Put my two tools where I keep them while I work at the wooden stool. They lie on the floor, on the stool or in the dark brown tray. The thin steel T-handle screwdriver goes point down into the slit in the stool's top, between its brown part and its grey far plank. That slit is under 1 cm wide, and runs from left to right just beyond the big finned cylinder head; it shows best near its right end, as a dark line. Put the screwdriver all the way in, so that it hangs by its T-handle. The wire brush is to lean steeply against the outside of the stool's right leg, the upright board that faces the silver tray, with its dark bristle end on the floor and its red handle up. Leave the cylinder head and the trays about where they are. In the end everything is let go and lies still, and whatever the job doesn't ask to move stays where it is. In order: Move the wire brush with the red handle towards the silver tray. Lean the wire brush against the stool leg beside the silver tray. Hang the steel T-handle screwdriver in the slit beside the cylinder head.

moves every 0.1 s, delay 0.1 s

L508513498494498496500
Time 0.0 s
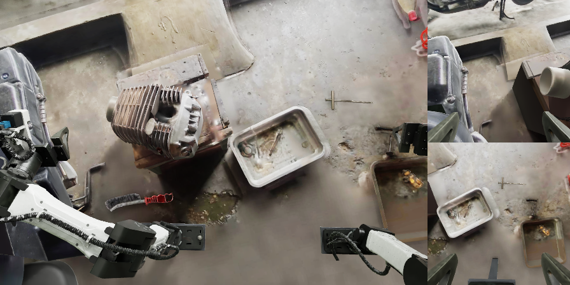C577 R617684301498589545600502499094 L391683300498557582600500502094

L517525496487496492500
L522540491480491487491
L525548485476487485491
L521553476474481485491
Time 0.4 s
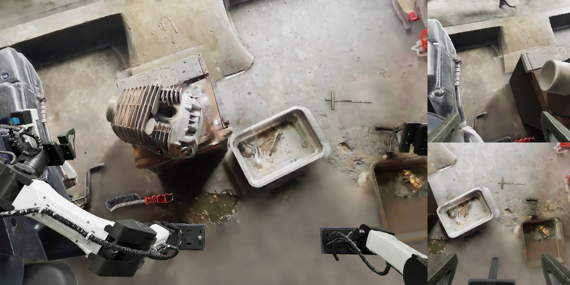C577 R617684301498589545600502499094 L394694300500568573599491508086

L515553470474477486500
L510552467475474488494
L507553466476472490500
L506555466477471491495
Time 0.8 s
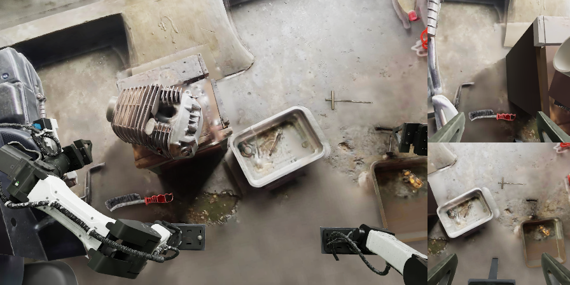C577 R617684301498589545600502499094 L399713292500586552592480533079

L504554466478471493500
L505553466480470493495
L508554466481470494500
L513555467481470493495
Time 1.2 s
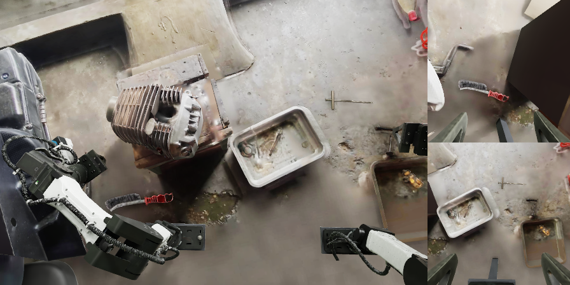C577 R617684301498589545600502499094 L404734281501595530577480561073

L516556468482470493500
L518556470483469492495
L521559470483468491500
L523559472484467491495
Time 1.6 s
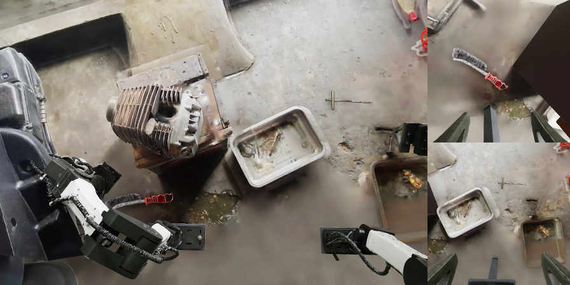C577 R617684301498589545600502499094 L412752271507599513554486583068

L524557475485466492500
L523552479487465493495
L521550483488464495500
L518546487491465496495
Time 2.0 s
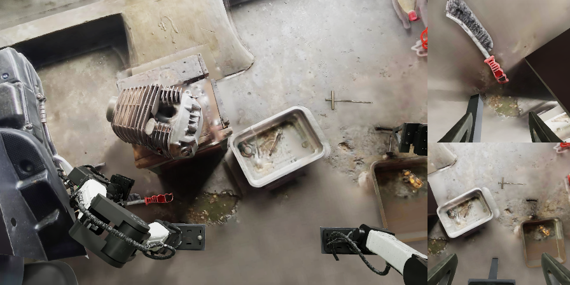C577 R617684301498589545600502499094 L420768265515599504527492596063

L516543490492465497500
L510539495494469499500
L507536499496472500500
L502534503498480501500
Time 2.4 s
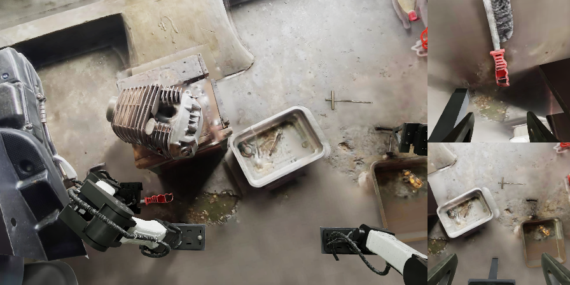C577 R617684301498589545600502499094 L426784261519598501493501600059

L499533505499486501500
L498529506500492500500
L498526506500496500500
L497516506
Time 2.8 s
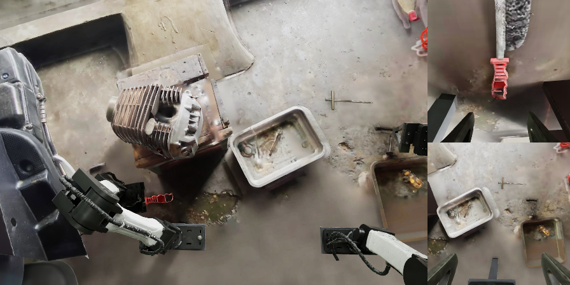C577 R617684301498589545600502499094 L427794261519598501482502598059

L497507506
L497501505
L500500503
L502500501
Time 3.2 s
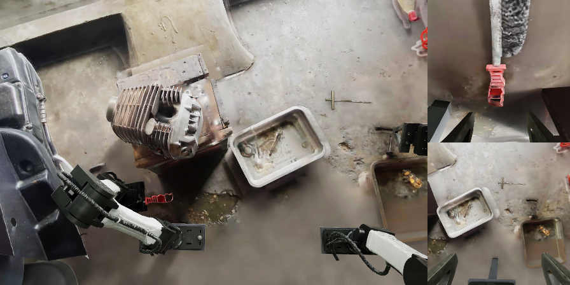C577 R617684301498589545600502499094 L425796262517599503481501598059

L503500500
L503500500
L503499499
L504499499
L504499499
L504499499
L504500499
L504499499
L502509498
L501519497498501497500
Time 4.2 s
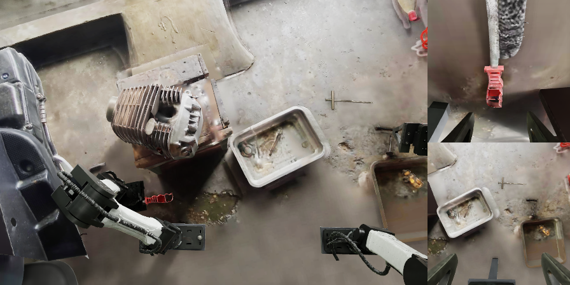C577 R617684301498589545600502499094 L425796263516599503481500598059

L501527496499501498500
L499529496499502499500
L498526497
L496524499
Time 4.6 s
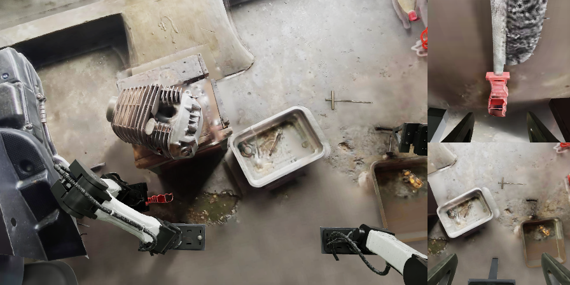C577 R617684301498589545600502499094 L427805262519598501482503598059

L496520498
L498517497
L500516497
L501516496
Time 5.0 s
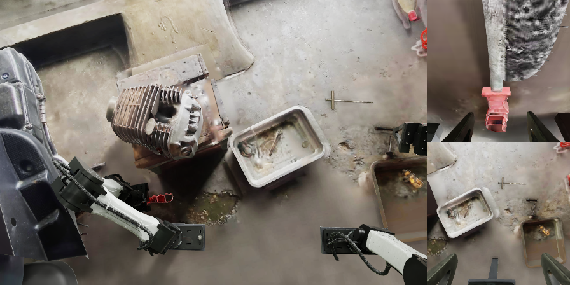C577 R617684301498589545600502499094 L426811262518598502482502598059

L501511497
L501506497
L500502497
L501501497
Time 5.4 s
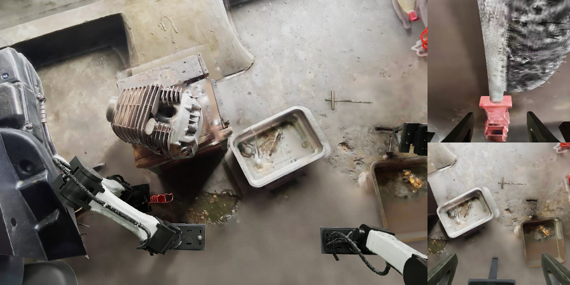C577 R617684301498589545600502499094 L426813262517599502482501598059

L502501496
L503501495
L503501495
L503501495
L503501495
L503501495
L503501495
L503501495
L503501495
L505504495
L507506495
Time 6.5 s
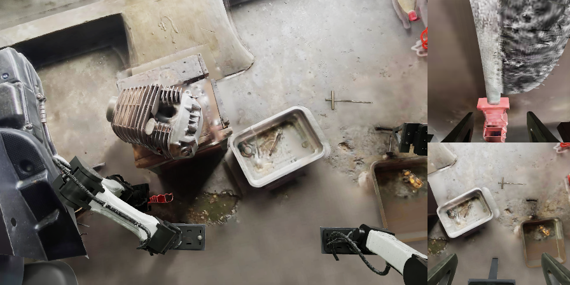C577 R617684301498589545600502499094 L426814262517599503483500598059

L507508495
L505508498
L503508501
L503508502
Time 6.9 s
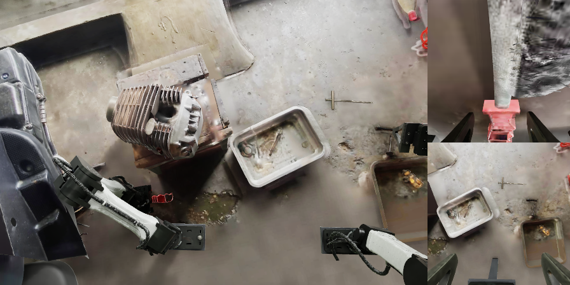C577 R617684301498589545600502499094 L428816260519598501483502598059

L502506502
L501506502
L501506502
L502506501
L502506502
L501506502
L502506501
L502506501
L502506502
L502506501
L502506501
L502506501
L502506501
L502506501501500501460
L502506501501500501460
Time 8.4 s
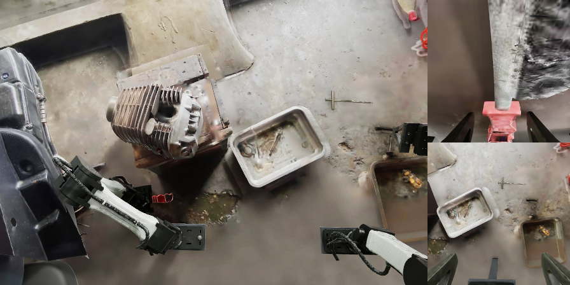C577 R617684301498589545600502499094 L428816262519598503482500598040

L503505498498501501460
L501502499498501501475
L501502499498501501476
L502502498498500501476
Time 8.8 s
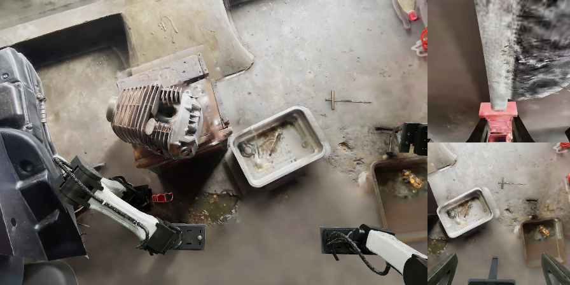C577 R617684301498589545600502499094 L428816262519598503482500598025

L502486498
L502470498
L500457501501498501490
L503448500502495500490
L514452501507488496490
L527457500511483492490
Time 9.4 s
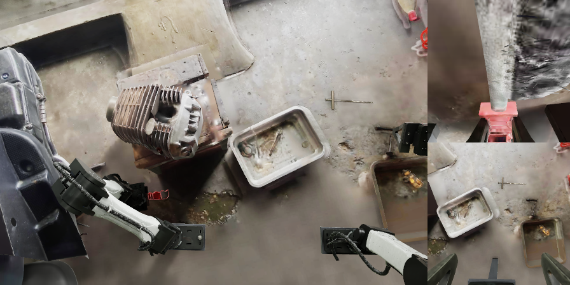C577 R617684301498589545600502499094 L425805264514599508482495598025

L547461504515482485490
L559462512518484482490
L569465519517494480490
L573467522516502480490
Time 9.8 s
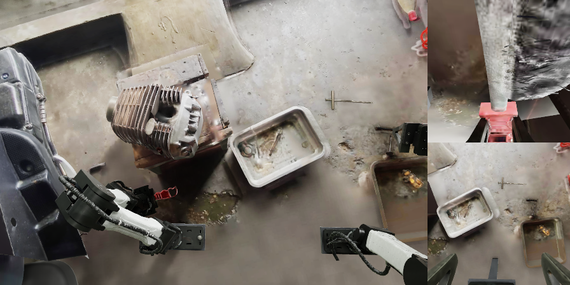C577 R617684301498589545600502499094 L442793264526594524466486593025

L574471518512511481490
L574474511509516481490
L571478501504521483490
L568481493501524484490
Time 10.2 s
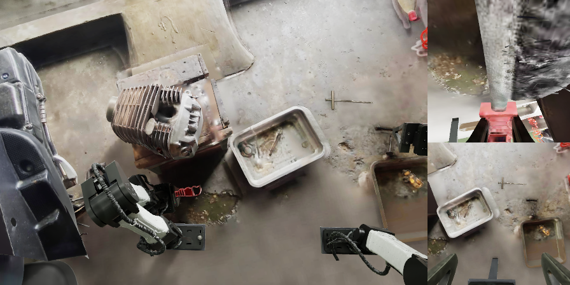C577 R617684301498589545600502499094 L466786266547586522485484598025

L562485487499526487490
L558488484498529490490
L549490486499529493490
L543493487499528496490
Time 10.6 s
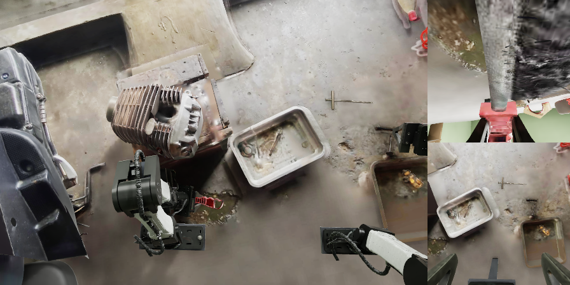C577 R617684301498589545600502499094 L482784259558582501516488598025

L540496487499529498490
L538498483499530500490
L535502480499530502490
L530506476498529506490
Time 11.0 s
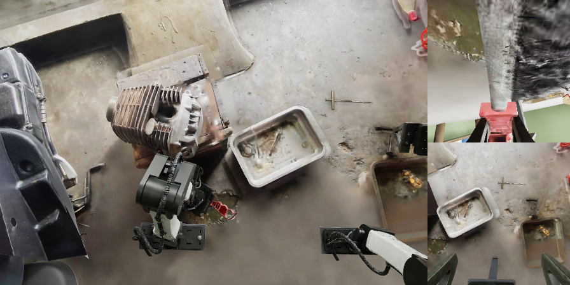C577 R617684301498589545600502499094 L498784256554581480555483582025

L525512477500529509490
L522515480504528511490
L518520486508527513490
L514524491511527515490
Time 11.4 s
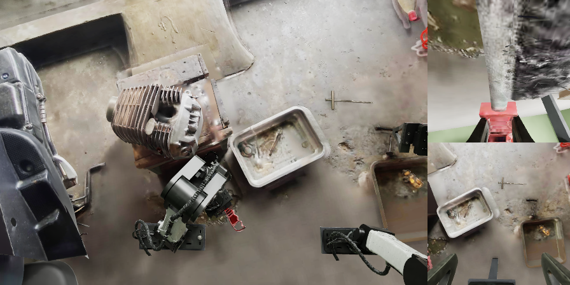C577 R617684301498589545600502499094 L508788250539586467581485557025

L505530499514525517490
L498534506517524518490
L487537511517520519490
L480538514516517519490
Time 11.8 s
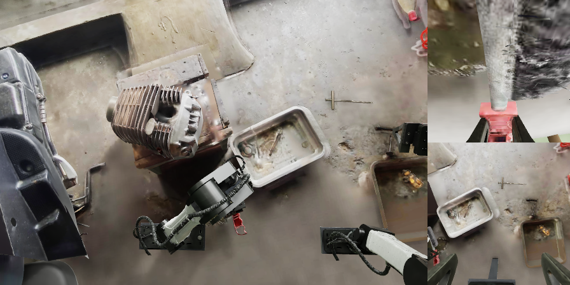C577 R617684301498589545600502499094 L512798251519594473594491533025

L480537513513512515490
L484536511510508511490
L492530509507505505490
L500525509506504502490
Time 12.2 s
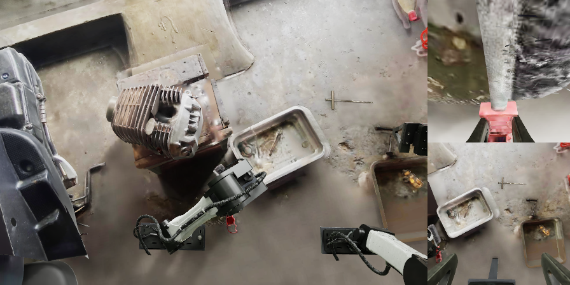C577 R617684301498589545600502499094 L505810252503597477597503524025

L504518508505503499490
L505516508505502499490
L503510505504502499490
L501505504504502500490
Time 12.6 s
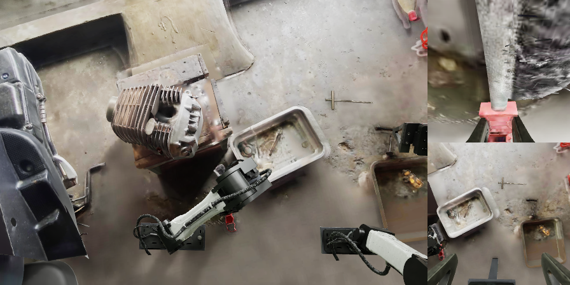C577 R617684301498589545600502499094 L506816253503598479597502523025

L502501503503501500490
L501501503
L500501502
L500501502
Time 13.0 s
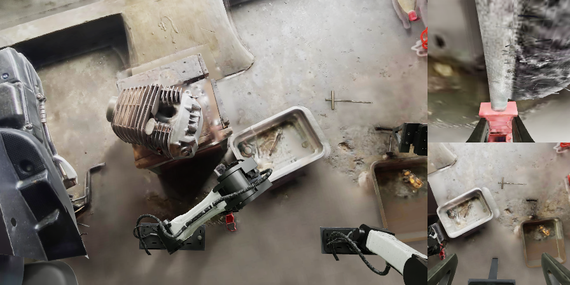C577 R617684301498589545600502499094 L506816254503598480597501523025

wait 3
L499498501
L499495501
L500495501501501500532
L501495501501501500532
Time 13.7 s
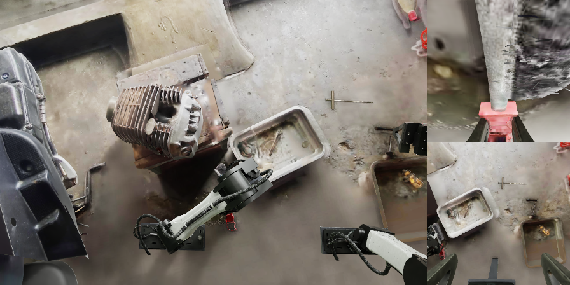C577 R617684301498589545600502499094 L506816254503598481598501522030

L502495502501501500526
L502495502
L502495501
L502495501
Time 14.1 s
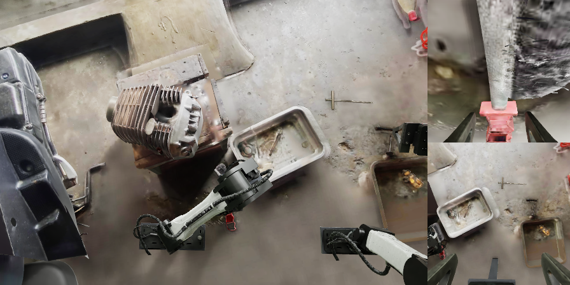C577 R617684301498589545600502499094 L506816254502598482598502522056

L502494501
L502479502
L502464504
L509450510502505499500
L510444512502509500500
L514442515503516501500
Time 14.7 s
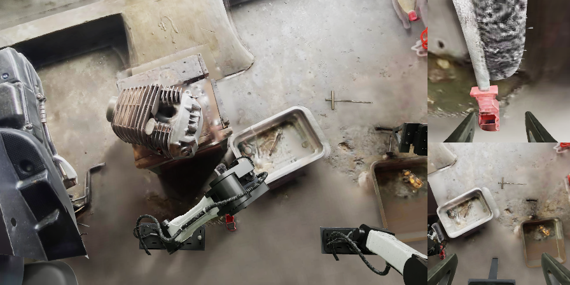C577 R617684301498589545600502499094 L511807258507599485598496520056

L514440516503522503500
L521435522505526502500
L523431524506528501500
L517428523506529502500
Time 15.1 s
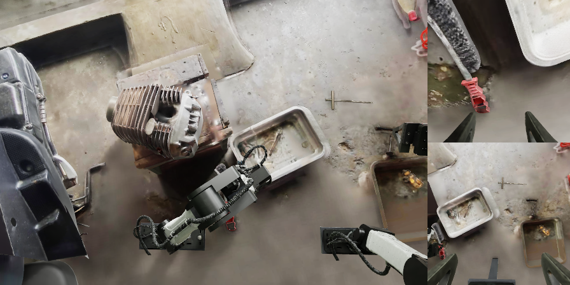C577 R617684301498589545600502499094 L522787268509599493600491497056

L510427521505528502500
L503424522506528502500
L500422523506527501500
R486513498495499502500 L494420527507525500500
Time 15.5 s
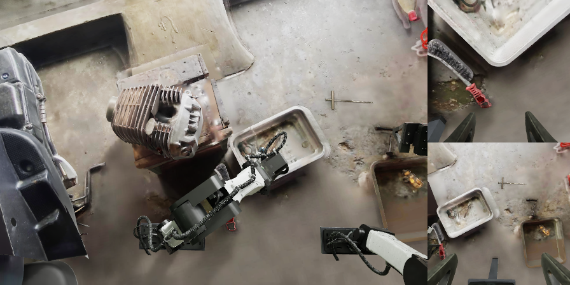C577 R617684301498589545600502499094 L530765277511599499595489469056

R472526496491497504500 L491419530507524499500
R458541492486497505493 L485419529508524498500
R453547490484498505493 L482419529509523498500
R452547488484500503493 L477420529510523497500
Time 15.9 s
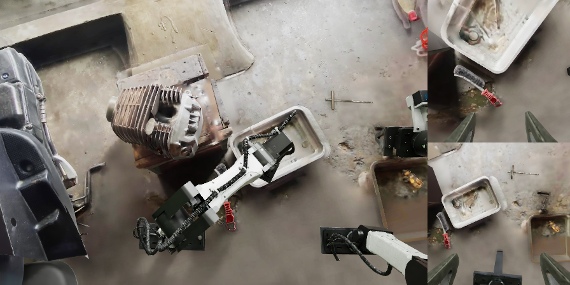C577 R604696298491595531599507507088 L530743289515599505585489449056

R452547488484501501500 L474420529511522496500
R452549487484501499495 L469422530512521496500
R452551487483501497500 L467423529513521495500
R452552486484502495495 L464425529515520495500
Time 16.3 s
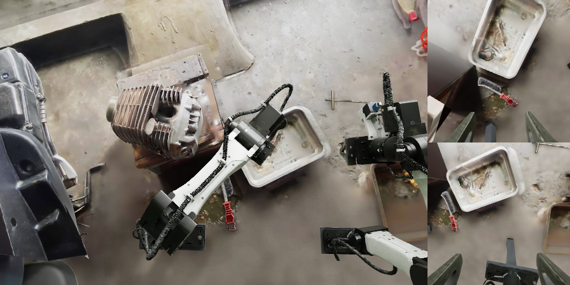C577 R587712292489599512599509513082 L523721302520597515575495434056

R452551485486502494500 L462427528515520494500
R452551484489502493495 L460430528516519493500
R452551483491502493500 L459432529518518492500
R452551483493503493500 L457436530519517492500
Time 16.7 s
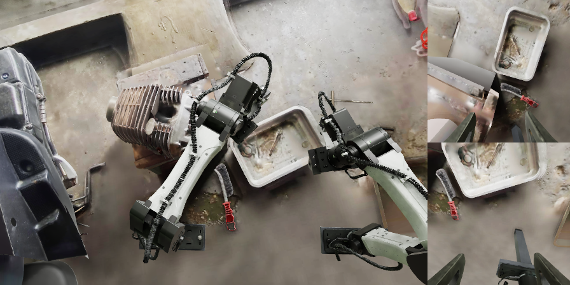C577 R569728285495600497598506518076 L509703316526593526566503425056

R452552482495503493500 L457438531521517492500
R452552481497503493495 L456442533522516492500
R452553481499503493494 L456448535522516493500
R452553480501504495494 L456457538522516494500
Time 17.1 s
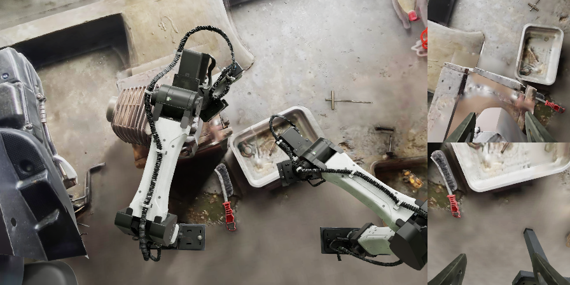C577 R552744277501600491597501523071 L491687328532585542560516422056

R453554480503504496500 L456465541521516494500
R454554479505504498500 L454472543521516495500
R454555479506504499500 L453472544523516496500
R455555478507505501494 L452472542524516497500
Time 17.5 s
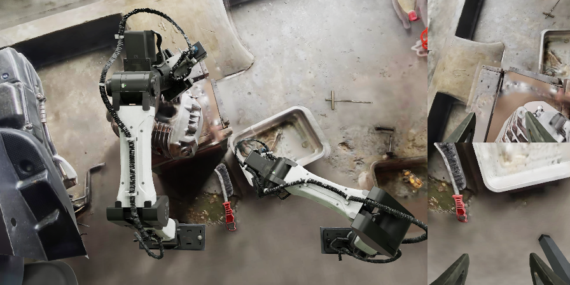C577 R535761269502600493597499525068 L471682342537577552554528421056

R455555478508506503494 L452472540525516498500
R455553478508506505494 L456476534524516499500
R456552478509506507500 L459481528522515500500
R460549482508506508500 L473491521517513499500
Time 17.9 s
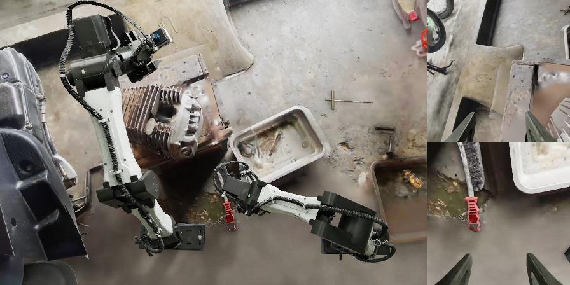C577 R522778259498600498597502526059 L452679354540567562547543423056

R462545485508506508500 L483498517512511498500
R469542494506506507500 L495504514507509496500
R475539501505506505500 L499506514505507496500
R481534506504505504500 L501500509504505496500
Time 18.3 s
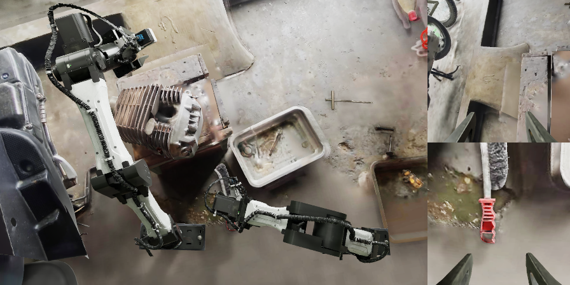C577 R513792252492600502597507524059 L447685358544566561542544421056

R486530507504504502500 L501492506505503496500
R492520506503503501500 L502485503507503496500
R496512505503503500500 L502484502507503496500
R498506505502503499500 L502484502506503496500
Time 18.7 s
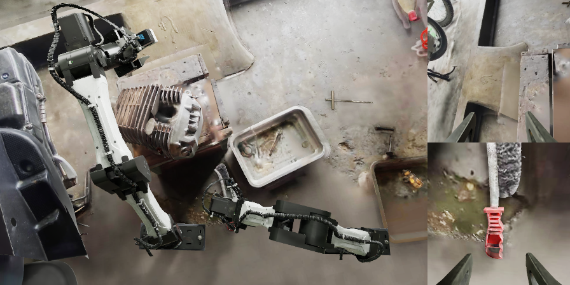C577 R510799253489599503597510523059 L447687359545566560542543420056

R499505504502502498500 L501484502506502497500
R501505504502502498500 L501484501506502497500
R503506503502502497500 L502487500505502496500
R505507503502502497500 L502488500505502496500
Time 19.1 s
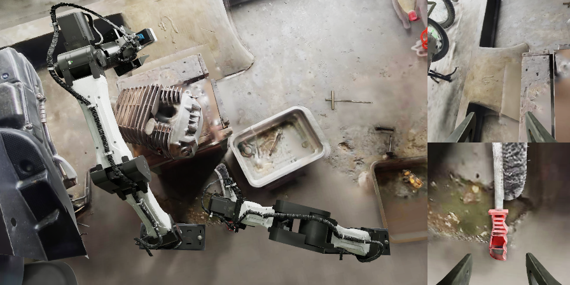C577 R509798253488599504597511522059 L447686360545566561542545421056

R505507502502502497500 L502488500505502496500
R505507503502502497500 L502488500505502496500
R505507502502502496500 L502488500505502496500
R506507503502502496500 L502487501505502496500
R506507502501502496500 L501487500505502497500
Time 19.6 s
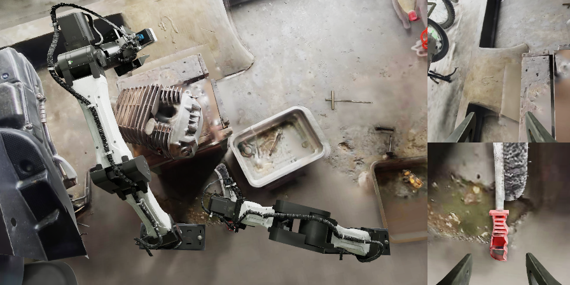C577 R508798254488599504597511522059 L447686360546564561542545421056

R506507503501502496500 L501488499504502498500
R506507502501502496500 L501489499504501499500
R506507502501502496500 L501489500503501499500
R505507502501502496500 L501490500503501499500
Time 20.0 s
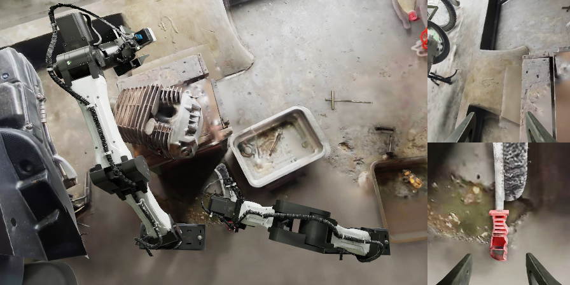C577 R508798254488599504597511522059 L447686360547564561542545421056

R505507502501502497500 L501490499503501499500
R505507502501502497500 L501491499503501499500
R505507501501502496500 L501491499503501499500
R506507501501501496500 L501491499
R506507501501502496500 L501491499
R506507502501502496500 L501491499
R506507501501502496500 L501491499
R505507502501502496500 L501491499
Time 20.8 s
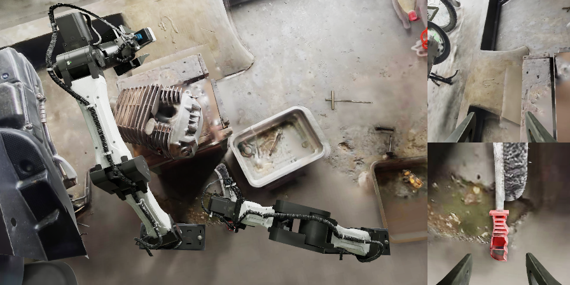C577 R508798254487599504597511522059 L447685360548563561542545421056

R505507501501502496500 L500492499
R505507502501502497500 L500492499
R506507502501502497500 L500493499
R506507502501501496500 L501493499
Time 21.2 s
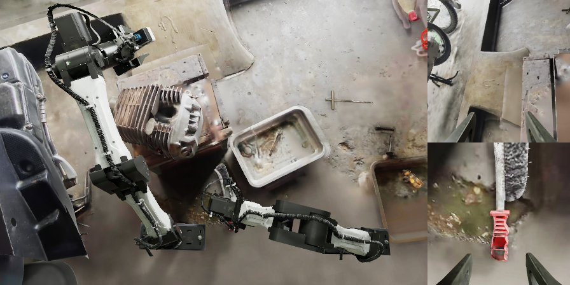C577 R508798254487599504597511522059 L447685360549562561542545421056

R507507501501501496500 L501494499
R507507501501501496500 L501494499
R507507501501501496500 L500494499
R507507501501501496500 L501494499
R507507501501501496500 L501494499
R506507501501501496500 L501494499
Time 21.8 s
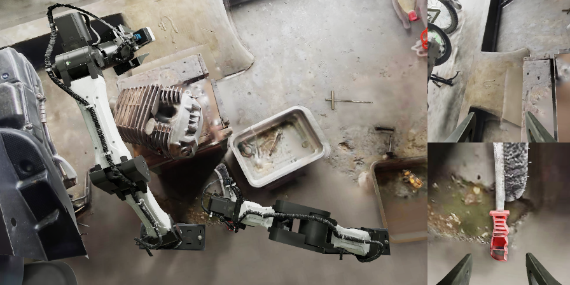C577 R508799254488599505597511522059 L447685360549562562542545421056

R504505501501501497500 L501494499
R502502501 L501494499
R502500501 L501494499
R502500501 L501494499
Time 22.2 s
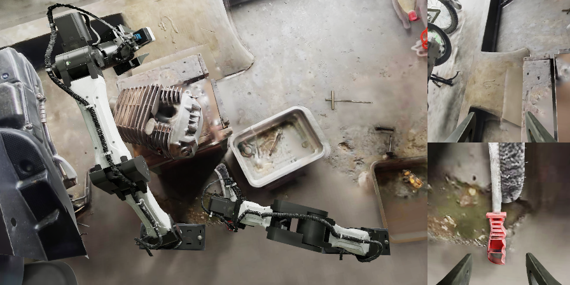C577 R509800254489599505597510522059 L447685360549562562542545421056

R503500500 L501494499
R503500500 L501494499
R500508501 L500494499
R496516502 L501494499
R494524502 L501495499
R494526502500500499500 L501496499
R494524502 L501496499
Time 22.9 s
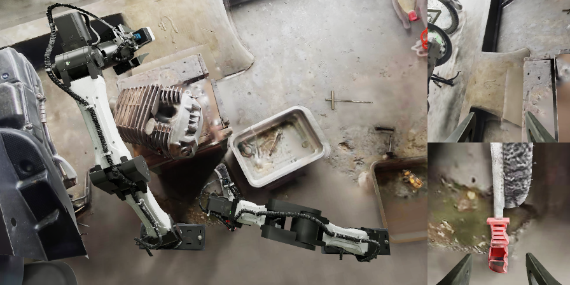C577 R508806254492600505597507522059 L447684360549562562542546422056

R492521503501499501500 L501496499
R491518502 L501496499
R493516502 L501496499
R495514502 L501496499
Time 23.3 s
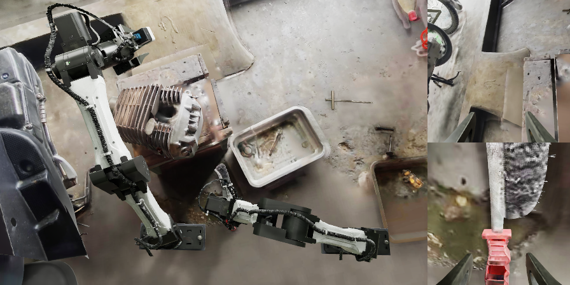C577 R507813255491600505597507522059 L447684360549562562542546422056

R496513502 L501496499
R497513502 L501496499
R497513502 L501496499
R498510502 L501497499
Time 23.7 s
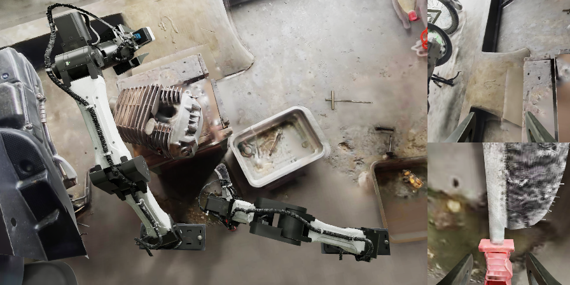C577 R506816255491600505597507522059 L447684360549562562542546422056

R499509501 L501497499
R500509501 L501497499
R501509500 L501497499
R500509500 L501498499
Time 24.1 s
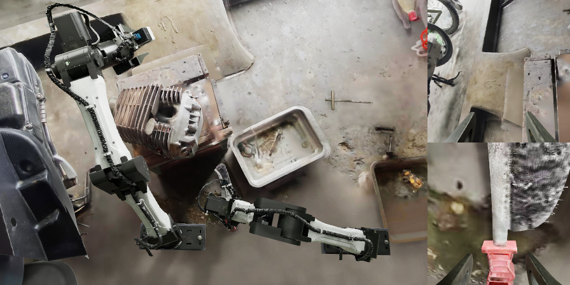C577 R506816255491599505597508522059 L447684360549561562542546422056

R500509500 L501498499
R501509500 L501498498
R501509500 L501498498
R501509500 L501498498
R501509500 L501499498
R501509500 L501498498
R501509500 L501499499
R501509500
R501509500
R501509500500499500460
R501509500500499500460
R500509499500499500460 L501499499
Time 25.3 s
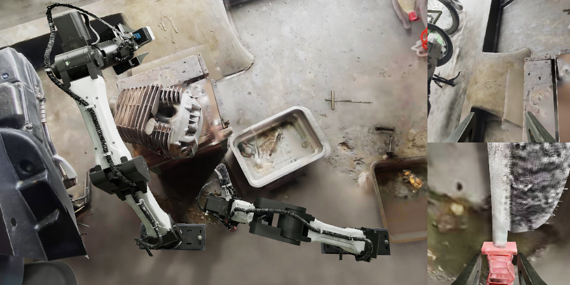C577 R506816255491599506597507522033 L447683360549561562542546422056

R500507498500499501475
R500507498500499501476
R501507499500499501476
R501491500
R501476500
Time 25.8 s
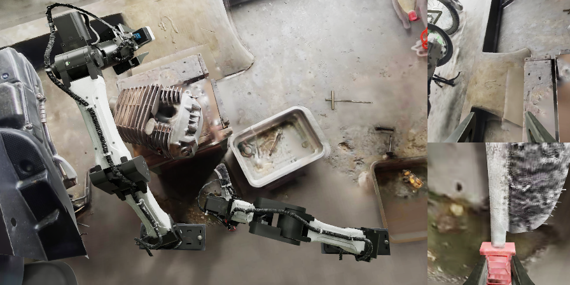C577 R506816255491599506597507522025 L447683360548561562542547422056

R505459501499501500490
R505442503498503501490
R509426510495510503490
R517420517493517504490 L500502500
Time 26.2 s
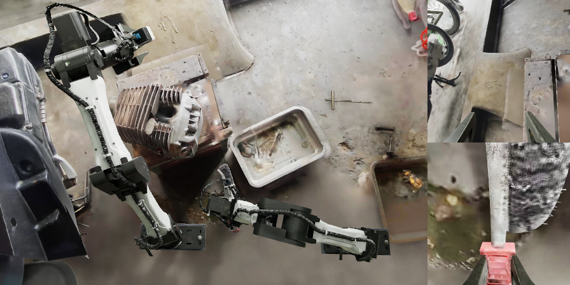C577 R509809255493600505598506521025 L447683360548561563542547422056

R533424525490524503490 L500502500
R544431527487528502490 L500502500
R548440531486530503490
R546445534485530505490
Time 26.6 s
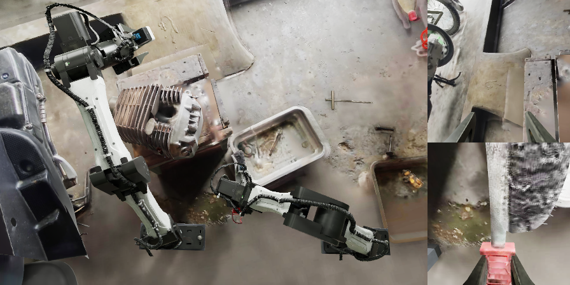C577 R518786267488599501599512492025 L447683360548561563542547422056

R540452541486528508490
R535456545487527510490 L500502500
R531462549487524511490
R528464551487522513490 L500502500
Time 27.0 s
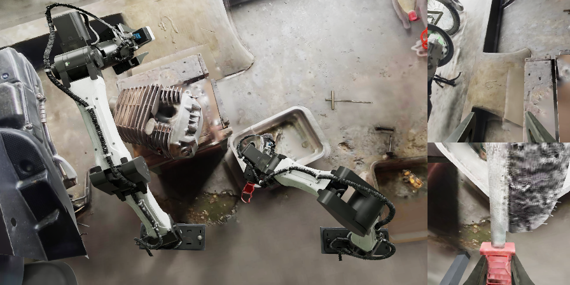C577 R532775286480598496590516460025 L447683360548561563541547422056

R520463556486521516490
R514462560486520518490
R506466557483519521490
R502474550479518522490
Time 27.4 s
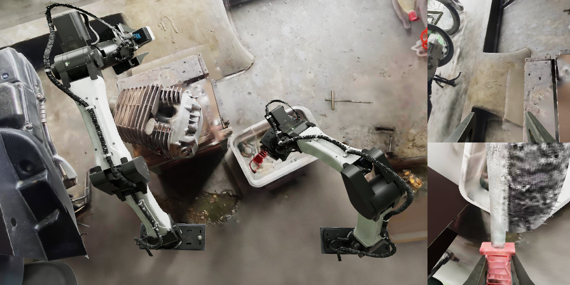C577 R538765311464593496573526436025 L447683360548561563541547422056

R493480540475517524490
R483478537474517526490
R470476535473516529490
R461474535473516531490
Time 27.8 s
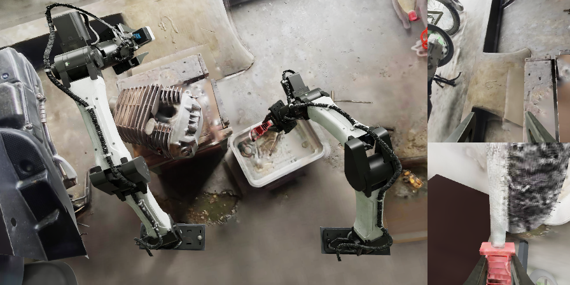C577 R536762330444582490553526419025 L447683360548561563541547422056

R453477531472513532490
R450479527472511533490
R451484517473507532490
R453486509474504530490
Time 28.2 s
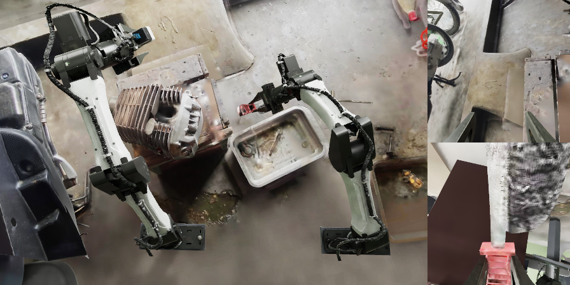C577 R522761343423561485535522409025 L447683360548561563541547422056

R460492500478501524490
R465496496484500520490
R470502490489498515490
R472505491494498512490
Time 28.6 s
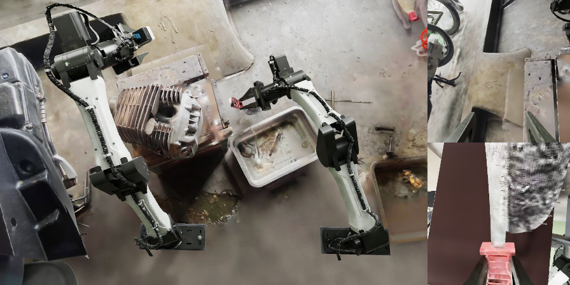C577 R513765344414547479529511405025 L447683360548561563541547422056

R477509492496498510490
R481513492496498508490
R488508492496498508490
R492502493497498507490
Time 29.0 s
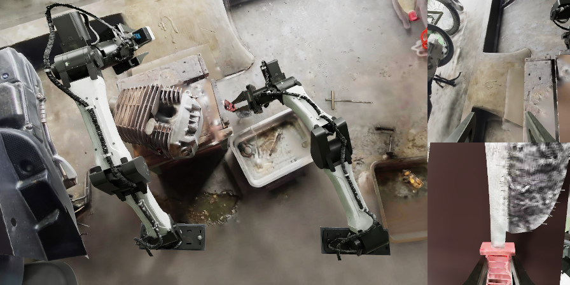C577 R508771343413545479529510405025 L447683360548561563541547422056

R494495494497498507490
R495491495498497507490
R495491494498497507490
R495491494498497507490
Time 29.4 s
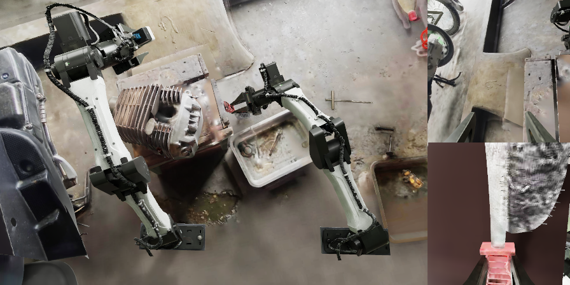C577 R508772343413545479528510405025 L447683360548561563541547422056

R495491494498497507490
R495491493497497507490
R496491493497497507490
R496491493497497507490
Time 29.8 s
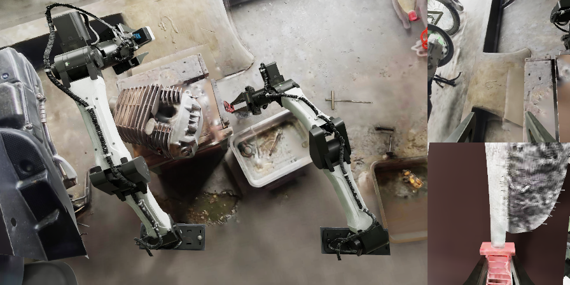C577 R508772343413545480528511405025 L447683360548561563541547422056

R496491493497497507490
R496491493497497507490
R496491493497497507490
R494496492497496507490
R492501491497496507490
R491504491498496507490
R490505492498496507490
R490501494499497507490
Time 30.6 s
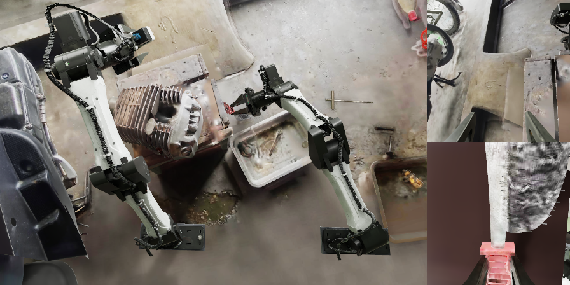C577 R507776342413545479528509405025 L447683360548561563541547422056

R491499495499497507490
R492497497500497507490
R493498497500497507490
R494497496499497507490
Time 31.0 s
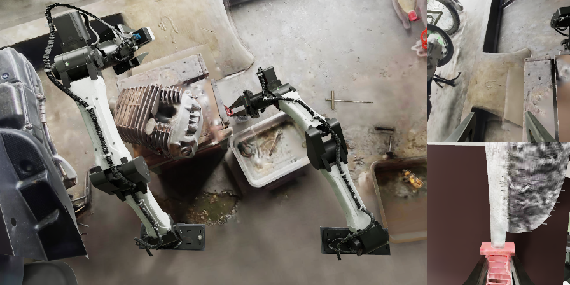C577 R507778342413544478528509405025 L447683360548561563541547422056

R494495496499497507490
R494495496499497507539
R494495496499497507539
R494495495499497507531
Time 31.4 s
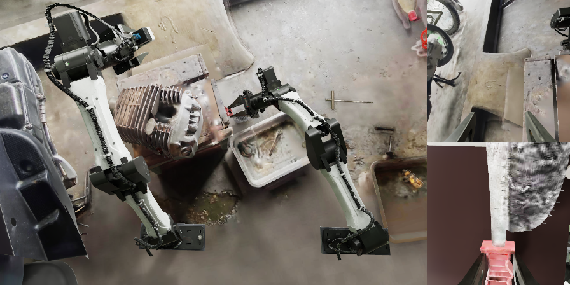C577 R506778342413544479528510405047 L447683360548561563541547422056

R494494495499497506500
R495493495499497506500
R495494494498497506500
R495494494498497506500
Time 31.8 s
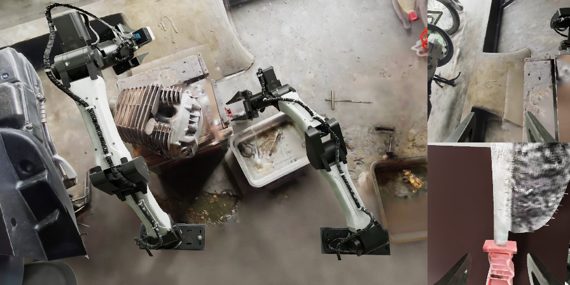C577 R506778342412544479528511405063 L447683360548561563541547422056

R495494494498497506500
R495494493498497506500
R495494493498497506500
R495494493497497505500
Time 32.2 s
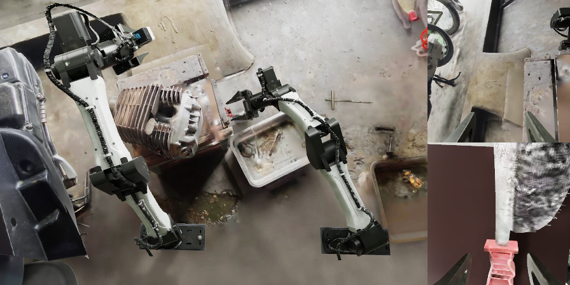C577 R506778343412543480528512405063 L447683360548561563541547422056

R496495492497497505500
R496495492497497505500
R496495492497497505500
R496495492497497505500
R496495492497497505500
R496495492497497505500
R496495493497497505500
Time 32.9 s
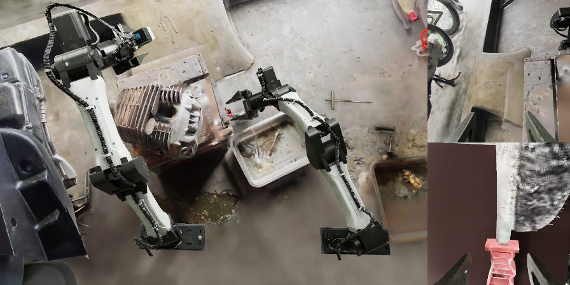C577 R506778343412542479528512405063 L447683360548561563541547422056

R497497494497497503500
R499499496498498502500
R500500498
hold
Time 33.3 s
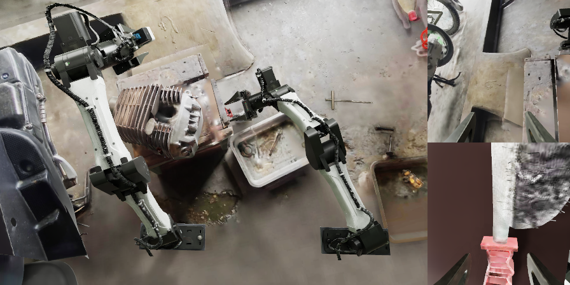C577 R505777341411539477530512405063 L447683360548561563541547422056

hold
hold
R512494503
R523487507
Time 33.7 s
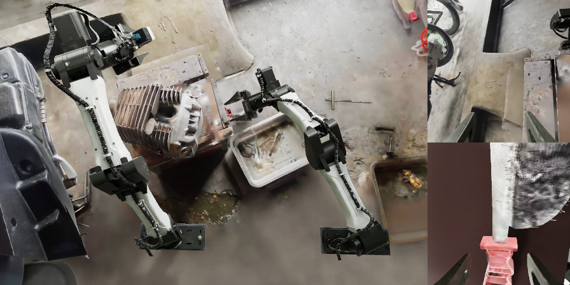C577 R505777341411539476530511405063 L447683360548561563541547422056

R530484510502499499500
R538484513505499499500
R540493512513497496500
R538501507519494493500
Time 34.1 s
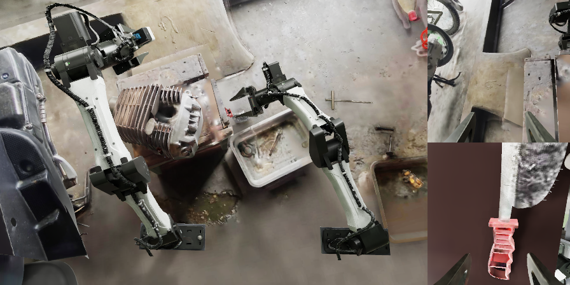C577 R513772345411540477531515406063 L447683360548561563541547422056

R534507505526490489494
R533509505532488486494
R535508508535485485494
R539505512536484484500
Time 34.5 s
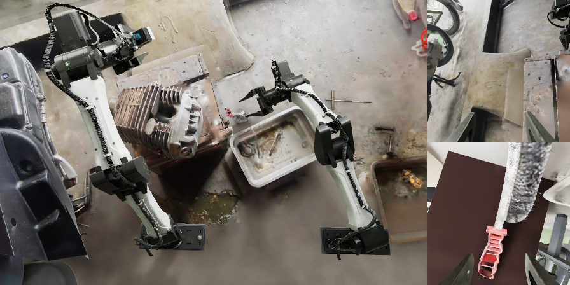C577 R520778345416550478540529413057 L447683360548561563541547422056

R542497519538482484500
R544494520538481484500
R546491520537479483500
R546490520537477483500
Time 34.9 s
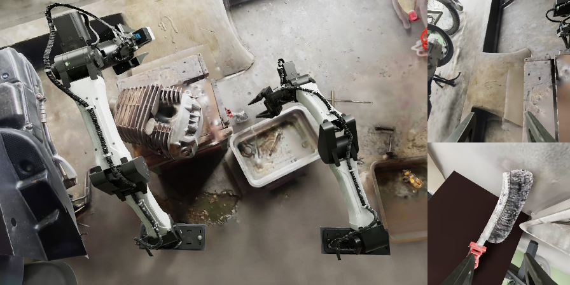C577 R532786348428567484559548435055 L447683360548561563541547422056

R547490522536475482494
R548491521534474481494
R550490522533473480495
R551488523532473480500
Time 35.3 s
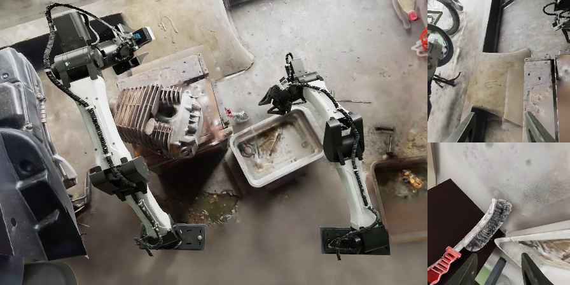C577 R544790352440580490577553466049 L447683360548561563541547422056

R552486524530472480500
R553484525529471479500
R554483526528470478500
R554481527528469478500
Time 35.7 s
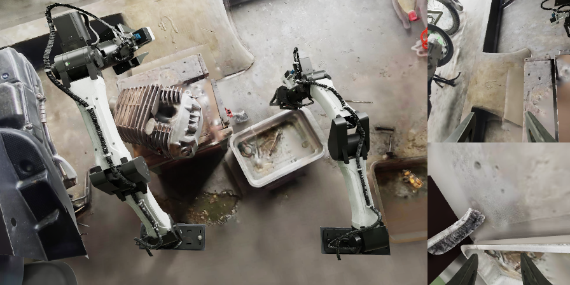C577 R556794356455589496589545499048 L447683360548561563541547422056

R554479528527468477495
R555477530526468477495
R555476532525468476500
R556476533524468475500
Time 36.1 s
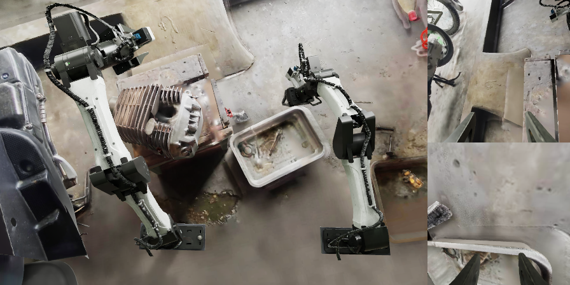C577 R569795360470595501591528532043 L447683360548561563541547422056

R556474535524467475500
R556473537523467475500
R557471538522467474494
R557470539521467473494
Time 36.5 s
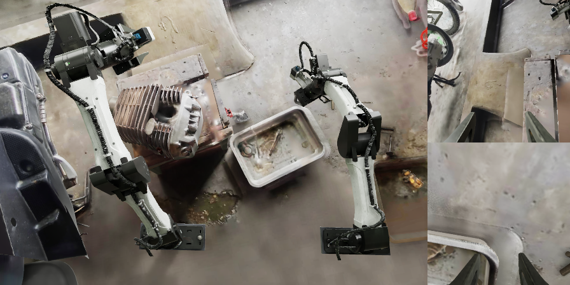C577 R580797365484598508581509558042 L447683360548561563541547422056

R556468540520467472495
R556467541520468471500
R556466542519468471500
R556466542518469470500
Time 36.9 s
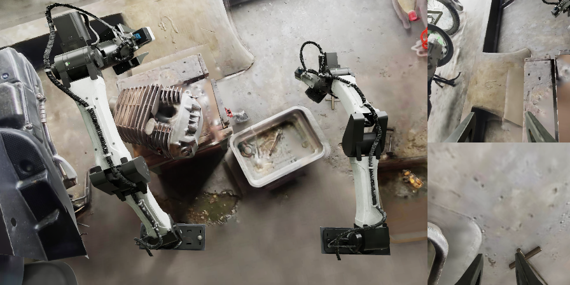C577 R594796372500598520555483582036 L447683360548561563541547422056

R556466540517470470495
R554467539516472470495
R548473533513476473495
R542476529511480475500
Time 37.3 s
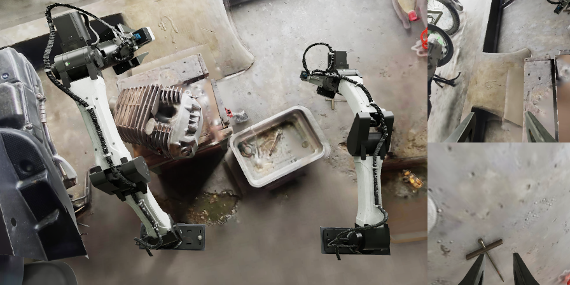C577 R605796379511595530529468590031 L447683360548561563541547422056

R532488519507486481500
R524502508503491485500
R519512500500496489500
R517520494498498491500
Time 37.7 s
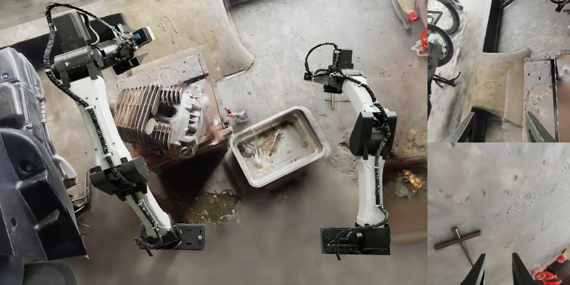C577 R610794383517591538509460591029 L447683360548561563541547422056

R516519493498500492500
R516513494498501493500
R515504498500501493500
R515499501501501494500
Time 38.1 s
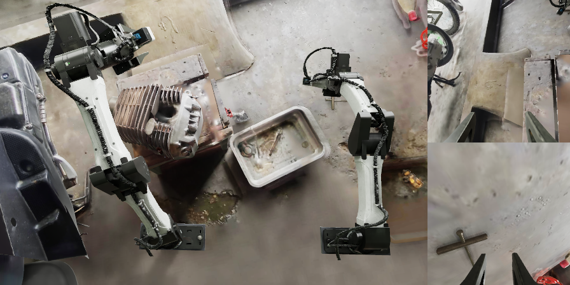C577 R611799381517592535508463593029 L447683360548561563541547422056

R515499501501502494500
R515499501501502494500
R515499501502502494500
R515499501502502494500
R515499501501502494500
R515497502501502494500
R515497503502502494500
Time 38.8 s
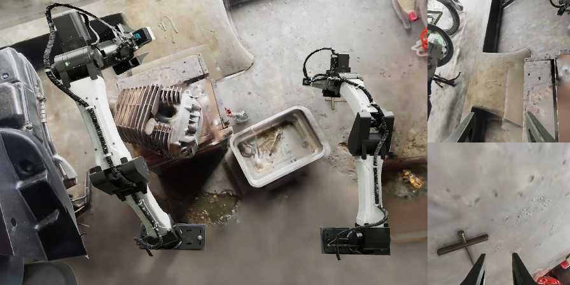C577 R611800381517592535508463593029 L447683360548561563541547422056

R515497502502502494500
R515497502502502494500
R516505498500502494500
R517512493498502495500
R518520489496503496500
R519525485495503497500
R519526484495503497500
R518523485495503497500
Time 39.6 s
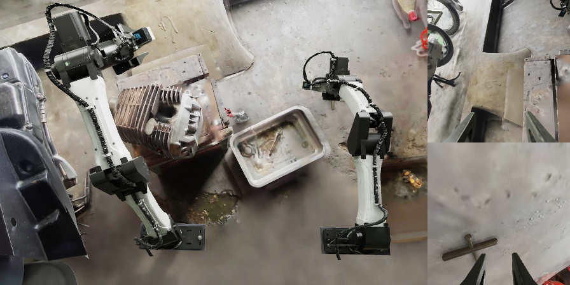C577 R612806377518594530509468594029 L447683360548561563541547422056

R515519486496502497500
R513519486496502498500
R511517487496502498500
R511517488496502498500
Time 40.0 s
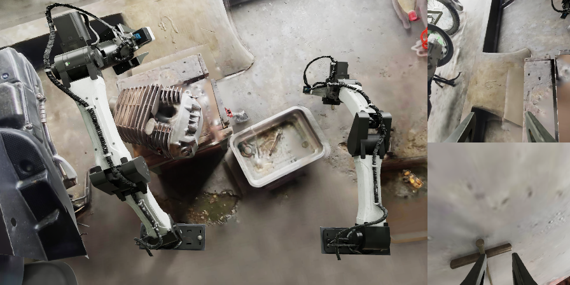C577 R614811374517595527509471595029 L447683360548561563541547422056

R511517488496501497500
R511516488497501497500
R511513490497501497500
R511512490497501497500
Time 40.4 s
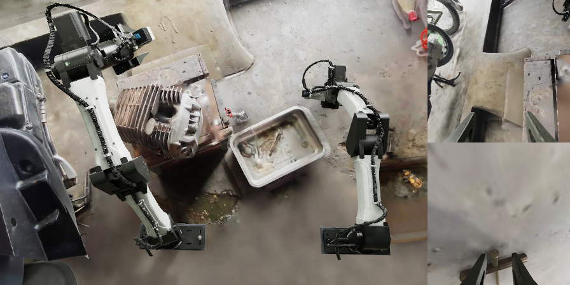C577 R613816371517596524510474596029 L447683360548561563541547422056

R511510492498501497500
R511510492498501497500
R511510492498501497500
R511510492498501497500
R511510492498501497500
R511510492498502497500
R510510492498501497500
R510510492498501498500
R510510492498501498500
R510510492498501498500
R510510492498501497500
R510510492498501497500
R510510492498501497500
R509510491498501497472
R509510491498501498471
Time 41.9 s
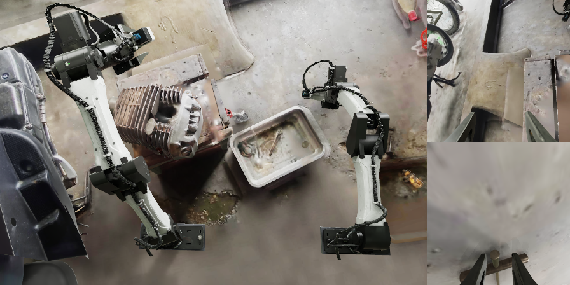C577 R614816371518595524510474596011 L447683360548561563541547422056

R508508493498501498489
R507507493497501498492
R507507493497501498492
R507507493497501498492
R507507493498501498492
R507507493498501498492
R506507493498501498492
R506507493497501498492
R506507493497501498492
R506507493498501498492
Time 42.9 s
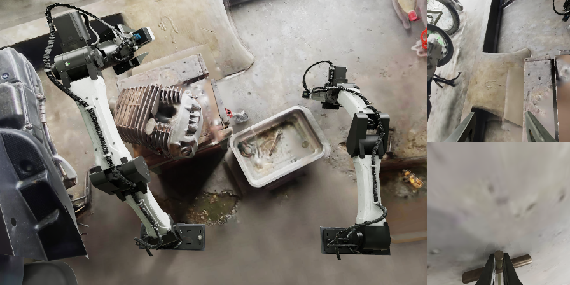C577 R614816371518595524510474596010 L447683360548561563541547422056

R506507492498501498492
R506507492497501498492
R506507492497501498492
R506507492498501498492
R506507492
R506507492497501498492
R506507492497501498492
R506494500500501498492
R507482508503501498492
R507472513505501498492
R507461519507501498492
R507454523508501498492
R507447527510501498492
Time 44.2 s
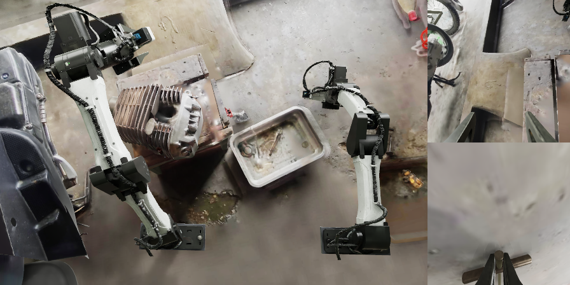C577 R615816371518595524510474596010 L447683360548561563541547422056

R506448527510501498492
R503448527509500498492
R501448528510500498492
R500448528510499498492
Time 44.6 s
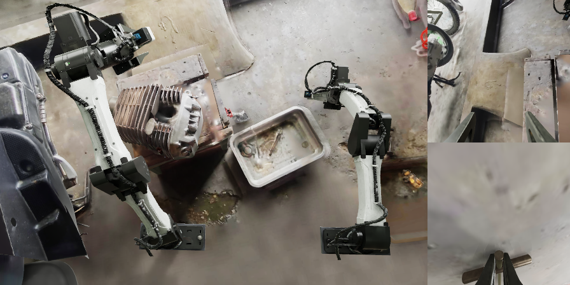C577 R616816371518595524511474596010 L447683360548561563541547422056

R500448528510499498492
R500448528510500498492
R500448529510500498492
R500448529510500498492
R501448529510500498492
R500448529510500498492
R500448529510499498492
R500448529510499498492
R501448529510500498492
R500500500500500500492
hold
R500498501
R500497502
R500498501
R500499501
R500500500
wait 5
R500483510503500500492
R500466520507500500492
R501444531511500500492
R502423542515500499492
R502400551519500499492
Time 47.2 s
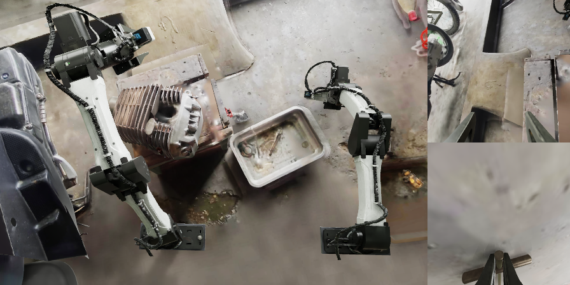C577 R616816371518595524511474596010 L447683360548561562541547422056

R501378560524500499492
R493365560526500503492
R485364554525500506492
R466376542522500514492
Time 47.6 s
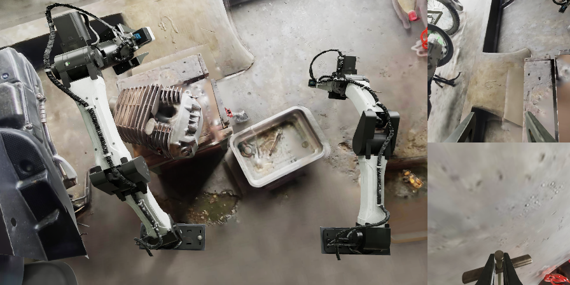C577 R616794382517591538511460591010 L447683360548561562541547422056

R449389530519500520492
R436399519516499525492
R425401514515499528492
R420397514515499530492
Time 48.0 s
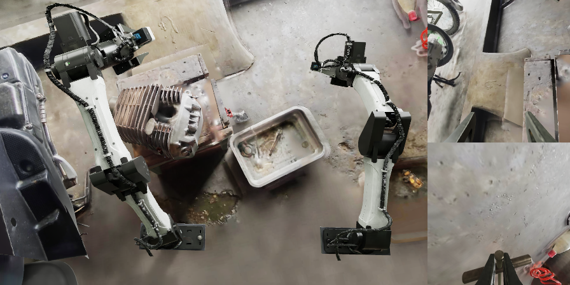C577 R605776386502589546520455587010 L447683360548561562541547422056

R420390514516500530492
R424385513516500530492
R427382509516501530492
R429381506515501530492
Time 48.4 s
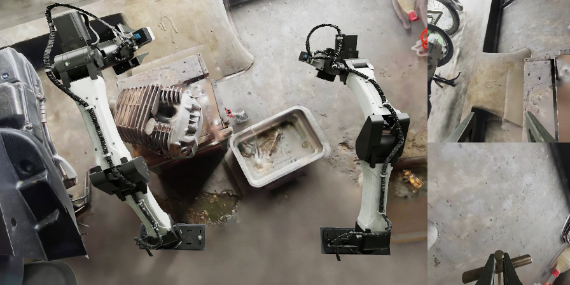C577 R586762387484585551530455584010 L447683360548561562541547422056

R429381502515500530492
R430379500515500530492
R430377497515499530492
R432372496516499531492
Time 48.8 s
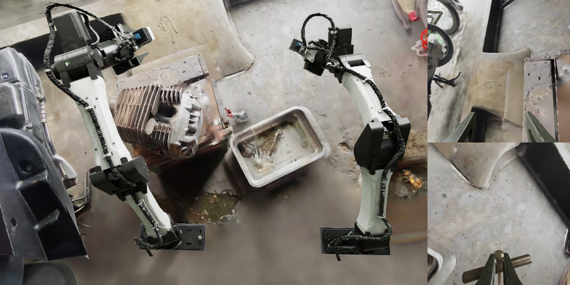C577 R569745386466577554541461582010 L447683360548561562541547422056

R433368494517499531492
R435364492518499532492
R436360490519498532492
R438358486519498533492
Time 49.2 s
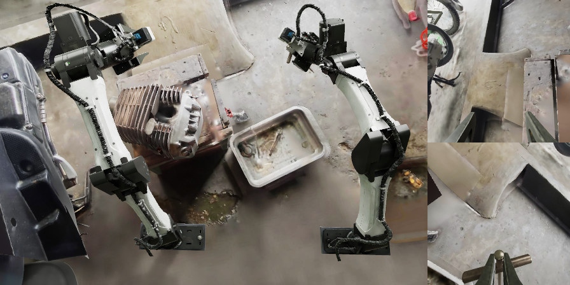C577 R550725383450565557552470580010 L447683360548561562541547422056

R439356483519497533492
R440354479519497534492
R441351476520496535492
R440347472521495537492
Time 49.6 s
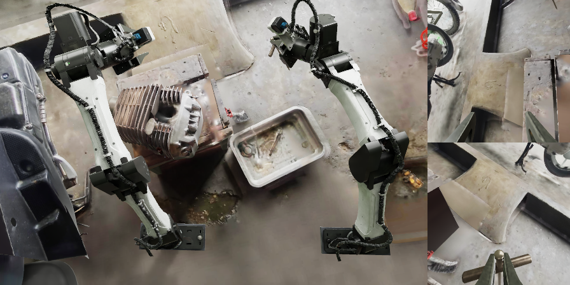C577 R533709379437552558558481579010 L447683360548561562541547422056

R440343468521494539492
R438344461521492541492
R438346455520490543492
R438353448518488544492
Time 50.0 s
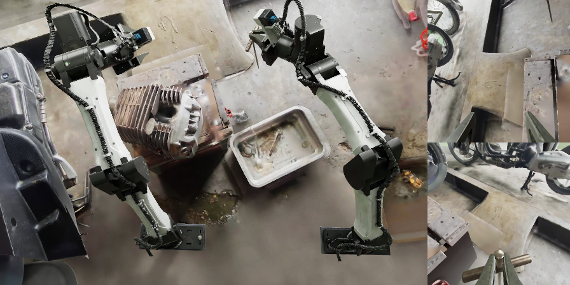C577 R515693374425532558560495580010 L447683360548561562541547422056

R439362441515485544492
R447379440512484540492
R455394441510484536492
R471414455510488528492
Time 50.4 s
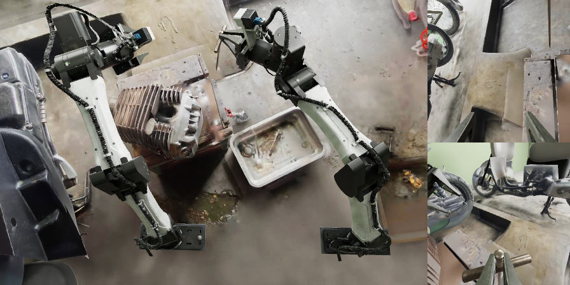C577 R494679362413508549550512586010 L447683360548561562541547422056

R483429467509491522492
R493442479509494516492
R498456488508497512492
R497468491507497510492
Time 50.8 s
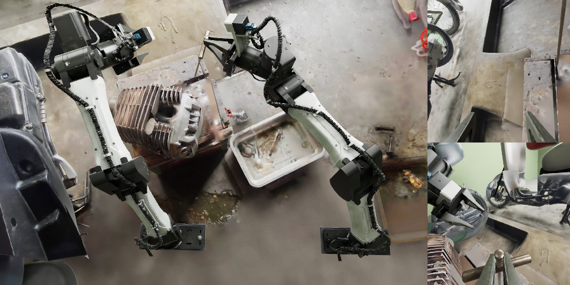C577 R489675358410500544544518588010 L447683360548561562541547422056

R495478494506497508492
R494484495505497507492
R495485496504498506492
R497474493506498507492
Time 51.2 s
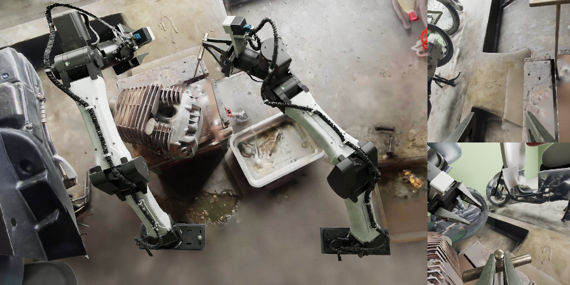C577 R487682360410503544544521587010 L447683360549561562541547422056

R498462490508498508492
R499455489509498509492
R499455489509498508492
R499455489509498508492
R499455489509498508492
R499455489509498509492
R499455489509498508492
R499456489509498508492
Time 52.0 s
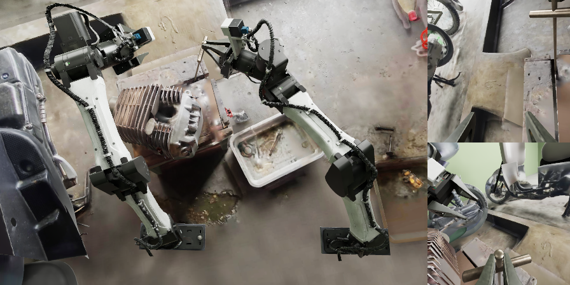C577 R487684360410503544544521587010 L447683360549561562541547422056

R499457489509498508492
R499457489509498508492
R499458489509498508492
R500458489508498507492
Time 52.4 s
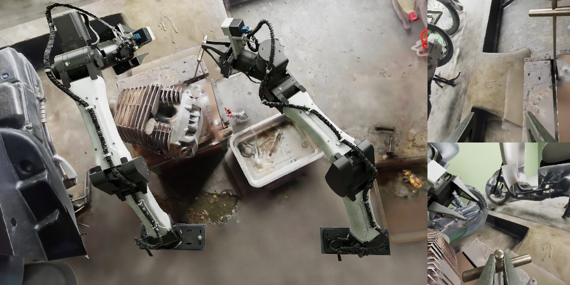C577 R487683360410503544544521587010 L447683360549561562541547422056

R499459489508498507492
R499459489508498507492
R499459489508498507492
R499459489508498507492
R499459489508498507492
R501461490507498507492
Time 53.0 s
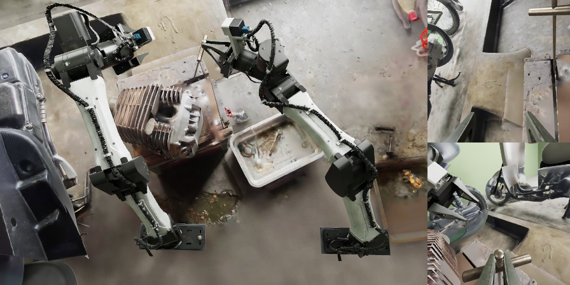C577 R487682360410501544543521588010 L447683360549561562541547422056

R502464492507499506492
R502467493506499505492
R503469493505499504492
R503471493505499504492
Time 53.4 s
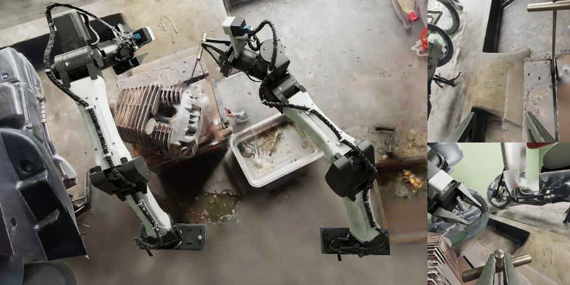C577 R487680360410499543542520588010 L447683360549561562541547422056

R503472494504500503492
R503472494504500503492
R503473494504500503492
R503473494504500503492
R503473494504500503492
R503473494504500503492
R503473494504500503492
R503474494504500503492
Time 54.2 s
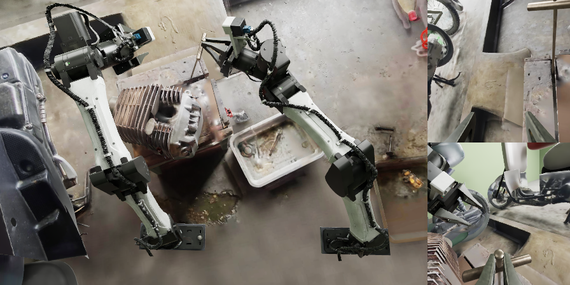C577 R487680359410498543542520589010 L447683360549561562541547422056

R503476495504500503492
R502480495503500502492
R502485496
R501489497
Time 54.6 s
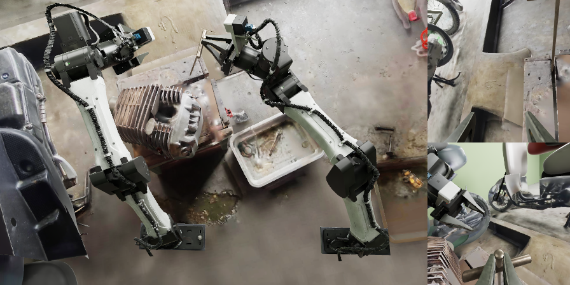C577 R487676359410495543542518589010 L447683360549561562541547422056

R501491497
R501491497
R501491497
R501491497
R501492497
R503492496
R505492495
R505495495
R505500496
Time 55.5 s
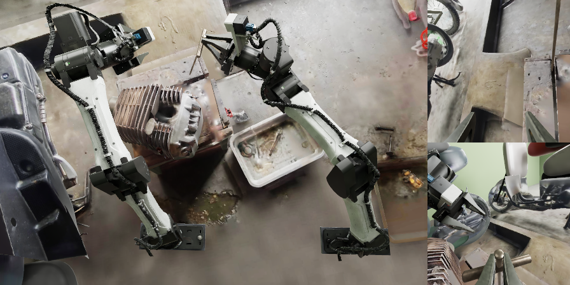C577 R488673358410494543541518589010 L447683360549561562541547422056

R502510498498500499492
R500519501497500498492
R499524502496500497492
R499526504495500497492
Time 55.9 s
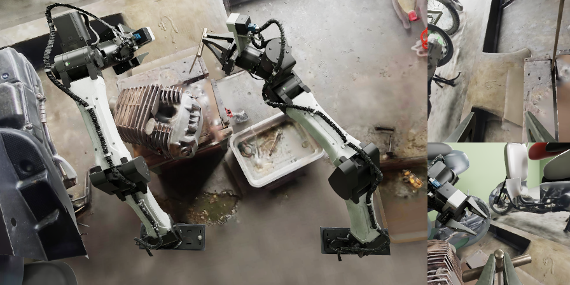C577 R488673358410493543541517590010 L447683360549561562541547422056

R498529504495500496492
R497532505495500496492
R496537506494500496492
R496541507494500495492
R495545508493500495492
R495549509492500495492
R494553509492500494492
R493557510491500494492
R493557510491500494492
R494556510491500494492
R494555510492500494492
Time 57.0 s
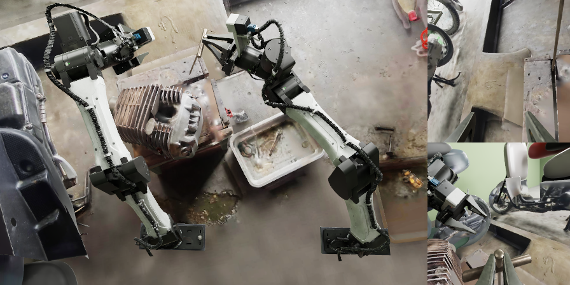C577 R488674358410494543541518589010 L447683360549561562541547422056

R494553509492500494492
R494553509492500494492
R494553509492500494492
R494553510492500494492
R494553510492500494492
R495549508492500494492
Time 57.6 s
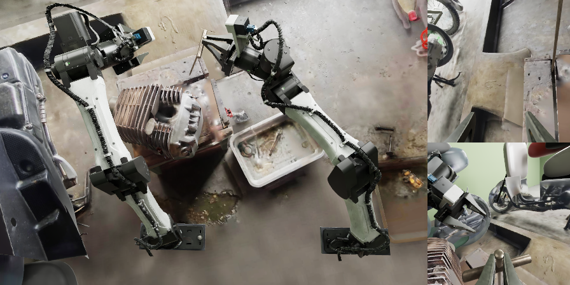C577 R487677359410495543541519589010 L447683360549561562541547422056

R496539506494500495492
R497531504495500496492
R498530504495500496492
R498530505495500496492
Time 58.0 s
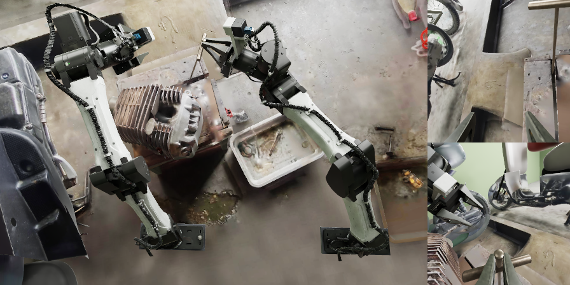C577 R487680359410497543542520589010 L447683360549561562541547422056

R498530505495500496492
R497530504495500496492
R497530504495500496492
R497530504495500496492
R498530504495500496492
R497530504495500496492
R497528504496500497492
R498526504496500497492
R498524504496500497492
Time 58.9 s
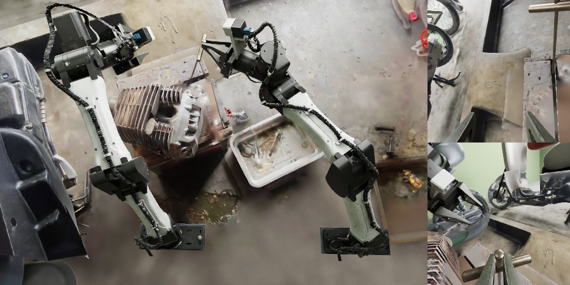C577 R487682359410498543542520589010 L447683360549561562541547422056

R498523504496500497492
R498523503497500497492
R498523503497500497492
R498523503497500497492
R498522504497500497492
R498521504497500497492
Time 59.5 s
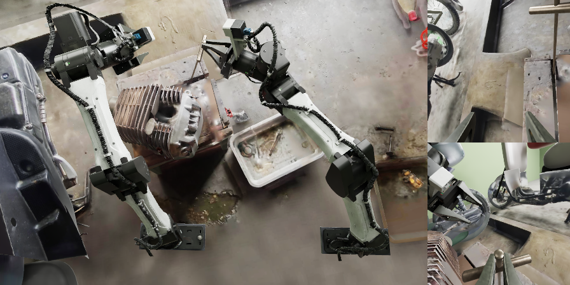C577 R487682359410498543542520589010 L447683360549561562541547422056

R498520503497500498492
R498516502498500498492
R498514502
R499513502
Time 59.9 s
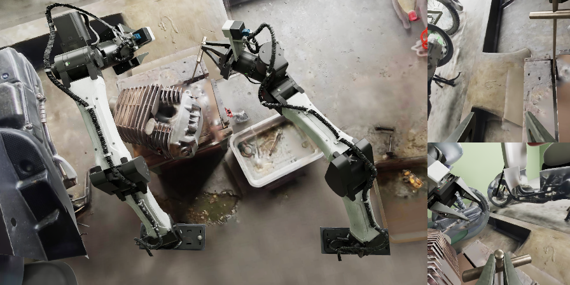C577 R487684360410499543542521588010 L447683360549561562541547422056

R499512502
R499512502
R498513502
R499512502
R499513502
R499512502
R499512502
R499512502
R493521500499500497492
R487529499500500495492
R484537498500500493492
R480540496502500492492
R481539495503500492492
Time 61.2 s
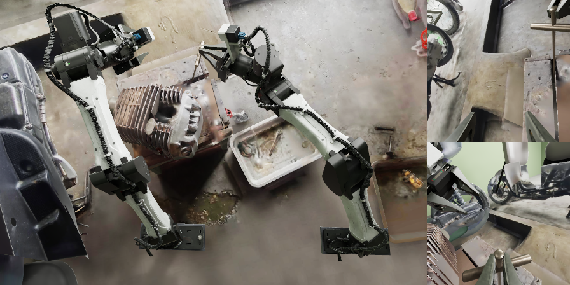C577 R484690359409502542542520589010 L447683360549561562541547422056

R483537496503500492492
R486538497503501492492
R488539498503501491492
R490541499503502491492
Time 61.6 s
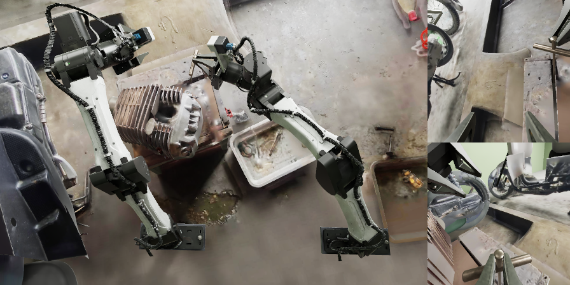C577 R479699357409507541541516590010 L447683360549561562541547422056

R491542499503502491492
R493542500503502492492
R494541500503502492492
R495536500503502493492
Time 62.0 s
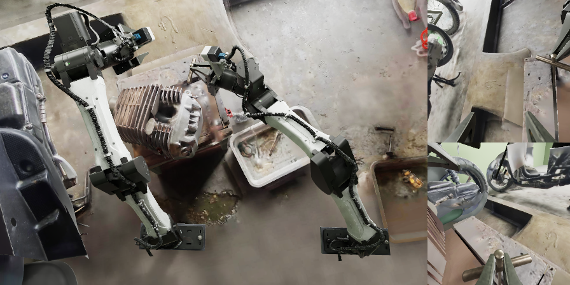C577 R476711356410513541542511590010 L447683360549561562541547422056

R496531500504501494492
R496525500504501495492
R497523500504501495492
R497521501504501495492
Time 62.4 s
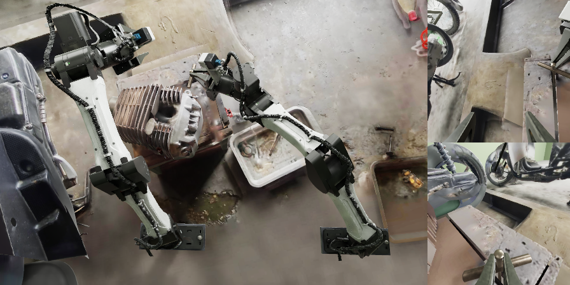C577 R475718355410517541542509590010 L447683360549561562541547422056

R498521501504502496492
R498517501503502496492
R499513502503502497492
R499508502503501498492
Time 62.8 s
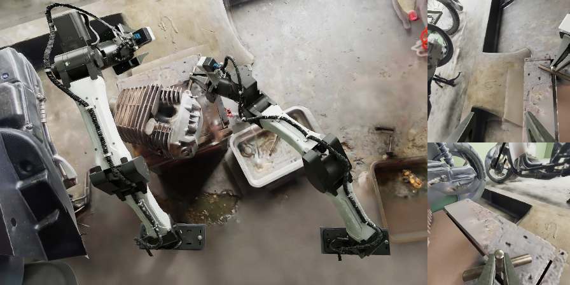C577 R475722355411519541543507590010 L447683360549561562541547422056

R500507502503501498492
R500507502503501498492
R500507502502501498492
R500507502
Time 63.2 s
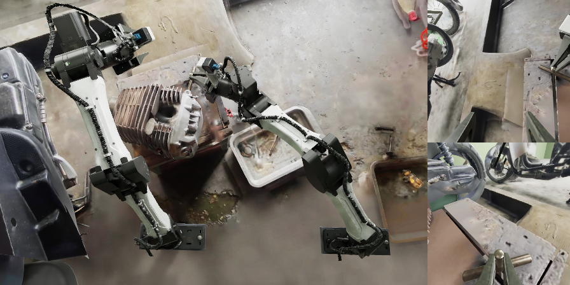C577 R475722355411519541543506590010 L447683360549561562541547422056

R500507502
R500507502
R500507502
R500506502
R500506502
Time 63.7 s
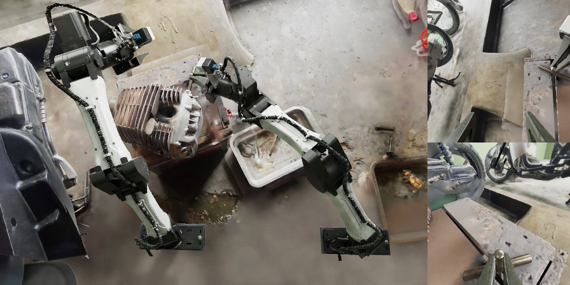C577 R475722355411518541543504590010 L447683360549561562541547422056

R500505501
R500505501
R500505501
R500505501
R500505501
R500505501
R500505501
R500505501
R500505500
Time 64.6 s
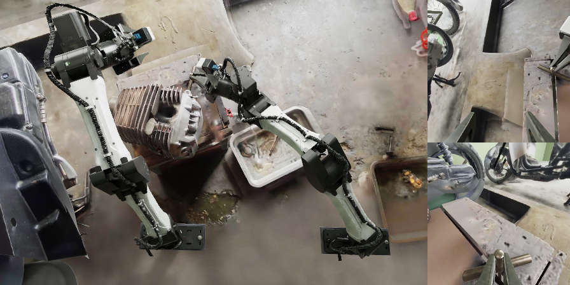C577 R475722355411518542543503590010 L447683360549561562541547422056

R500505500
R500505500499501500522
R500505500499501500522
R500505500499501500517
R500503499
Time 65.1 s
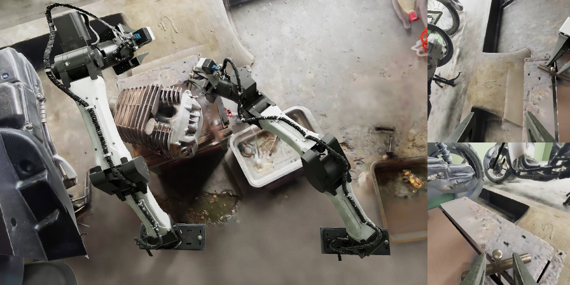C577 R475723356411518543544503590030 L447683360549561562541547422056

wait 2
R500482497501499502500
R501463496504499504500
R503440494507499506500
R505416492510499509500
R513396487512499510500
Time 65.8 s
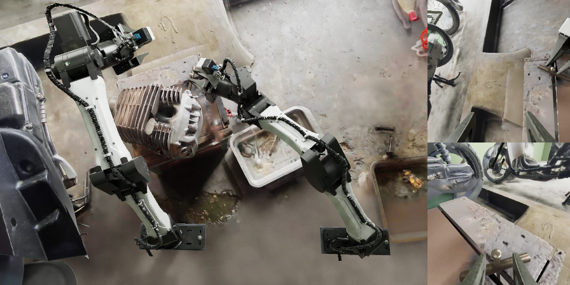C577 R475721356411517543544503590030 L447683360549561562541547422056

R520381482513499512500
R533388476512499510516
R543403472509499508516
R547436472506499506512
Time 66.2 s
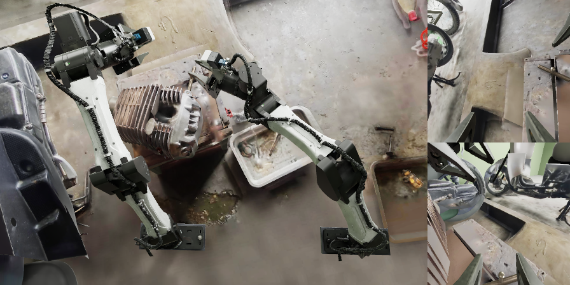C577 R480696350411507544544498590046 L447683360549561562541547422056

R548460477505499504505
R542482481504499503500
R534493482503498503500
R527492482504497504500
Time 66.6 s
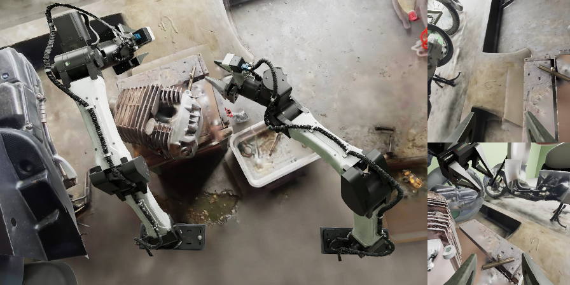C577 R493697346412508546546499589050 L447683360549561562541547422056

R523486482506496505500
R517472486507497506500
R512461490508497506500
R508456492508497506500
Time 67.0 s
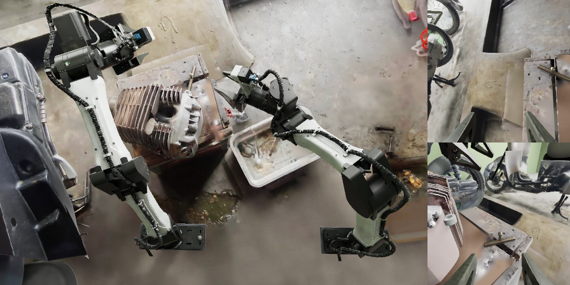C577 R497704343411509545546500589050 L447683360549561562541547422056

R508458492507497506500
R508461492506498505500
R508464493505498504500
R508465493505498504500
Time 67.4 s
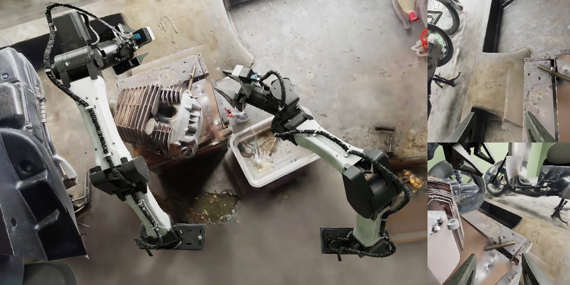C577 R497702343411507545545498589050 L447683360549561562541547422056

R508466493505498504500
R508466493505498504500
R508466493505498504500
R508466493505498504500
R508467493504498504500
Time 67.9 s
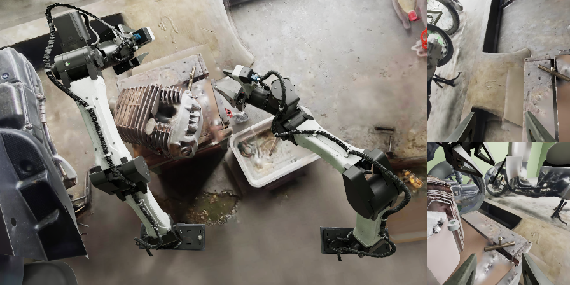C577 R497701343411506545545498589050 L447683360549561562541547422056

R508469494504498503500
R506476494503499503500
R506480495502499502500
R506481495502499502500
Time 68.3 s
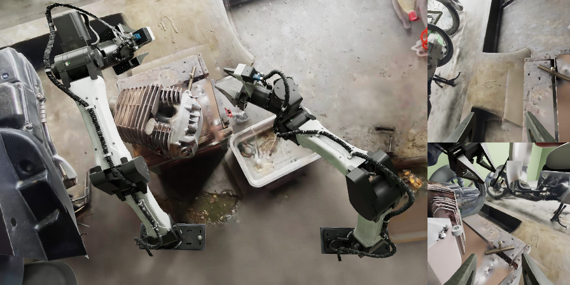C577 R498698342411504545544497590050 L447683360549561562541547422056

R505481495502499502500
R505480495502499502500
R505481495502499502500
R505481495502499502500
R505481495502499502500
R506480495502499502500
R506480495502499502500
R505482496502499502500
R504487497
R504490498
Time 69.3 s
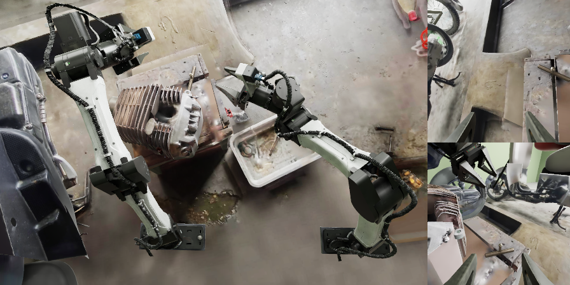C577 R498696342410503544544496590050 L447683360549561562541547422056

R504490498
R504490498
R503491498
R502492497
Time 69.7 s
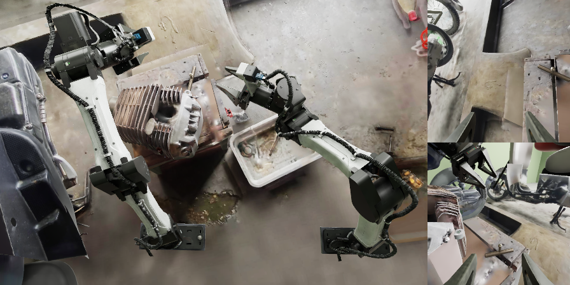C577 R499694342410502544544496590050 L447683360549561562541547422056

R500497498
hold
R500502499
R500502499
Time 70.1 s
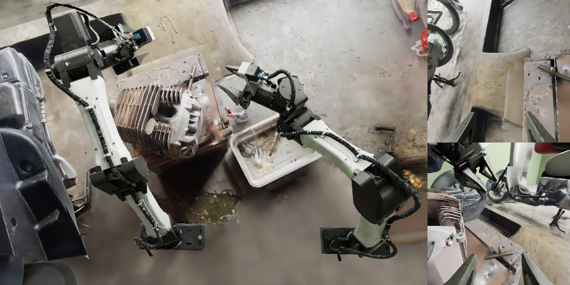C577 R499693341410501544544496590050 L447683360549561562541547422056

R500502499
hold
hold
hold
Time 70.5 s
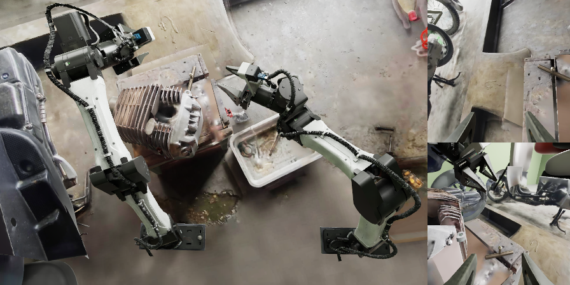C577 R499693341410501544544496590050 L447683360549561562541547422056

hold
hold
hold
hold
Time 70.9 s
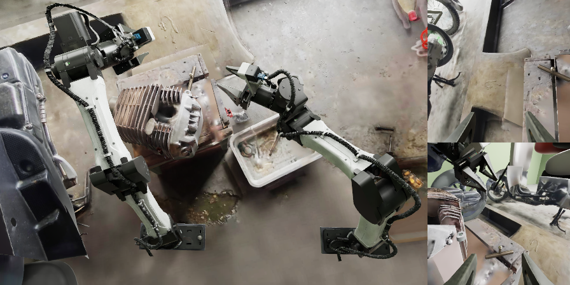C577 R499693341410501544544496590050 L447683360549561562541547422056

hold
hold
hold
hold
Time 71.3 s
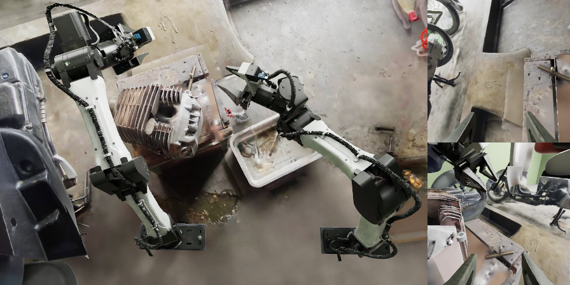C577 R499693341410501544544496590050 L447683360549561562541547422056

done
